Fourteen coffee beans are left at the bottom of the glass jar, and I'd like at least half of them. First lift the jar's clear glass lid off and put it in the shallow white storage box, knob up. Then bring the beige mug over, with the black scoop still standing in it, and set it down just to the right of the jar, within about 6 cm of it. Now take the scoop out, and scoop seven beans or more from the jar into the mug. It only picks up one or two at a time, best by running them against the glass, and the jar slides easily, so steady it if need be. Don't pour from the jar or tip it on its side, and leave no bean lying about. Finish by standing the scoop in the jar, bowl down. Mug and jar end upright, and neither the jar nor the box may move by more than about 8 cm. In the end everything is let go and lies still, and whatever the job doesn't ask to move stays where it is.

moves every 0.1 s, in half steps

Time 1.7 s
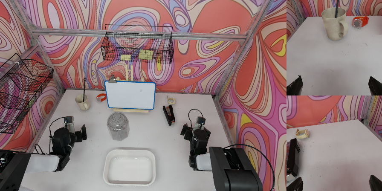C548 R572686364522531593597504475088 L405686362487539591599509510087

R470492500494492498500
R442484497490484497500
R420476496486478495500
R434474500490482497500
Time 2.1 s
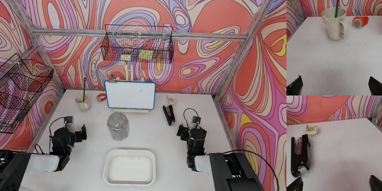C548 R564684363515534593599503483088 L405686362487539591599509510087

R436478502486484495500
R434482500482482493500
R416478499479478491500
R440478499486484493500
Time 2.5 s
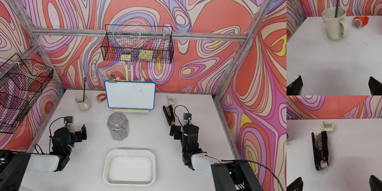C548 R551681363504540591600501495088 L405686362487539591599509510087

R442480497484486493500
R440484495481486491500
R420474496481480491500
R440472497488484493500
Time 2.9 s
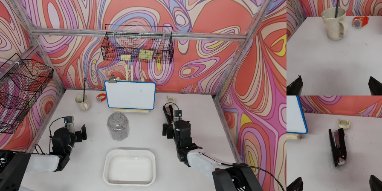C548 R540679363496548588600498506088 L405686362487539591599509510087

R444474495486486493500
R439478491483484491500
R419470492483480491500
R440472495488484493500
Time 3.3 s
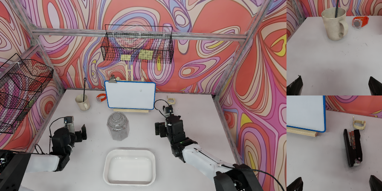C548 R528675362488554584599497516088 L405686362487539591599509510087

R442478493486484493500
R439484491481482491500
R417482493479478491500
R434488494484480493500
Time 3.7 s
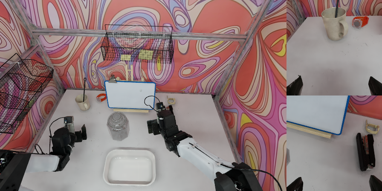C548 R519671362483558580597496524088 L405686362487539591599509510087

R435494490481480491500
R435496488479480489500
R415484491479476489500
R433486490484480493500
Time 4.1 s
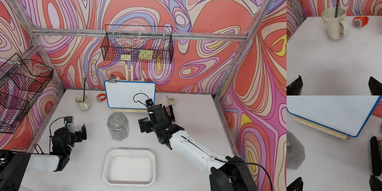C548 R506668362475565572593496536088 L405686362487539591599509510087

R437488487482480493500
R435494486479478491500
R417486487479474489500
R431490484483478491500
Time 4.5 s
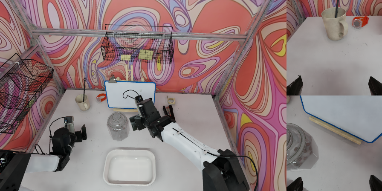C548 R495665362470570565589497545088 L405686362487539591599509510087

R437490481481478491500
R435492482479478489500
R425488486479476489500
R437492481481478491500
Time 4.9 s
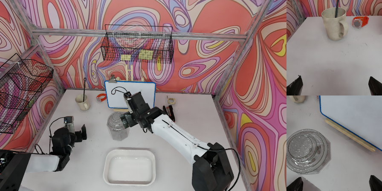C548 R483661362465575557584498554088 L405686362487539591599509510087

R449498477481480491500
R461502478483484491500
R461500484485484491500
R465500484486486493500
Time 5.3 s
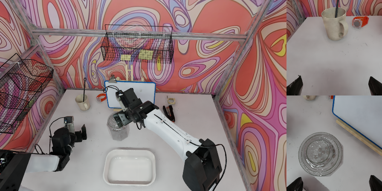C548 R476660361463578550580500560088 L405686362487539591599509510087

R471502484488486493500
R477502483490488493500
R479504483492490492500
R479502485492490494500
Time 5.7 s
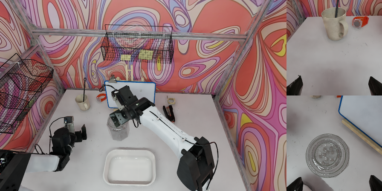C548 R472659361462581545577501563088 L405686362487539591599509510087

R479502487492490494500
R479500489492490496500
R483502489494492496500
R489504489494494496500
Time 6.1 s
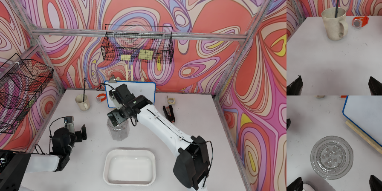C548 R470658361461581543576502565088 L405686362487539591599509510087

R493506488496494496500
R493504490498496496500
R494504492
R496504492
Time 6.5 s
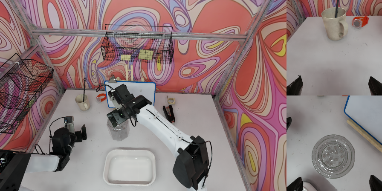C548 R470659360461582541575502566088 L405686362487539591599509510087

R496502494
hold
hold
hold
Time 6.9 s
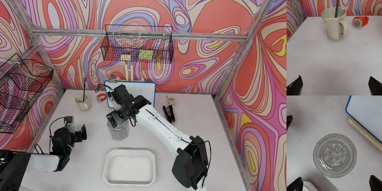C548 R469659359462583541574502567088 L405686362487539591599509510087

hold
hold
R487526511
R475552521
R475548519
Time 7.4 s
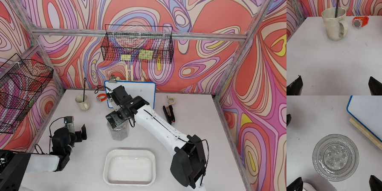C548 R467663360462584540574502567088 L405686362487539591599509510087

R475548523
R475542523
R475542527502502504491
R473548527502502504491
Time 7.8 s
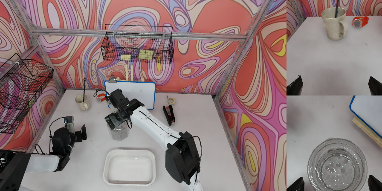C548 R464671363463584539574502567082 L405686362487539591599509510087

R481532521502502504481
R487506515504500506486
R492498508504500504492
R494496508
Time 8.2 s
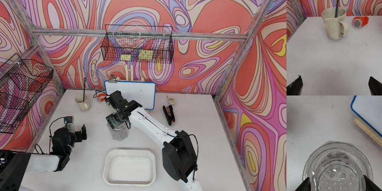C548 R463674364462584539574502567066 L405686362487539591599509510087

R494498508
R496498506
R496498506502502504489
R498500504500502502489
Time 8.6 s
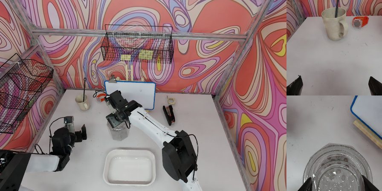C548 R462673365461583540574502567059 L405686362487539591599509510087

R500502502500502500494
hold
hold
hold
R500502500498500500483
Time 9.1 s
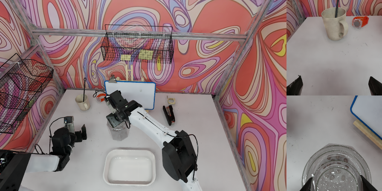C548 R462673365461583540574502567057 L405686362487539591599509510087

R500502500500500500483
R500502500500500500483
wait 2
R500494500
R500486500
R500458500
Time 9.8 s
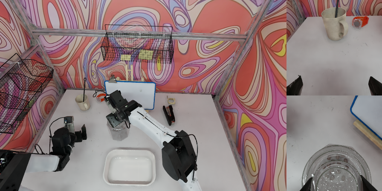C548 R462673365462583540574502567057 L405686362487539591599509510087

R502430498
R504432496
R506442496
R506462494
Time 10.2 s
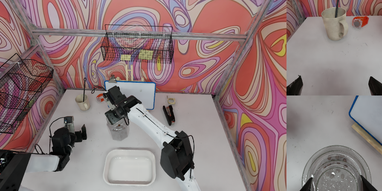C548 R462668366462584539574502567057 L405686362487539591599509510087

R506472494
R504470496
R500468498504500506490
R500466500504500506490
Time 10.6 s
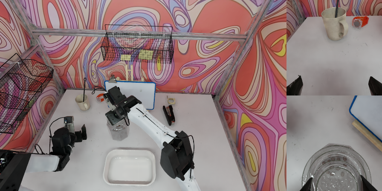C548 R462669365463585538574502567057 L405686362487539591599509510087

R500468500504500506490
R500468500504500504490
R500470502504500504490
R500474500
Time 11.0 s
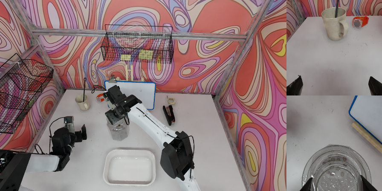C548 R462667365463584539574502567057 L405686362487539591599509510087

R502482500
R502490500
hold
hold
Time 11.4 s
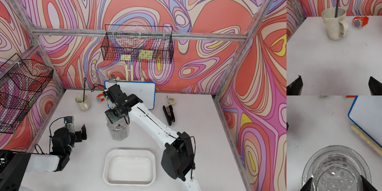C548 R462665365462583540574502567057 L405686362487539591599509510087

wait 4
R510498471500488500490
R519494445500476500490
R524490431500470500490
R520484427504464504490
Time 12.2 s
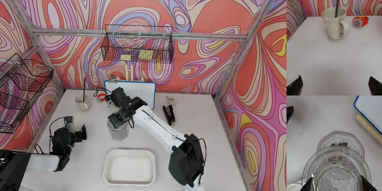C548 R467664357460585535569502573057 L405686362487539591599509510087

R514490427506460506490
R512506427504460504490
R510520423502460502490
R510528421502460502490
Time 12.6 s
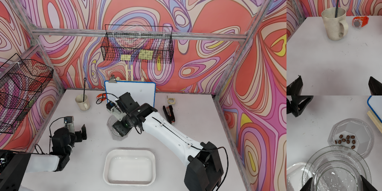C548 R472662347455584530558502582057 L405686362487539591599509510087

R511534415502460502490
R511536415500460504490
R509538417502460504490
R510542419502460504490
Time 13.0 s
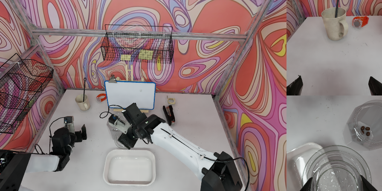C548 R476666334451584522543502590057 L405686362487539591599509510087

R509550417500458504490
R509554417500456504490
R508552425500458504490
R506560428500454504490
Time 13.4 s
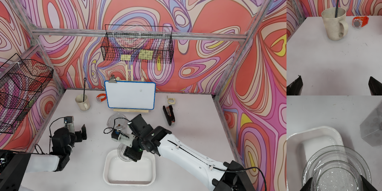C548 R481673321448584513525501597057 L405686362487539591599509510087

R506568430498450504490
R503560442498458504490
R501570450498462504490
R500578458498466506490
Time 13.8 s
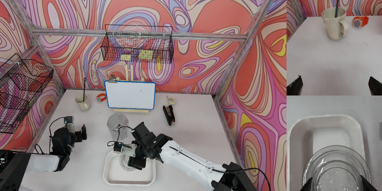C548 R483682314446584504508501600057 L405686362487539591599509510087

R498576462498470506490
R496586470496478504490
R493594480496486504490
R493588484494490502490
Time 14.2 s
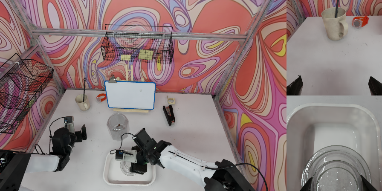C548 R483691312445583501500499600057 L405686362487539591599509510087

R495578484492492500490
R493558486492492502490
R495552486492492502490
R501558480490492501490
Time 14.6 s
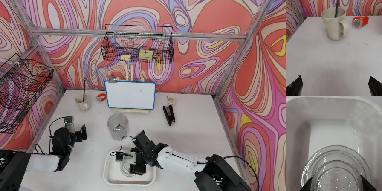C548 R482696313443582502499497600057 L405686362487539591599509510087

R505554476490494499507 L505500526492488494492
R507546474488494497500 L511498553483474489492
R507538476490494497514 L514496577479462485488
R505536478490494497513 L510500578475456483492
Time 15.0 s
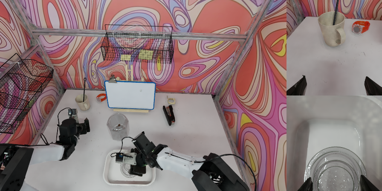C548 R481698313442582502499497600065 L409683373482544588598504518075

R509526475488494497508 L500518564467450484487
R512516471486494495500 L495528554463448484491
R517490473486496493500 L495526548463450486487
R519468475488498493500 L494526536465454488492
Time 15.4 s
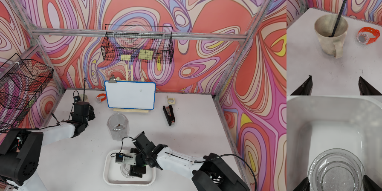C548 R481697312442582500498498600069 L411683387470556577593499537059

R517454479490498493500 L491526523469460490495
R517454481492498494500 L490526509472466494491
R521472479490498493500 L492524502476472495492
R525490475487496489500 L494518500480476497500
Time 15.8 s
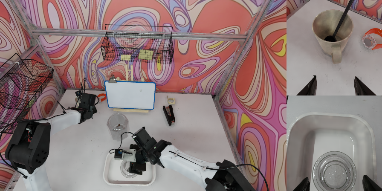C548 R481687313441580502498496600069 L412685392464565566587498549049

R521496475485496489500 L494512500484480499500
R517496479487496491500 L494510498488484501500
R517494481490498493500 L494508500490486503500
R517494481490498495500 L496506502490486503500
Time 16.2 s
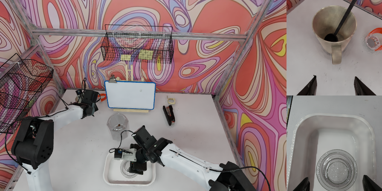C548 R482684311442582499497498600069 L412686394461570560583499555049

R517492483492498494500 L496504506492486502500
R513492485492498494500 L498500506492488502500
R513498487492498494500 L496502498494490502500
R513506487492498494500 L494504494494492504500
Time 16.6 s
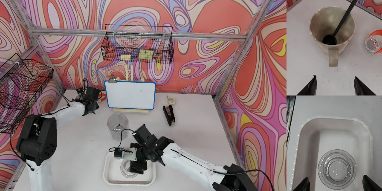C548 R482681311442582499496498600069 L412686396460572557581499558049

R513510487490500495500 L494504492494494504500
R513512487492500494500 L494502494496494506500
R511510487492500494500 L496500498498496506500
R511510487492500494500 L496500498498496504500
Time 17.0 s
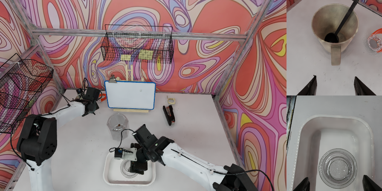C548 R482682311443582498496499600069 L412687395459572555581501559049

R509510489492500496500 L496500500
R508508494494500498500
R504506496
R502506496
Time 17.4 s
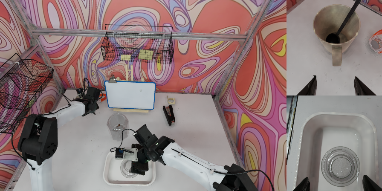C548 R483682310444583497497502600069 L411686395457572554580502560049

R502504496
R502504498
R502506498
R500504498
R500504498
R500504498
R500504498
R500504498
R502504500
R502504500
R502504500
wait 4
R519496513496512504500 L487516521
R539490526492524508500 L474532541
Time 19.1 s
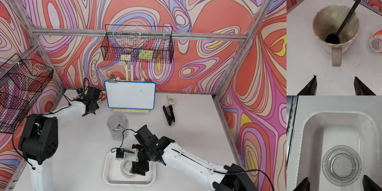C548 R485683310444583496499504600069 L412687396457572554580502560049

R542484530493526510500 L474536545
R546470536493532516500 L466540542500502500487
R548464539491536521500 L466536540502504500487
R558464543487542523495 L478520531504504500482
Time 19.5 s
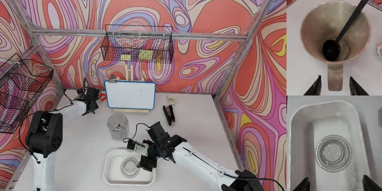C548 R495681316439579503516509598068 L407695402456572553579503561034

R563464547485544525495 L489510523504504500488
R561464545485544525494 L497498512502504498487
R558464543485544525500 L499494510502504498493
R558464543485544525495 L498496506502504498489
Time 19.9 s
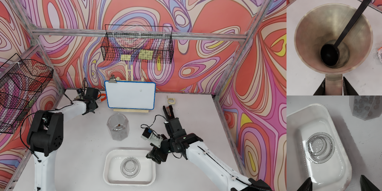C548 R507678324434574514539519590062 L406695404456572554580503560018

R558464543485544525500 L498500504500502498492
R560464543485544525494 L498500502500502498484
R562464543485544525500 L496500500500502498485
R562464543487544525495 L496492500500500498486
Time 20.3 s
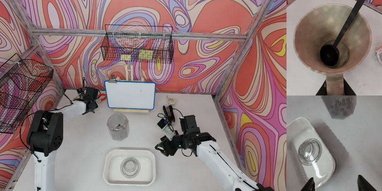C548 R518675331431568525558531576055 L406695404457572555580502559015

R563462545487544525500 L498484500
R561460547487544525495 L500456498
R561458549489544525500 L500430496
R563454555491544525494 L500432498
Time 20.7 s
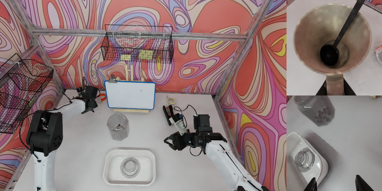C548 R529673337432564536570543556049 L406694404459574553581503559015

R563450559491544525500 L498440498
R561452559493542522495 L496452496506498502490
R553458553493538520500 L496454498508498502490
R545464546493532518500 L496452500508498502490
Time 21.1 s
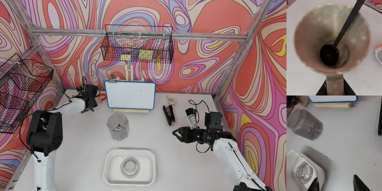C548 R539669343435560547576553537044 L407693404459575552581504559015

R528468537497522512500 L496452500510498501490
R524470533499518510500 L496454500508498502490
R522470531500516508500 L496464502508498502490
R526472531502516508500 L496484500
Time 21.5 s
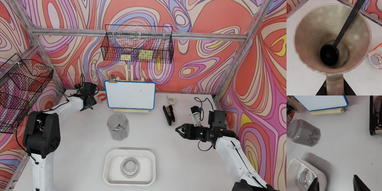C548 R542668345437559550577558528044 L407687404459573555581501559015

R524472531502514508500
R522472529502514506500 L498506500
R520472529504512506500 L498506500
R520472529504512506500 L498506500
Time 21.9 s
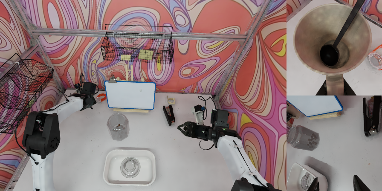C548 R545667347438559553576560522044 L406686404458572555581501559015

R522474529504512504500 L500508500
R515474525504508504500 L500508500
R511476523506506502500 L502508500
R509476520506504500500 L502508500
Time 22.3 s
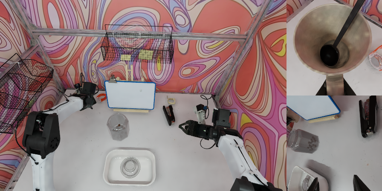C548 R547666349439558554576562518044 L406686404458572555580502559015

R507478518506502500500 L502506500
R507478518508502500500 L502506500
R507480518506502500500 L502508500
R507484514506502500500 L502506500
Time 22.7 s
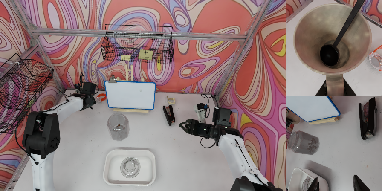C548 R547664350440557556576562519044 L406686404458572555580502559015

R505488510 L502506500
R502494504 L502506500
L502506500
L502506500
L500506500
L500506500
L500506500
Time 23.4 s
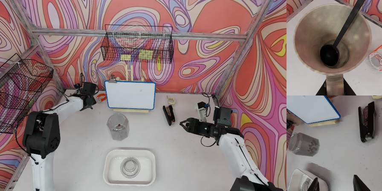C548 R548664351440557557576562519044 L406686404458572555580502559015

L500504500
hold
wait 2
L521470475500508500490
L539440452500516500490
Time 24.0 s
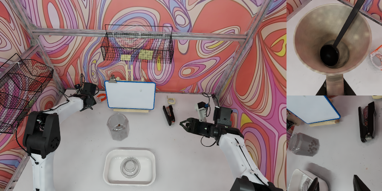C548 R548664351440557557576562519044 L406687404458572555580502559015

L552410429500524500490
L566372424506530498490
L576360424508534498490
L576376422504534498490
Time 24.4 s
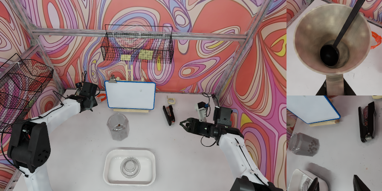C548 R548664351440557557576562519044 L416671392465571561587502548015

L574414424498532498490
L570442426494532498490
L564458432492528498490
L567460436492528498490
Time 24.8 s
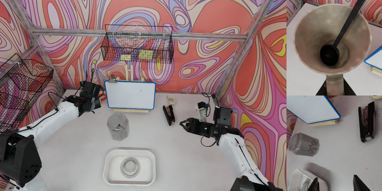C548 R548664351440557557576562519044 L427662383473571565593502536015

L573456440496528498490
L573454440498528498490
L577456442500528498490
L577460444500528496490
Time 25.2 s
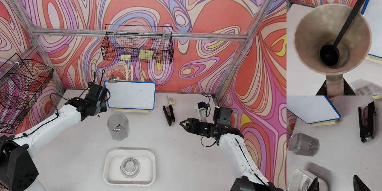C548 R548664351440557557576562519044 L439658376481571568597503523015

L575466448498526498490
L577472450498526498490
L582470453500526496490
L582466457502524494490
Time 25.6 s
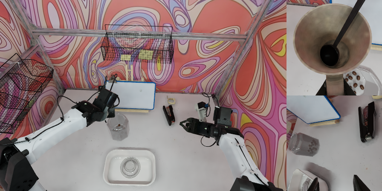C548 R548664351440557557576562519044 L452658369489573568599505511015

L584462461504524494490
L584462463504524494490
L584468465502524494490
L584476465500522496490
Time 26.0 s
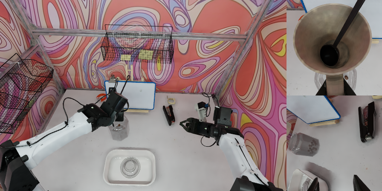C548 R548664351440557557576562519044 L464654364498572570600503500015

L586484465498524496490
L584490465498524498490
L582496463498524498490
L584500463498524498490
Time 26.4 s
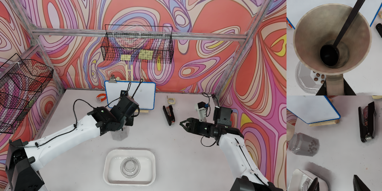C548 R548664351440557557576562519044 L479654359507572569599503487015

L582504465498524498490
L570526470498520496490
L557546475500518496490
L545554481500514494490
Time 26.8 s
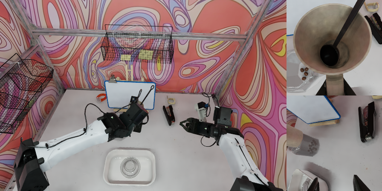C548 R548664351440557557576562519044 L489660354512572568598504479015

L529572486500512496490
L522578491500508494490
L516574493502506494490
L516574495502506492490
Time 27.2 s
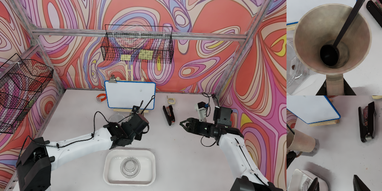C548 R548663351440556557576562519044 L489674352512573567597506477015

L518572497503506490490
L516562499503506490490
L516564501502506492490
L514566501502506492490
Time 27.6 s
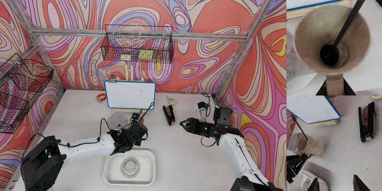C548 R548663351440556557576562519044 L488686352512573567597505477015

L512554501502506492490
L512538499502506492490
L514520501502506492490
L516510501504506492490
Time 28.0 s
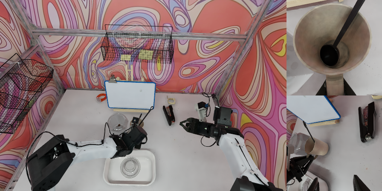C548 R548663351440556557576562519044 L489693352513572568597504476015

L512514499502506494490
L510516495500506496514
L506512496498504498500
L506504496498504498496
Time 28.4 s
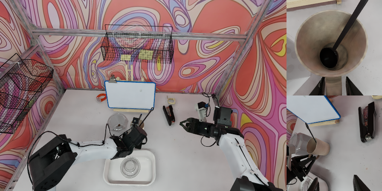C548 R548663351440556557576562519044 L489694353515571569597502476024

L504508494496504500488
L502508492496504500494
L502508492496504500500
L500508492496504500500
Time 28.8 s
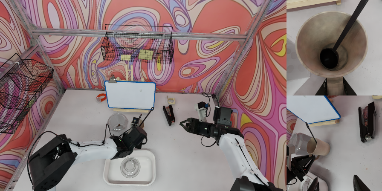C548 R548663351440556557576562519044 L490694353515571569597502476016

L500508492496504500500
L500508492496504500513
L500508492496504500513
L500506494496502502507
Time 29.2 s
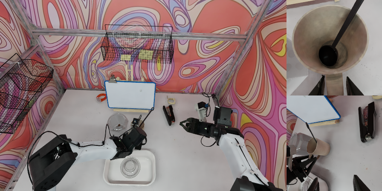C548 R548663351440556557576562519044 L490695352517572568597502474028

hold
hold
L498496502
L498488496502500500508
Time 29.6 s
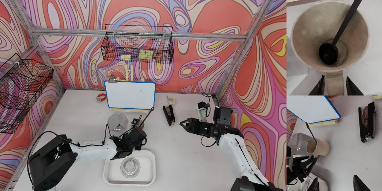C548 R548663351440556557576562519044 L489696351516573567597502474030

L497478488502500500508
L492456466502500498506
L485432447
L487436455
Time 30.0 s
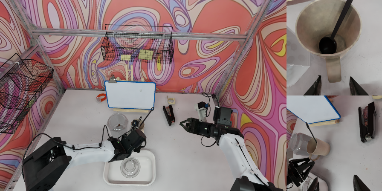C548 R548663351440556557576562519044 L489692346518573566596502471037

L489454477504494498500
L486484495502492500500
L484498499500492502500
L488494503502492500500
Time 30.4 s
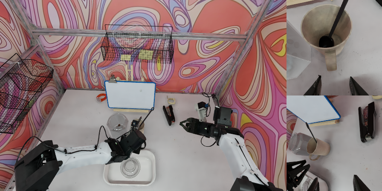C548 R548663351440556557576562519044 L489688344518573566596502471037

L490492503504494500500
L492492502504494500500
L494492502
L496494502
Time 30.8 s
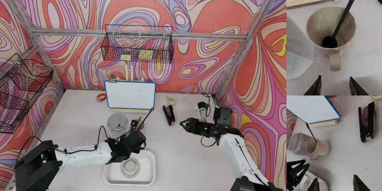C548 R548663351440556557576562519044 L488688344516572567597503474037

L498494500
L500496500
L500496500
hold
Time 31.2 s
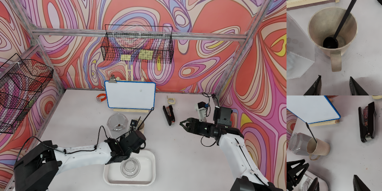C548 R548663351440556557576562519044 L488688345516572568597502475037

hold
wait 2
R475502513500492500500 L473494491504510496506
R449502527500484500500 L447486485510520491506
R436504538500480500500 L435480482513526489500
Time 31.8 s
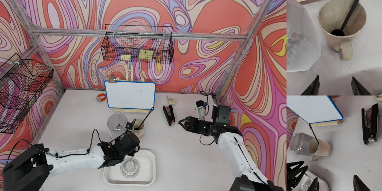C548 R546662352439556556576561522044 L482689342517572567596503472042

R424512544498478500500 L442466493517530483506
R426518544496478500500 L454462497521536479506
R432516542496480500500 L460466492519538481500
R428514544496480500500 L462468494521540481507
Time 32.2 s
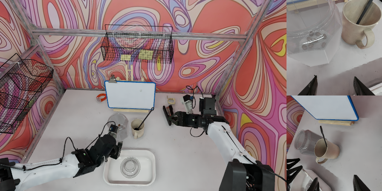C548 R533663359431556546572561533044 L466685339530565570592498461049

R424516542496478500500 L466468498523544481507
R428518538496480500500 L474474497521542483500
R428532534496484500500 L480478503521546485507
R428546532494488500500 L486480507523550483506
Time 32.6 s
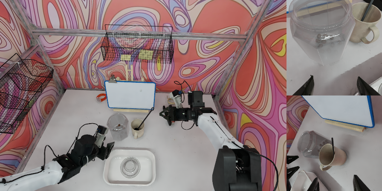C548 R522664365427555539568561541044 L455684339543557570587495450058

R434548532494492500500 L488482507523548483500
R457538526 L489488511527552480507
R481524519 L493486518531558478507
R497514514 L490496531535562478511
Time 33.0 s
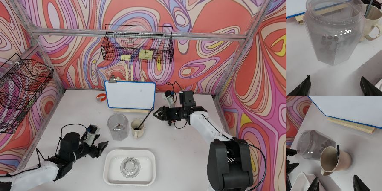C548 R515667367425555535566562543044 L446687343557550566578492439067

R499514512 L494502532537566476508
R499516510 L504496532541566476511
R499516510 L510482534545562476508
R498516508 L514466535547556479500
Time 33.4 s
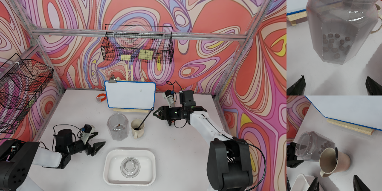C548 R515668369425556536566562542044 L442694349574539555563489424080

R496514504 L515462521541544484500
R496508500 L513472511533538488507
R496502500 L508486508525534489507
L503496512519528489500
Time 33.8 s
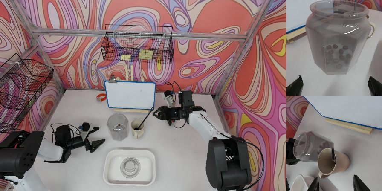C548 R515669369426556536567562541044 L442692352582529550553495415086

L499498510518526491500
L500498506516524491500
L500498506516524491500
L498504506514522491500
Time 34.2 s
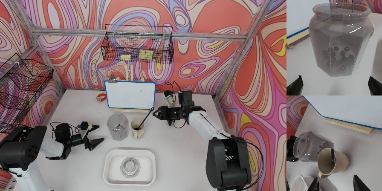C548 R515669369426556536567562541044 L441692354586524546547498412086

L498504504512520493500
L500502500510516493500
L504498496508514496500
L504500494506512496500
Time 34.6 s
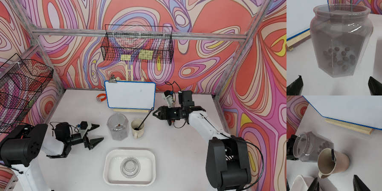C548 R515669369426556536567562541044 L441693356588521543544500410086

L504502494506512496500
L504502496504510496500
L502502496504508496500
L500498496504506498500
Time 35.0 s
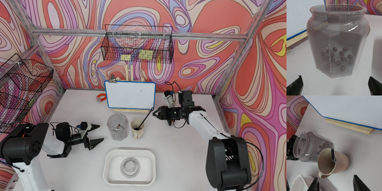C548 R515669369426556536567562541044 L441693355590519540541500409086

L500498498
hold
hold
hold
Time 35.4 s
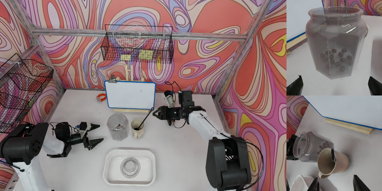C548 R515669369426556536567562541044 L441692355590518539539502408086

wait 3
R487506513500496502494 L519510509
R471512528498492502494 L537518516
R464516534498490502492 L551522523
R462516530498492504494 L560518527
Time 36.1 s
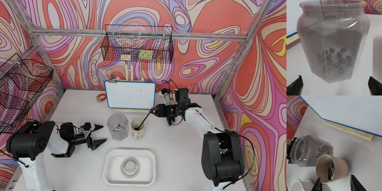C548 R511671374425556534566562543035 L446696356591519537537501407086

R469512520498494502490 L548510529
R473506520498496504493 L536504530500492500500
R481500513498498504487 L525500525500492500500
R490498505498500502490 L523500521500492500500
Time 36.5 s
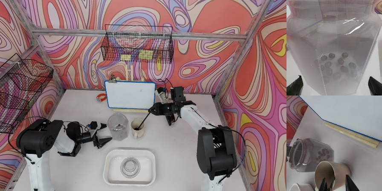C548 R507673378424556533565562544023 L452697359591519537537502407086

R496498498498500502488 L517500515498494500500
R498498498498500502493 L511500511498494500500
L504500508498494500500
L504500506498494500500
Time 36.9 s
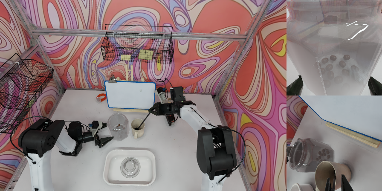C548 R507673377424556532565562544011 L453697360591518538538503408086

L504500504
L504500504
L504502502
hold
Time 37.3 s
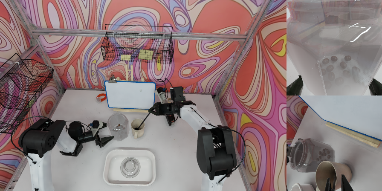C548 R507672377424556532564563543011 L454697361590519539539502408086

hold
hold
hold
R500500500502500500489
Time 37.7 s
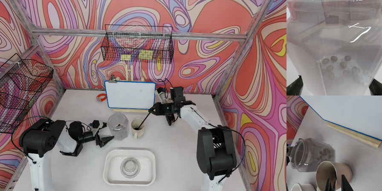C548 R507672377423556532564563543011 L454697361590519540540502408086

R500500500500500500489
hold
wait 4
R504494500498506498499
R508490498494510496499
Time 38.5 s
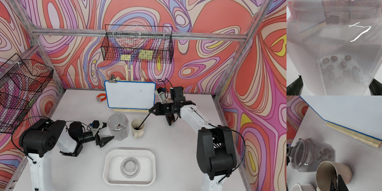C548 R507672377423556532564563543002 L454697361590519540540502409086

R518468501494526492499
R528444502495540486499
R530418490501544482499
R531400478509544477499
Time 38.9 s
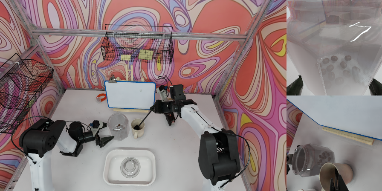C548 R508666377432560541573561532002 L454697361590519540540502409086

R528408470509538477499
R522420467511530475499
R516434465511524473499
R512430467512520471499
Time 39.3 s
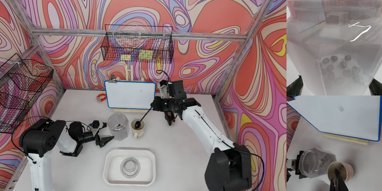C548 R508653372443564552582551527002 L454697361590519540540502409086

R513438477513516477499
R511422481519516477499
R507418482523516475499
R501408478526518471499
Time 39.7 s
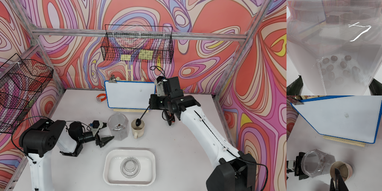C548 R505643369451565558587541528002 L454697361590519540540502409086

R505424482523514477499
R497428484523516481499
R489434489523518481499
R473428489525518481499
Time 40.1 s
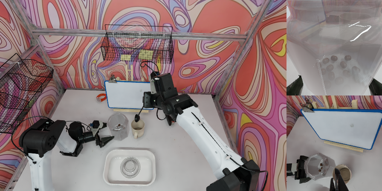C548 R500633366458562566591530529002 L454697361590519540540502409086

R475436491523516485499
R472460498519516485499
R466490500513518483499
R448498501511516481499
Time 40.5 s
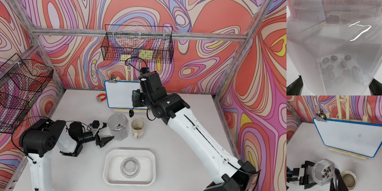C548 R490626364462557572592523531002 L454698361590519540540502409086

R456498498509514483499
R458498502512512491499
R458498506512510497499
R442498509512506503499
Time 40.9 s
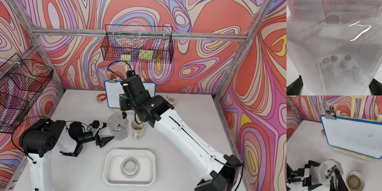C548 R479627362463557573593518533002 L454698361590519540540502409086

R447494511512504505499
R453512515510502507499
R465530520508504508499
R465544522506502508499
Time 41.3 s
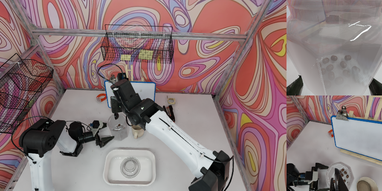C548 R471630362459555573591520536002 L454698361590519540540502409086

R471550518502502506499
R485552515500504500499
R501542510500504498499
R509538510500506498499
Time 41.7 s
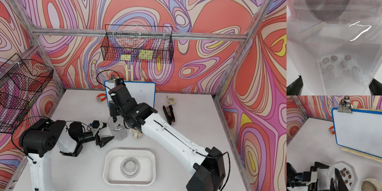C548 R468638363459556572591520536002 L454698361590519540540502409086

R510536507498506496499
R512528507500506496499
R513524509500506498499
R515528509500506496499
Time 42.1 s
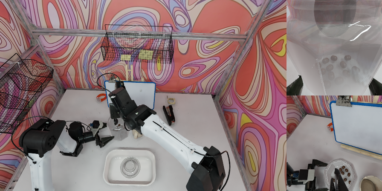C548 R469642362461558571592519535002 L454698361590519540540502408086

R515526509500506496499
R515524509500506496499
R515522509500506496499
R513518509500506498499
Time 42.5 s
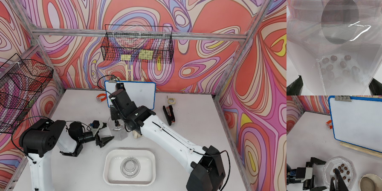C548 R469644362461560570592518535002 L454697361590519540540502408086

R510514507
R510514507
R510514507
R510512507
R508506508
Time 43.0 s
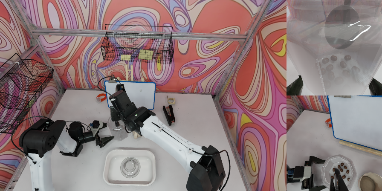C548 R469646362462561570592518535002 L454697361590519540540502408086

R509500510
R508498508
R508498508
R506500504
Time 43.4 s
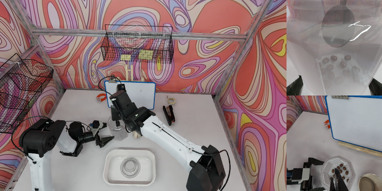C548 R470646363463560571592518533002 L454697361590519540540502408086

hold
hold
hold
hold
R491512490494484496499
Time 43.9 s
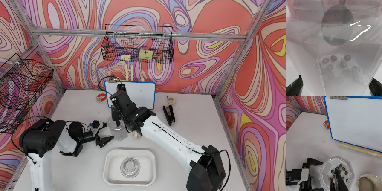C548 R470646363463560571593518533002 L454698361590519540540502408086

R485524481485468491499
R489538487477456487499
R494548492471448484499
R498554500469444484499
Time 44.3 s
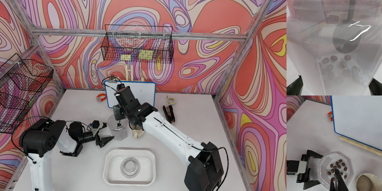C548 R471651364457567560588517545002 L454698361590519540540502408086

R498556498467442484499
R492552508471448488499
R487546519478454493499
R485544517486466497499
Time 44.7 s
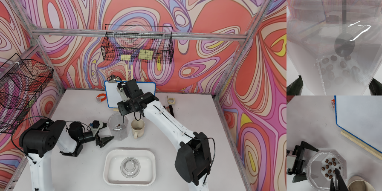C548 R472657370452575545580517557002 L454698361590519540540502408086

R487542511490476501499
R487542485482488503499
R486540469474496507499
R480526473475504511499
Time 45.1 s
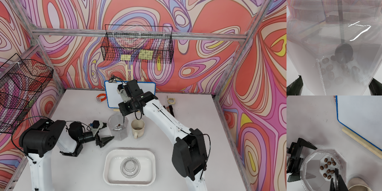C548 R472663372450577539577520560002 L454698361590519540540502408086

R475520479477508515499
R461502490491512525499
R450484501504516532499
R461492486506520532499
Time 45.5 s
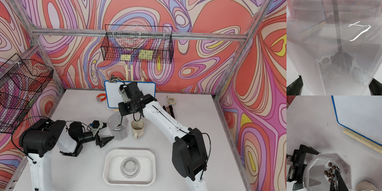C548 R470665374446573542581530551002 L454698361590519540540502408086

R472498463501520526499
R472502459495520520499
R466508470493518518499
R463512480491510515499
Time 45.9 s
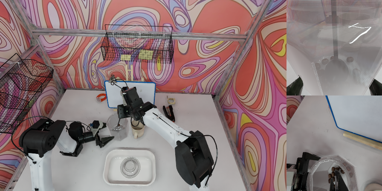C548 R469666372447568551584535541002 L454697361590519540540502408086

R463516478491502511499
R464514472490496507499
R468516472490492505499
R465500474491486521499
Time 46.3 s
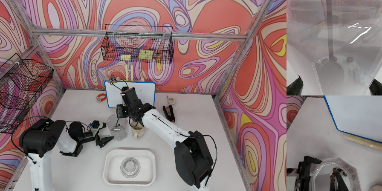C548 R468665372447566553585537539002 L454697361590519540540502408087

R457482474494478534499
R486484473485476549499
R512484469477476557499
R502480466479476549499
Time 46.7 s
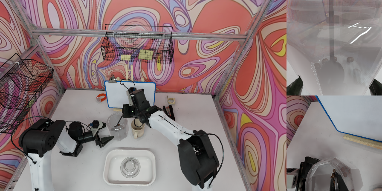C548 R472668374439561551579548537002 L454698361590519540541502409087

R508464469478476543499
R519450475480478539499
R517452477484480533499
R521438487492488531499
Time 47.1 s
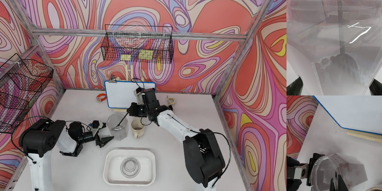C548 R477667374427554542568566533002 L454698361590519540540502408087

R526432497501496526499
R528432500503498524499
R526434505505500520499
R518442503505498518499
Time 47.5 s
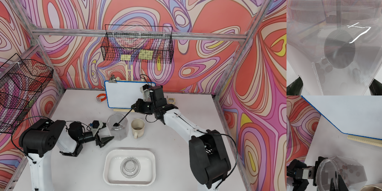C548 R483662377424548544563571531002 L454698361590519540540502408087

R514452497505498514499
R514458493507498510499
R514462491506498508499
R514464491506498506499
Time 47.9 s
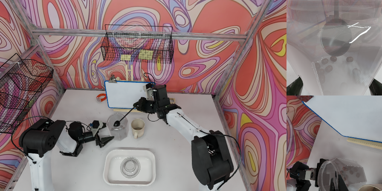C548 R486660377424546546562573529002 L454698361590519540540502408087

R516464493506498506499
R516468493506498506499
R518470495506498504499
R512472493506498504499
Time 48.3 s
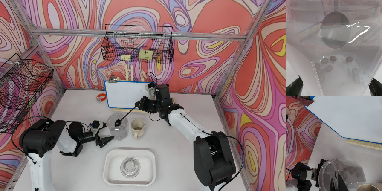C548 R488658378424544547561574529002 L454698361590519540540502408087

R508474494506498502499
R504476492506496502499
R504476492506496502499
R504476492506496502499
R504476492506496502499
R502478492
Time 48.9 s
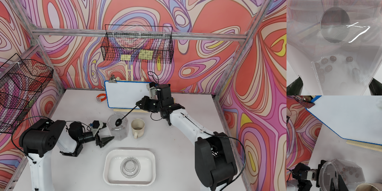C548 R489657378424543548561574530002 L454698361590519540540502408087

R498484492
R494492492
R494500494
R494502496
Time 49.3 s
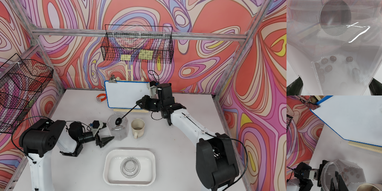C548 R489655378423542548560573532002 L454698361590519540540502408087

R496502496
R496504498
R498504498
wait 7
R512510507497516490499
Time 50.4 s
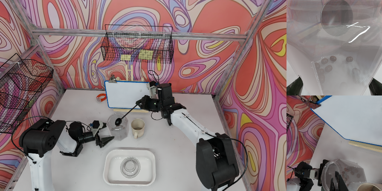C548 R489655377423542548560573532002 L454698361590519540540502408087

R523516513499530480499
R526512503500542470499
R519504485504548464499
R519504477506554458499
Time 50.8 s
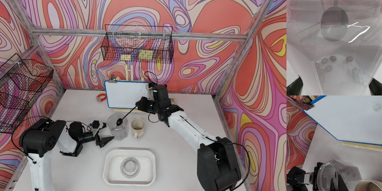C548 R489655375435549557571566525002 L454698361590519540540502408087

R521506473506556456499
R519506473506558456499
R518506471506560456499
R516508469506560456499
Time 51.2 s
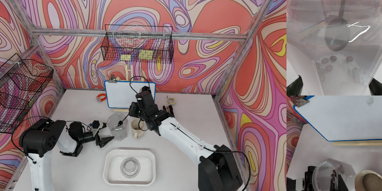C548 R484655368457557570586550512002 L454698361590519540540502408087

R516506471505558454499
R517504477505558454499
R511512481505558454499
R505524480505556452499
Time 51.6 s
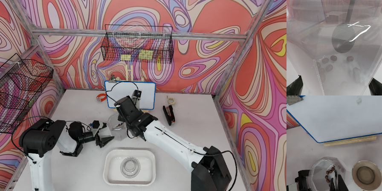C548 R480655363483561578594533495002 L454698361590519540540502408087

R501528476505554452499
R485524483508544462499
R469518492512534471499
R486510499511524481499
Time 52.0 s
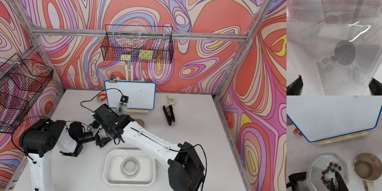C548 R472659359503561580596519482002 L454698361590519540540502408087

R490516505511518487499
R490524507510512491499
R506522508511514477499
R524524503510516461499
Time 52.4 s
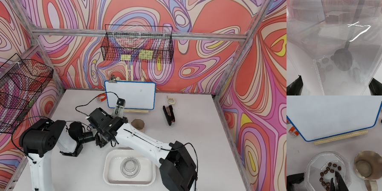C548 R471663359510559580597514478002 L454698361590519540540502408087

R509510510519520477499
R489500519524524497499
R484492529533520512499
R484482535539514522499
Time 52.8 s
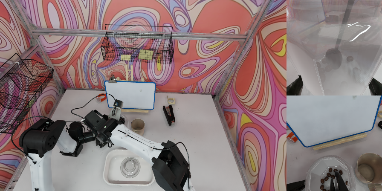C548 R469664362515552584595515473002 L454698361590519540540502408087

R493502516527504513499
R498520498512494503499
R474508505506478504499
R449496517502462508499
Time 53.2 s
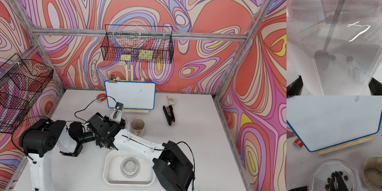C548 R467665363510545589595522479002 L454698361590519540540502408087

R451502519494452508499
R463510512488444509499
R472512510483440511499
R468514506481436513499
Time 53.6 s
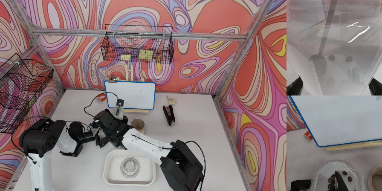C548 R467665366490549587597523498002 L454698361590519540541502409087

R456516504479434511499
R450518501479432511499
R446522495476432509499
R443524487474432509499
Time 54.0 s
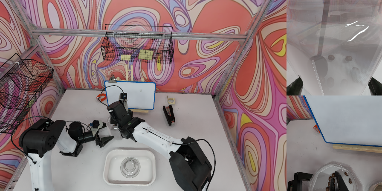C548 R467665371469555578595526519002 L454698361589519541541502409087

R439522477474430509499 L502498496
R436520471474430509499 L504498496
R448518469480432507499 L504498496
R456518468482434507499 L502498496
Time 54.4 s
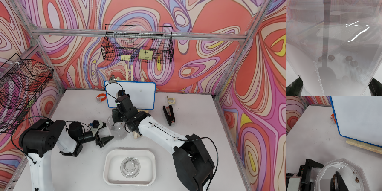C548 R464665370448559561585531542002 L454698361589519541541502409087

R462520458480432507499 L502500496
R463522448478430507499
R474520461480448507499
R483518477482466507499
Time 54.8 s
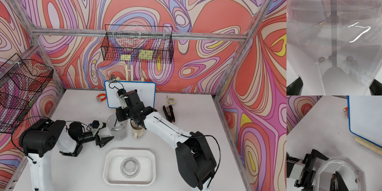C548 R464665370436560547574533558002 L454698361590519540540502408087

R479518479484478507499
R477516479484484507499
R475510475479480515499
R472504469471474526499
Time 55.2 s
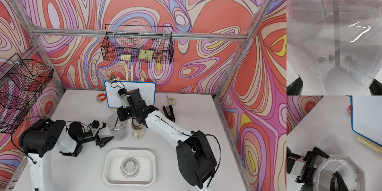C548 R465666370432560542570536562002 L454698361590519540540502408087

R493500484460476534499
R508492498454478541499
R519480509452482545499
R529470522458488540499
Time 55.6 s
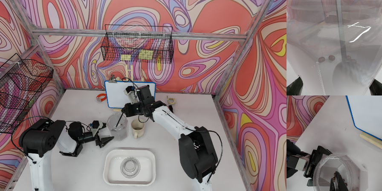C548 R471665373421554530560556557002 L454698360590519540540501408087

R513472509470490532499
R520458527484506529499
R535448550493522526499
R543448548497532524499
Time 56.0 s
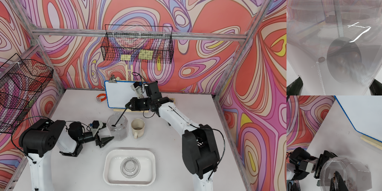C548 R474661376416548527555567550002 L454698360590519540540501408087

R544452536501534520499
R543454522501532516499
R533446520507528514499
R523448519509522512499
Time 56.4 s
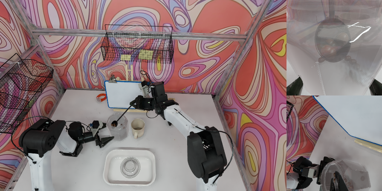C548 R481658379418543538556573539002 L454698360590519540540501408087

R521462513508516508499
R518474507506512504499
R518482501504508502499
R518480499504508502499
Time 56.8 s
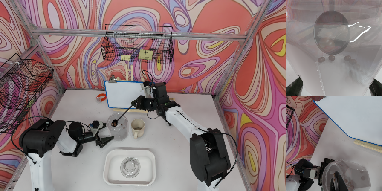C548 R483657378419542541557573538002 L454698360590519540540501408087

R518480499506508502499
R516478499506508502499
R512478503506506502499
R509476510506506504499
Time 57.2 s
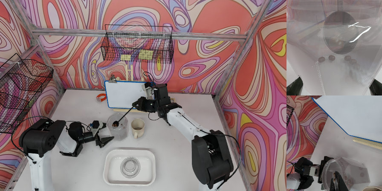C548 R484658376419543541557573536002 L454698360590519540540501408087

R509478512506506504499
R509478512506506504499
R509478510506506502499
R506480508506504502499
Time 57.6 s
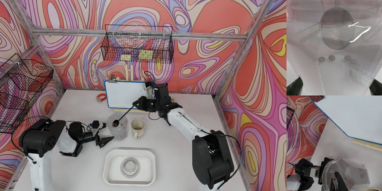C548 R485656377420541543557573536002 L454698360590519540540501408087

R504484506506502502499
R502492504
hold
hold
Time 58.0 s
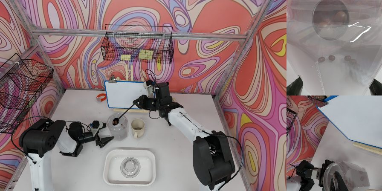C548 R485654378420540544557573538002 L454698360590519540540501408087

R498504500
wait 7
R502476502499504516499
R504450504500508530499
R528436496498512544499
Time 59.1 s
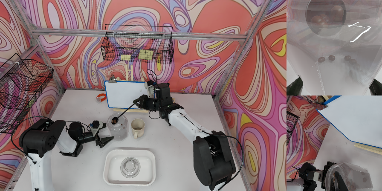C548 R485654378419537546555576535002 L454698360590519540540501408087

R547420487499516552499
R565434472500508544499
R566452464504500534499
R540466470505494520499
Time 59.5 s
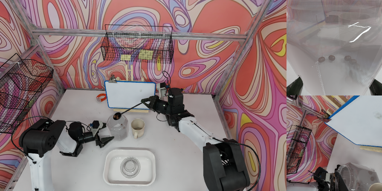C548 R497648375418522553541587528002 L454698360590519540540501408087

R543484478505492512499
R553490483504490506499
R555498483502490504499
R569498486502492502499
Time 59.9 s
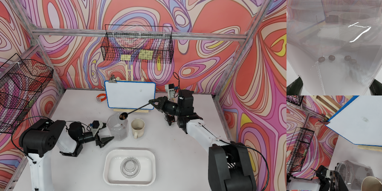C548 R505648374417519553538588528002 L454698360590519540540501408087

R569500484504492500499
R557502483502490500499
R557516489504498492499
R560528495507506482499
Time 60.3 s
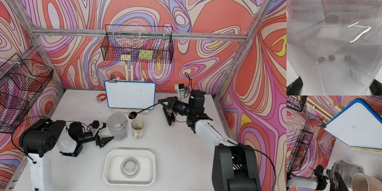C548 R518648375418519555540587530002 L454698360590519540540501408087

R556532497507508480499
R546542495508516469499
R534550494508522462499
R511556479501522452499
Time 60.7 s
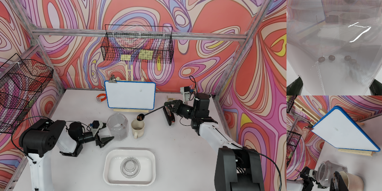C548 R526654375427527563554580528002 L454698360590519540540501408087

R494554470495518446499
R474530467495516442499
R470510470497516440499
R471496476499518438499
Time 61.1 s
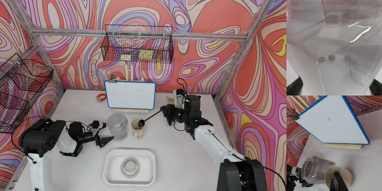C548 R520657370439544566573563525002 L454698360590519540540501408087

R473480485502518436499
R471472490506520436499
R471472488506520436499
R467478484506520436499
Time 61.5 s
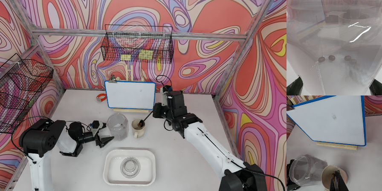C548 R511651368457556571589539524002 L454698360590519540540501408087

R465482484506520436499
R461494488504520436499
R459510490502520434499
R457526490500522432499
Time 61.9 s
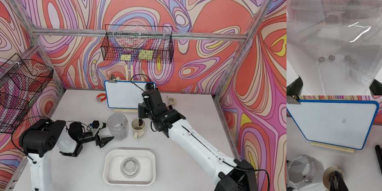C548 R499646365476560576597512521002 L454698360590519540540501408087

R455528488502522430499
R455528488504520432499
R459528488504520432499
R465534488504518434499
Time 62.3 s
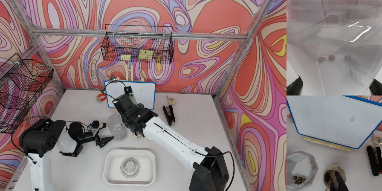C548 R486649363497562578597484517002 L454698360590519540540501408087

R471534490505518438499
R485532489503516446499
R492524492502512462499
R496516494501508474499
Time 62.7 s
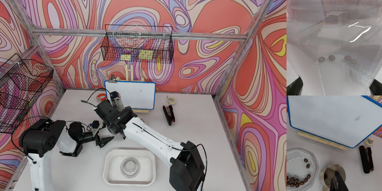C548 R480653362512560579592464514002 L454698360590519540540501408087

R494512498501506484499
R488512499501502488499
R486516497501502488499
R486518497499500488499
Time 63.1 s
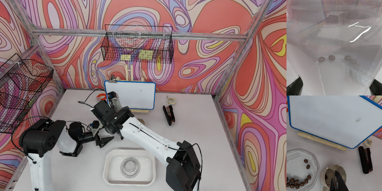C548 R478653363513559580592462513002 L454698360590519540540501408087

R484518497499500490499
R484516497499500490499
R486516499499500490499
R490516499499502490499
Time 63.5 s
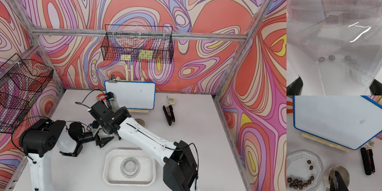C548 R475654363512559580592462514002 L454698360590519540540501408087

R496516496499502490499
R500514496499502490499
R502514496499502490499
R502514496499502490499
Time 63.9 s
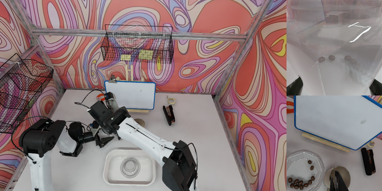C548 R475654363512559580591462514002 L454698360590519540540501408087

R502514496499502490499
R502514496499502490499
R502510498500502494499
hold
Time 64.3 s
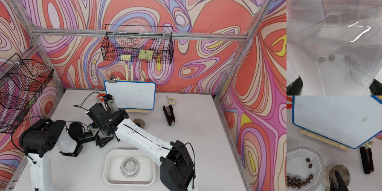C548 R475657362515559580590458514002 L454698360590519540540501408087

R502496502
R502494502
R500496502
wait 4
R496484498496494508499
R492470496495488518499
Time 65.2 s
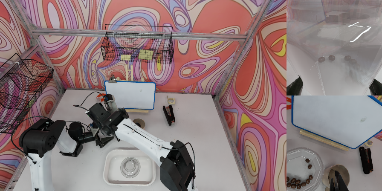C548 R475656362515558580590458513002 L454698360590519540540501408087

R510432491496484530499
R527390482498480540499
R539360480501476548499
R535352482503472552499
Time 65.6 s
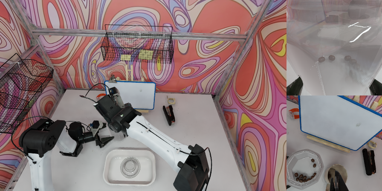C548 R478645360502561579594471519002 L454698360590519540540501408087

R507380484503464548499
R479414483502456542499
R447452487500448532499
R427470488498444528499
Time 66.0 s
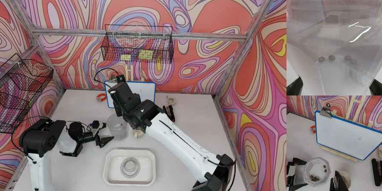C548 R480628359478557579595492531002 L454698360590519540540501408087

R413478491499438526499
R407480491502436528499
R414502501503434524499
R420528506505432520499
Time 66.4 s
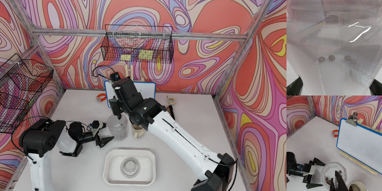C548 R469626359450553569582504557002 L454698360590519540540501408087

R447564511497442510499
R467582512490452503499
R480584509488460501499
R484562503490468503499
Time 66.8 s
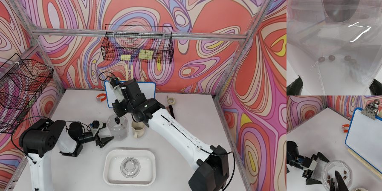C548 R467637362441557557573507568002 L454698360590519540540501408087

R488564507488472501499
R491566515484474499499
R497580522480476495499
R499566518482480497499
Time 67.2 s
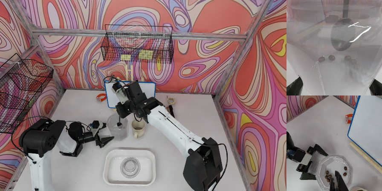C548 R468651367440565546568512572002 L454698360590519540540501408087

R496550528488484501499
R490534541494488504499
R486522545498490508499
R490528533498490506499
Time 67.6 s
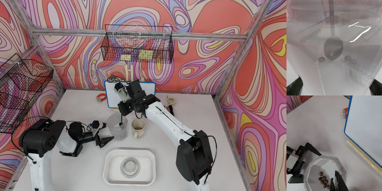C548 R469659373441568542568514572002 L454698360590519540540501408087

R491532515500490506499
R502538498498492492499
R517550487497494476499
R503540482491500476499
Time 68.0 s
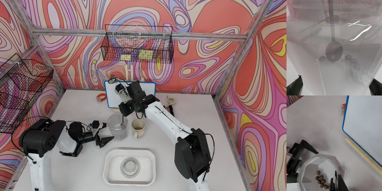C548 R470663374443571541568513572002 L454698361590519540541502409087

R489526481485506483499
R495520480476514493499
R507526474464520502499
R513526483460532510499
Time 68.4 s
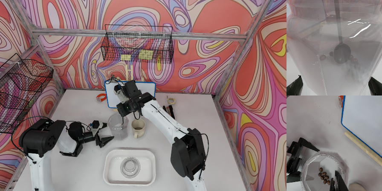C548 R469664373448576539574516565002 L454698361589519540541502409087

R512526497463540512499
R496512508477542519499
R485500513489544525499
R480492499504544530499
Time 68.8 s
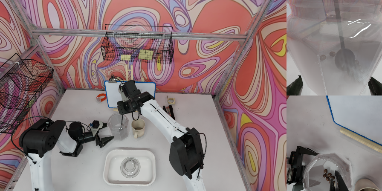C548 R470665375453577543585527545002 L454698361589519540541502409087

R479486485512546531499
R478486461516546531499
R474494457516546529499
R472504467509540526499
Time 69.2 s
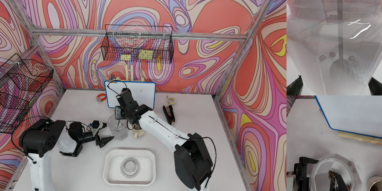C548 R469665370457569558590532528002 L454698361590519540541502409087

R475514481503538522499
R468514494501522518499
R460516498499510516499
R464516498499502512499
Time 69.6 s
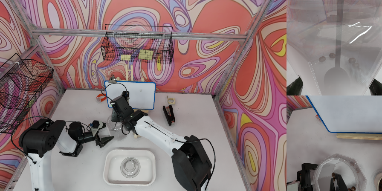C548 R467666368464566566592536514002 L454698361589519540541502409087

R472514502499498510499
R464494502505492526499
R454474507510486540499
R484476497507484556499
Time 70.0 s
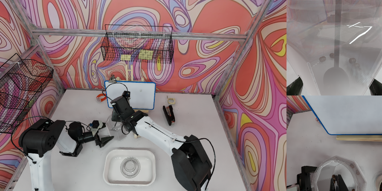C548 R468666370463563568591539513002 L453698361589519541541502409087

R511476485502480568499 L504498498
R529466480496476570499 L506498498
R533452482496474564499 L504498498
R511442483501474548499 L504498498
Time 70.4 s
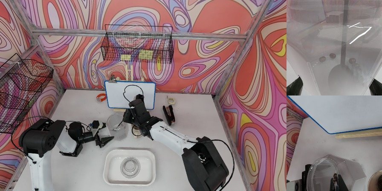C548 R477669369448555565579560512002 L454698360590519539540501408087

R511426479504462542499
R521422475506450538499 L496500504
R525432483508458530499 L496500506
R522440491511468523499 L496500504
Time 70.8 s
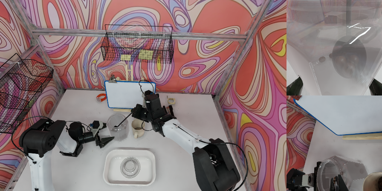C548 R484662371434548559568571518002 L454697360590519539539501408087

R510452495513480515499 L496500504
R506460496513484511499 L496500504
R506462498513488509499 L496500504
R506462500512490507499 L496500504
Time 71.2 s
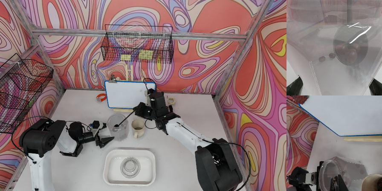C548 R486661372431546557565573520002 L454698360590519539539501408087

R510462503514492507499 L496500504
R510460503514494507499 L498500504
R512460507514496505499 L498500504
R512462507512496505499 L498500504
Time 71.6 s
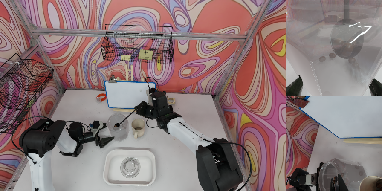C548 R488660373431544557564574520002 L454698360590519539539501408087

R510462505512496505499 L498500504
R508464504512494505499
R504464500512494503499
R502466500512494503499
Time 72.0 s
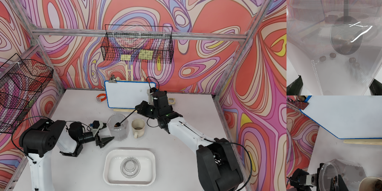C548 R488660374431544558564574520002 L454698360590519539540501408087

R502466500512494503499
R502464500512494503499
R502466500512494503499
R500470498510496503499
R496476496508496504499
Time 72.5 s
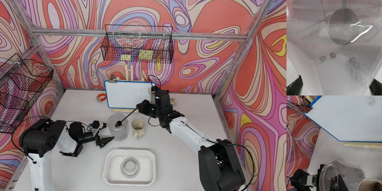C548 R490657374431541559564574523002 L454698360590519539540501408087

R492486496504496504499
R492496496
R494502496
R496504498
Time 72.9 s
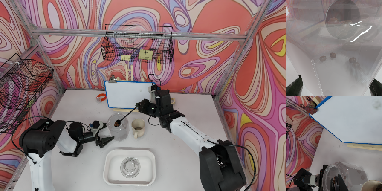C548 R489655374429539559562574526002 L454698360590519539540501408087

R498506500
R500506500
R500506500
R500506500
R500506500
R500506500
R500506500
R500506500
R502504500
R502504500
R500504500
R500504500
R500504500
R498480500503496516499
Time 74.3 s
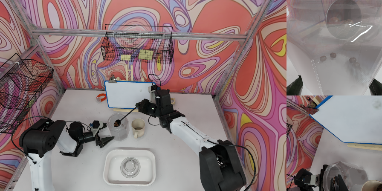C548 R489655374429539559562575525002 L454698360590519540540501408087

R494454498506492532499
R508442498509492546499
R528436498507496554499
R546450493507494548499
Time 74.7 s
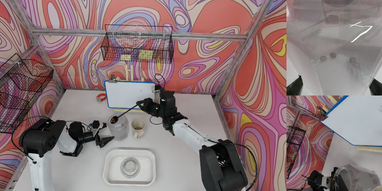C548 R491651375422524558546585526002 L454698360590519540540501408087

R553456487508492542499
R561470485508490528499
R569482484507490516499
R553486487506490508499
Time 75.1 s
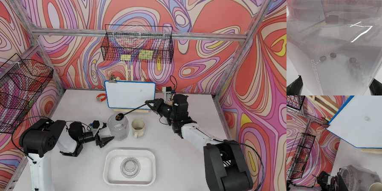C548 R502650375420514558534590526002 L454698360590519540540501408087

R557488485506492504499
R563494485504492502499
R553496483504492500499
R563502488506496496499
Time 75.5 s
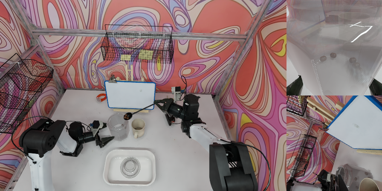C548 R513649376419512558533591527002 L454698360590519540540501408087

R565510488508498492499
R555514487505498490499
R556526493507510480499
R552538499510518471499
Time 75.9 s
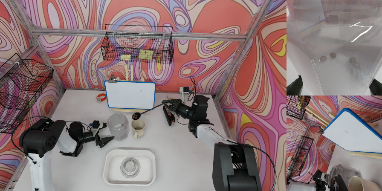C548 R523651376422513561538588530002 L454698360590519540540501408087

R535554488506522460499
R521566481499524450499
R503554474495522444499
R488538471495520440499
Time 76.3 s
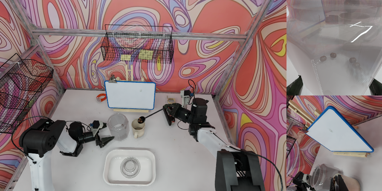C548 R525657374433527569558577527002 L454698360590519540540501408087

R476514469497518438499
R477498475500518436499
R477480483504520436499
R475470487506520436499
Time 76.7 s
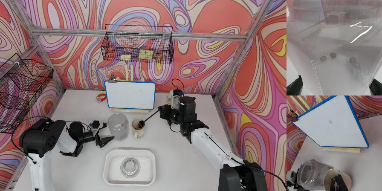C548 R517655370445543572578557525002 L454698361590519540540502408087

R473472485506520436499
R473476483506522436499
R471482482506522434499
R469484482506522434499
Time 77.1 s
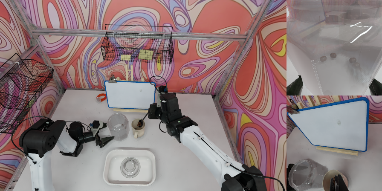C548 R507648367461550577591532525002 L454698361590519540540502408087

R465494486504522432499
R463510488502524432499
R463526488502524430499
R463530486502522430499
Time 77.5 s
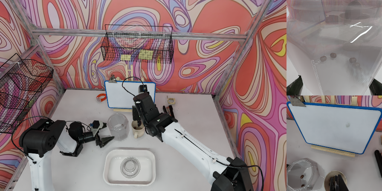C548 R494646365480555581598505521002 L454698361590519540540502408087

R465530488504522432499
R465528490504522432499
R469532490506520434499
R475532489505518438499
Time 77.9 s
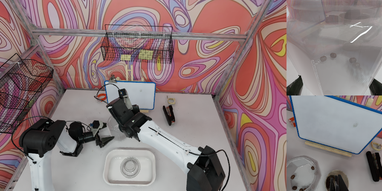C548 R483649364496555583597482517002 L454698361590519540540502408087

R489530489503516446499
R496520492504512460499
R500514494502508470499
R498510496501506478499
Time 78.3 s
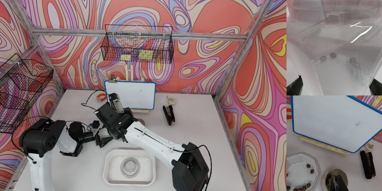C548 R478653363508554584593465513002 L454698361590519540540502408087

R494510498501504482499
R494514496501502484499
R494516494499502484499
R494516496499502486499
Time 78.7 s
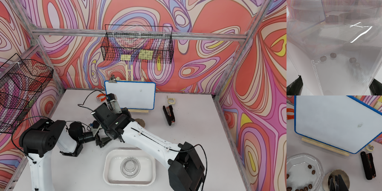C548 R476653363509553584592464514002 L454698361590519540540502408087

R490514497499502486499
R494514496499502486499
R500512496499502486499
R506512496499502488499
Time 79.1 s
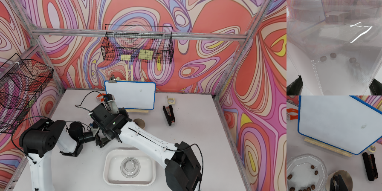C548 R473654363508553584592463515002 L454698361590519540540502408087

R510510497499504488499
R510510497499504488499
R510510497499504488499
R508508498499502488499
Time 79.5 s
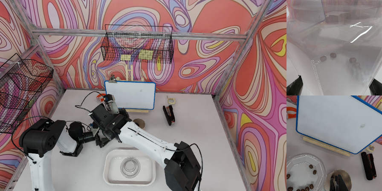C548 R474655363510553584591461514002 L454698361590519540540502408087

R506506498500502492499
R502502498
hold
hold
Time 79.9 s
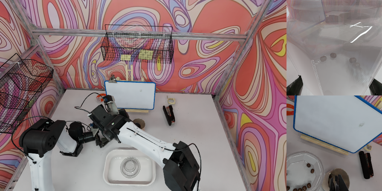C548 R474655363512553584590458513002 L454698361590519540540502408087

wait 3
R496488496498494508499
R494474494497488516499
R511434489498482530499
R531394484498480542499
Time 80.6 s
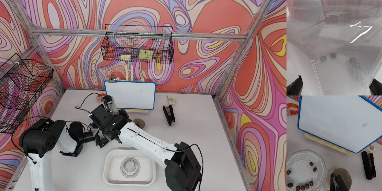C548 R474654361506555583591462519002 L454698361590519540540502408087

R537360480501476552499
R535346484503474558499
R511374485503466552499
R487408483502458544499
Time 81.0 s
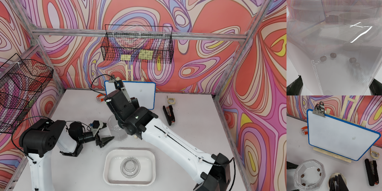C548 R481630359485551585595485526002 L454698361590519540540502408087

R453446487500450536499
R435464486500446530499
R421472488500442530499
R415476489502438530499
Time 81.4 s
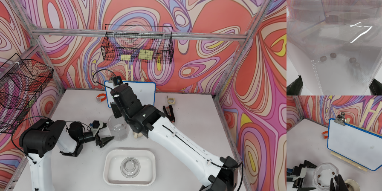C548 R474627359464550579590496543002 L454698361590519540540502408087

R424498496501436526499
R430524502503434522499
R452558507497444512499
R470574510490454507499
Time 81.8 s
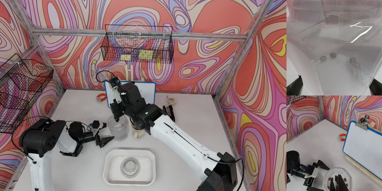C548 R466632360441548564575505565002 L454698361590519540540502408087

R484578509486460503499
R490554505490468505499
R494556508486474505499
R497562514482478503499
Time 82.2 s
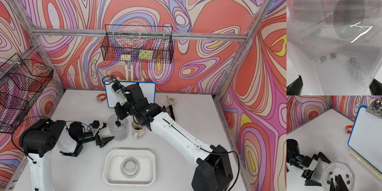C548 R467643363436555554568510572002 L454698361590519540540502408087

R501574522478478499499
R503562518482482499499
R502542530488486503499
R498526542494490508499
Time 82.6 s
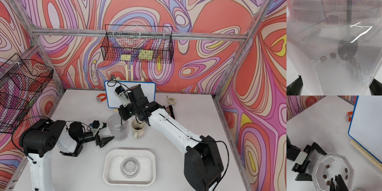C548 R469656367437563546567514573002 L454698361590519540540502408087

R497514548499492510499
R498522536499494510499
R495522520501494510499
R502530498494492496499
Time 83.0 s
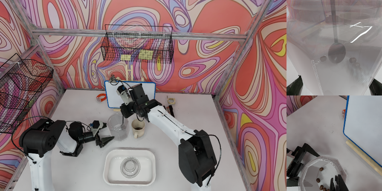C548 R470662374437564545567516572002 L454698361590519540540502408087

R513546481485494483499
R521556475481494475499
R525558473478496473499
R511542483477502481499
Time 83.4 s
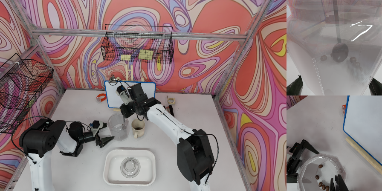C548 R470663373440568542567514573002 L454698361590519540540502408087

R494524492475508487499
R496526492466516492499
R503530484458524498499
R504514496469532512499
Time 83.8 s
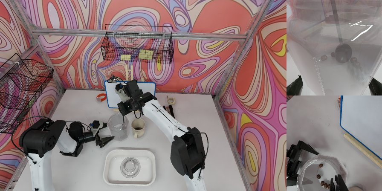C548 R469665375447575540574518565002 L454698361590519540540502408087

R497496514483538521499
R492490504493544526499
R490488493502548530499
R486482473508548532499
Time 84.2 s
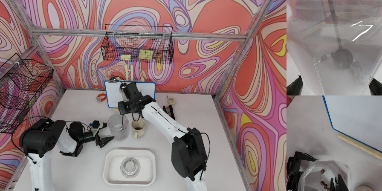C548 R470665377450573547584525548002 L454698361590519540540502408087

R482476461514548535499
R480482461514544533499
R486490465514544531499
R485502477508540528499
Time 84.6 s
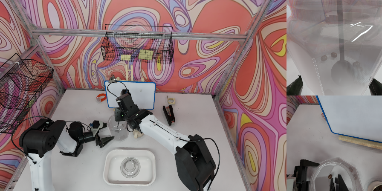C548 R468665370457563565590532529002 L454698360590519540540502408087

R479510481501534524499
R473512491499522518499
R466514496497510516499
R466514498497502516499
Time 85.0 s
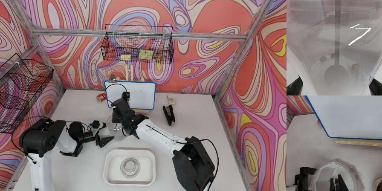C548 R467665369465559572592534517002 L454698361590519540540502408087

R466514496495496514499
R466494494499490526499
R460474496504484542499
R489476489501482558499
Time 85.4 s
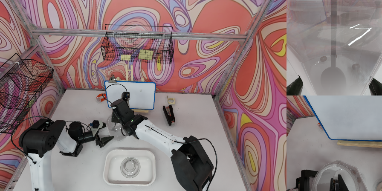C548 R467665370464557574592536517003 L454698361590519540541502409087

R517476479494478570499
R537468476490476571499 L506500496
R541452482490474565499 L504500496
R541424486497464556499 L504500496
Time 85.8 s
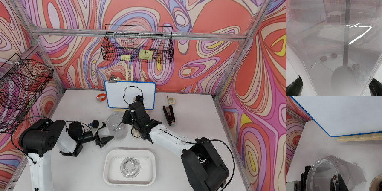C548 R475669369450552569580557516002 L453698361589519541541502409087

R541406484503454552499 L504500496
R536416490506462538499
R524434495507474526499
R512452493509484516499
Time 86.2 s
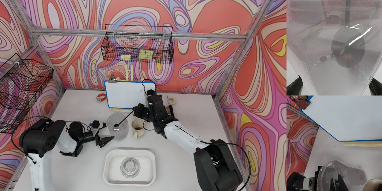C548 R485661372435542563566572521002 L454697361590519540540502408087

R508460494509488512499
R512458499511492509499
R514458501511494509499
R516458503513496509499
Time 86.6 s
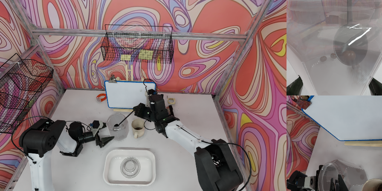C548 R486660373433541562565573522002 L454697361590519540540502408087

R516458505513496509499
R518456505512498507499
R518458505512498507499
R514460503510496507499
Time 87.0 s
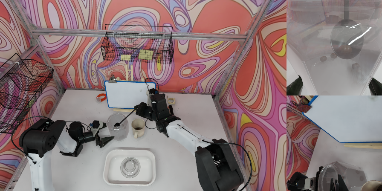C548 R487660374433540563564574522002 L454697361590519540540502408087

R510460499510496507499
R508460500510496505499
R508462498510496505499
R508462498510496505499
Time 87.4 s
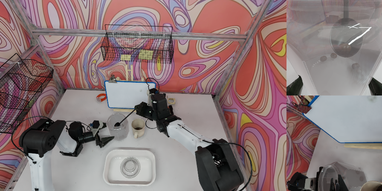C548 R488659374433540563564574522002 L454697361590519540540502408087

R508462498510496505499
R506464498510496505499
R500472496508496504499
R494482494506494504499
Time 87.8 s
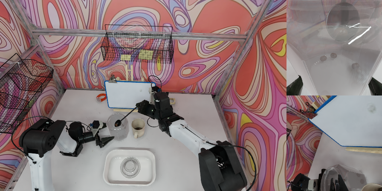C548 R490655375433537564563574524002 L454698360590519540540502408087

R494494496
R496502496
R498504498
R500506498
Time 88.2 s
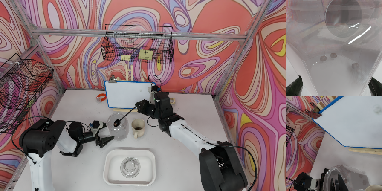C548 R489654374431534563561574527002 L454698360590519540540502408087

R500508498
R502508498
R502508498
R500506500
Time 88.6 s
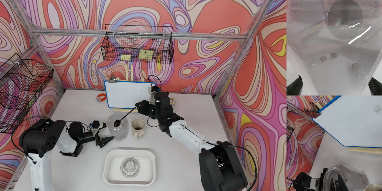C548 R489654374431535563562574527002 L454698360590519540540502408087

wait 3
R504484500502504504499
R506464500504506508499
R516430491511508513499
R523400485517506519499
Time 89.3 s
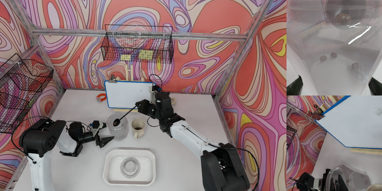C548 R489650373430531565560575528002 L454698360590519540540502408087

R541402478519500519499
R557418477519494515499
R573462484508492508499
R578494492502492504499
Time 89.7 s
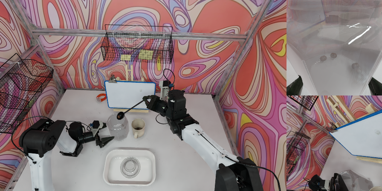C548 R498637371429520568555576535002 L454698360590519540540502408087

R572510494500492500499
R570520498502498494499
R570518500505504488499
R572518504507510484499
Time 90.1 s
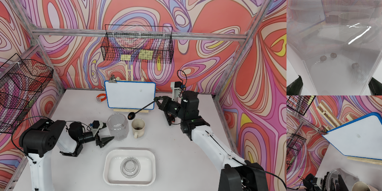C548 R513640372431521570557574534002 L454698360590519540540502408087

R564524504509518473499
R554536503508526467499
R524552493504526456499
R503562484499528450499
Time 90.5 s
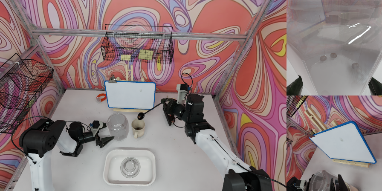C548 R520644372442526577571563532002 L454698360590519540540502408087

R477552477497524444499
R473542475497522440499
R473522481499524438499
R473504487501526438499
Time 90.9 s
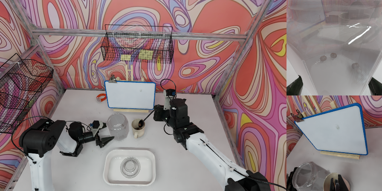C548 R511649367455540580587541528002 L454698360590519540540502408087

R466484494507526438499
R462482496507526438499
R460502498505526438499
R462520498500526436499
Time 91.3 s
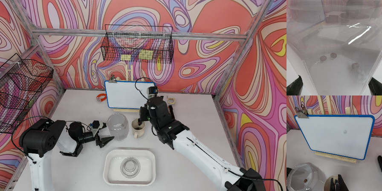C548 R500644365470544585595516525002 L454698360590519540540502408087

R464530498500526436499
R462526496503524438499
R458526496503524438499
R456528496505524438499
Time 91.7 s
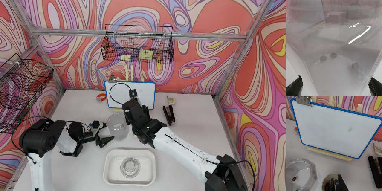C548 R488647363487548587597489520002 L454698360590519540540502408087

R460532498505522440499
R472538496503522444499
R484534497503520452499
R488524499504516464499
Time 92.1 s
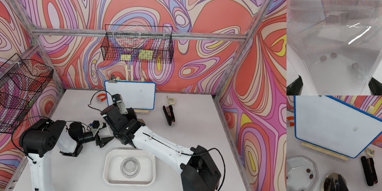C548 R480651363501547588594469516002 L454698360590519540540502408087

R490516501503510476499
R490512501501508484499
R490510501501506488499
R488512501499504488499
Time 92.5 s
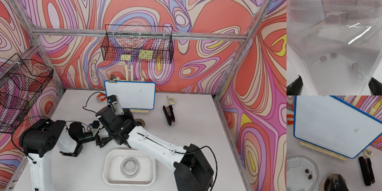C548 R478652363505546589592463514002 L454698360590519540540502408087

R486516499499504488499
R486518499499504488499
R486518499499502488499
R490516499499504490499
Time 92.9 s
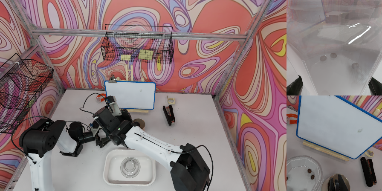C548 R475653363505546588591462515002 L454698360590519540540502408087

R496512500499504490499
R498510500500504492499
R500510498500504492499
R500510498500506492499
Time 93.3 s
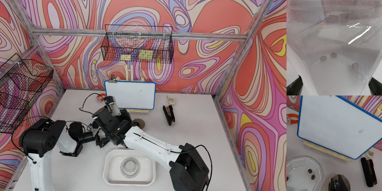C548 R474653363505546588591461515002 L454698360590519540540502408087

R500510498499504490499
R502510500500504492499
R504510500500504494499
R504504500
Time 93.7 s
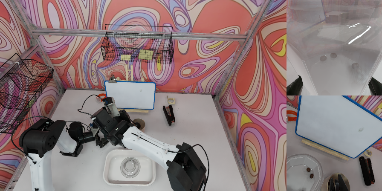C548 R474655363507547588590458515002 L454698360590519540540502408087

hold
hold
hold
hold
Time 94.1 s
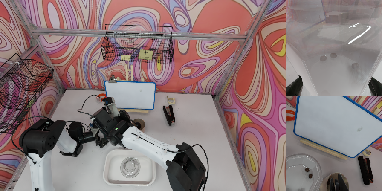C548 R475655363509546588589457513002 L454698360590519540540502408087

hold
R496486498499494510499
R494472494495486518499
R511432489496482530499
R533390484498480542499
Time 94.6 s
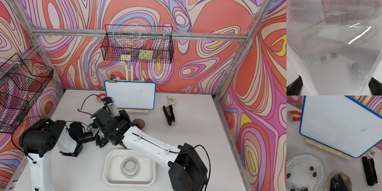C548 R474652361502549587591463519002 L454698360590519540540502408087

R545358480503482552499
R549352483503484558499
R523384487503486554499
R498418492501488548499
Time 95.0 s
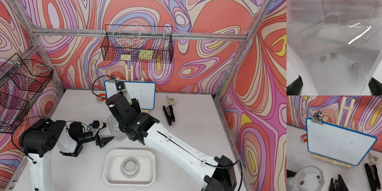C548 R481629360486543589597488521002 L454698360590519540540502408087

R456454496498488542499
R428464498498486542499
R412484505500486542499
R402506507500484542499
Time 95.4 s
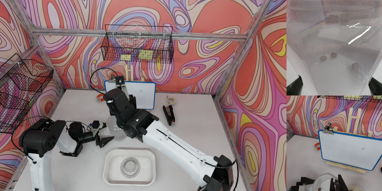C548 R473625361477539589597505523002 L454698360590519540540502408087

R422538510496484538499
R445556513492486534499
R465564512490488531499
R479576515484486529499
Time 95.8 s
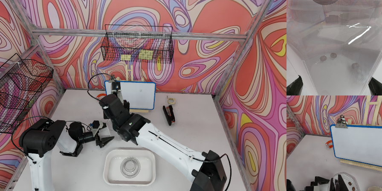C548 R465634361468540586594519527002 L454698360590519540540502408087

R491584521480486529499
R501586524478486529499
R510580530478488533499
R512574531478486537499
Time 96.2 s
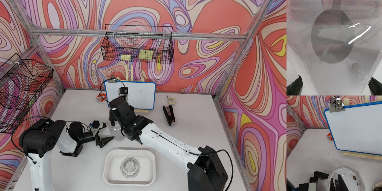C548 R468648365462546580591533525002 L454698360590519540540502408087

R508556528482488535499
R511550525487492527499
R509542520493494518499
R513540515495496512499
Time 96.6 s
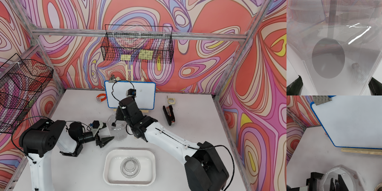C548 R472655369458548577588543521002 L454698360590519540540502408087

R515538515496496508499
R513528511498496506499
R506526508500496504499
R500526504500494504499
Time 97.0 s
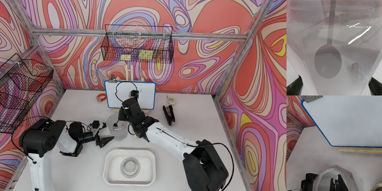C548 R474660371458548577587545519002 L454698360590519540540502408087

R500530502500494504499
R502530502498494504499
R502528500498494502499
R502524500
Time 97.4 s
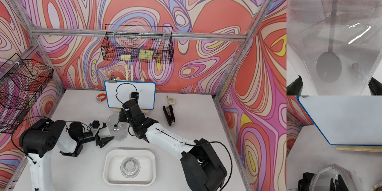C548 R474663371458549576587545519002 L454698360590519540540502408087

R504526498498494502499
R504526498
R502522498
R502516500
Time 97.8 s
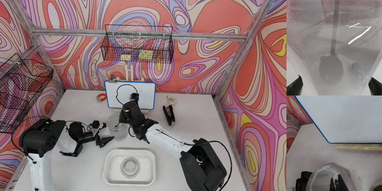C548 R474665371458550576587545519002 L454698360590519540540502408087

R502512500
R502512500
R502512500
R502510500
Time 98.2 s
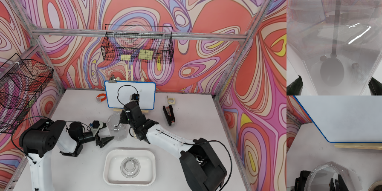C548 R475666371457550575587545520002 L454698360590519540540502408087

hold
hold
hold
hold
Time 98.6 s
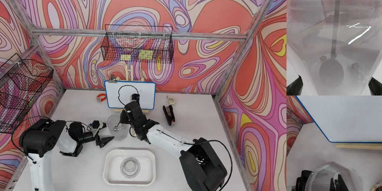C548 R474666371455549575586547521002 L454698360590519540540502408087

hold
hold
R502502500500502498514
R502502500500502498506
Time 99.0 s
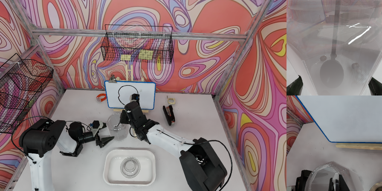C548 R474666371455549575586546521008 L454698360590519540540502408087

hold
hold
hold
hold
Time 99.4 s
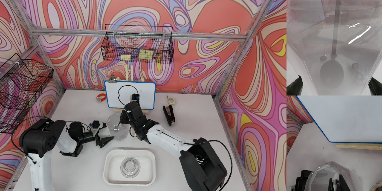C548 R474666371455549575586546521006 L454698360590519540540502408087

hold
hold
hold
hold
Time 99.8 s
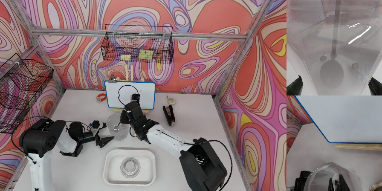C548 R475666371456549575586546521006 L454698360590519540540502408087

hold
hold
R500500500498500500512 L484496493
R500500498498500500512 L467494488
R498500500498500500525 L451486477
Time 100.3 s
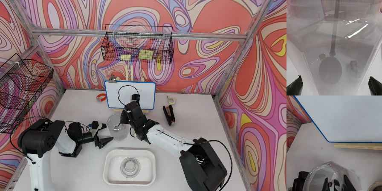C548 R475667371456550575587545520021 L452698359590519540540500409087

R498498500500500500518 L439474475
R501494484500500502514 L436458469
R506492468500500502506 L438448467502506500500
R512490461 L450454467500508500500
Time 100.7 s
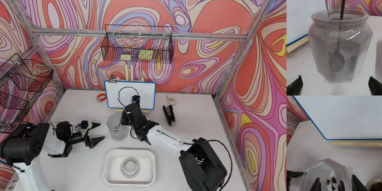C548 R476670369458553574588544519039 L441689357589518542542503409087

R515472447502500504511 L452458465496508500500
R515450441506500508510 L450464459492508498500
R515446443508500508506 L454468460492506498500
R521440443506502506520 L470480470494506496500
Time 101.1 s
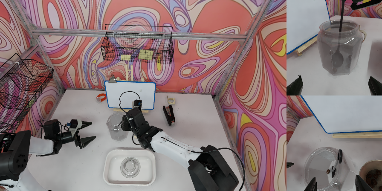C548 R478667361457552574588544520054 L432682353589519542542504409087

R525440449504502506519 L491494480494506496500
R527442450502502504510 L501502490494506496500
R522456463 L500500496
R518466467500502502520
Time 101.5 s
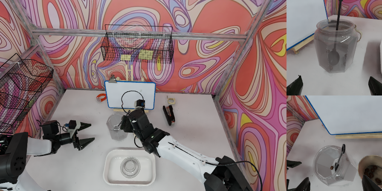C548 R481659356456550575587545521068 L432682351589519540541500409087

R516478467498500500520 L498494500
R516480465498500500511 L498494502
R516474467 L498496502
R514472471
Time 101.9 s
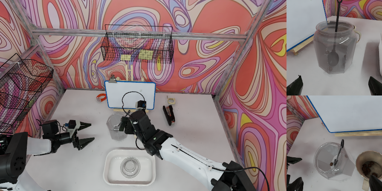C548 R483657352457551575587544520087 L432682350590519539540501408087

R513474475
R513478475
R513480475
R511480477
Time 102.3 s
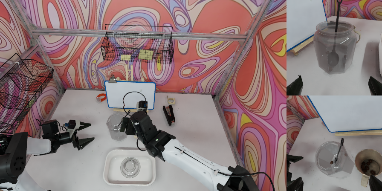C548 R484655350457551574587544520087 L432682350590518539540501408087

R509482481
R507484486
R505488486
R505488488
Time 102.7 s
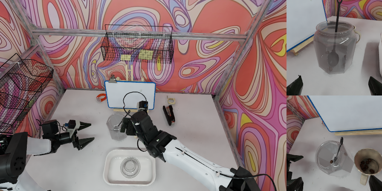C548 R485655349457551574588544520087 L432682350590518539540501408087

R503486488
R503484488
R503486490
R502492494
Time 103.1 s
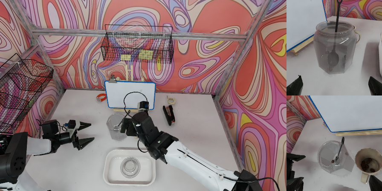C548 R485653348456550575587545520087 L432682350590518539540501408087

hold
hold
hold
hold
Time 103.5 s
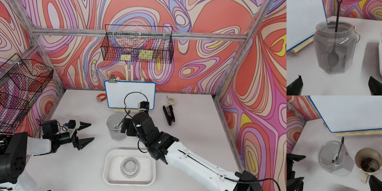C548 R485653348457550575587545520087 L432682350590518539540501408087

hold
hold
hold
hold
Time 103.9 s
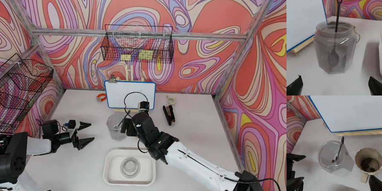C548 R485653348457550575587545520087 L432682350590518539540501408087

hold
hold
hold
hold
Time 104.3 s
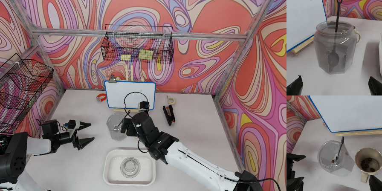C548 R485653348457550575587545520087 L432682351590518539540501408087

hold
hold
hold
hold
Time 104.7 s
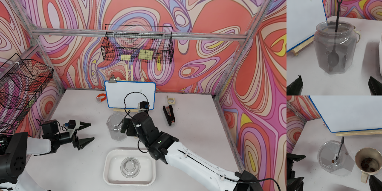C548 R485653348457550575587545520087 L432682351590518539540501408087

done
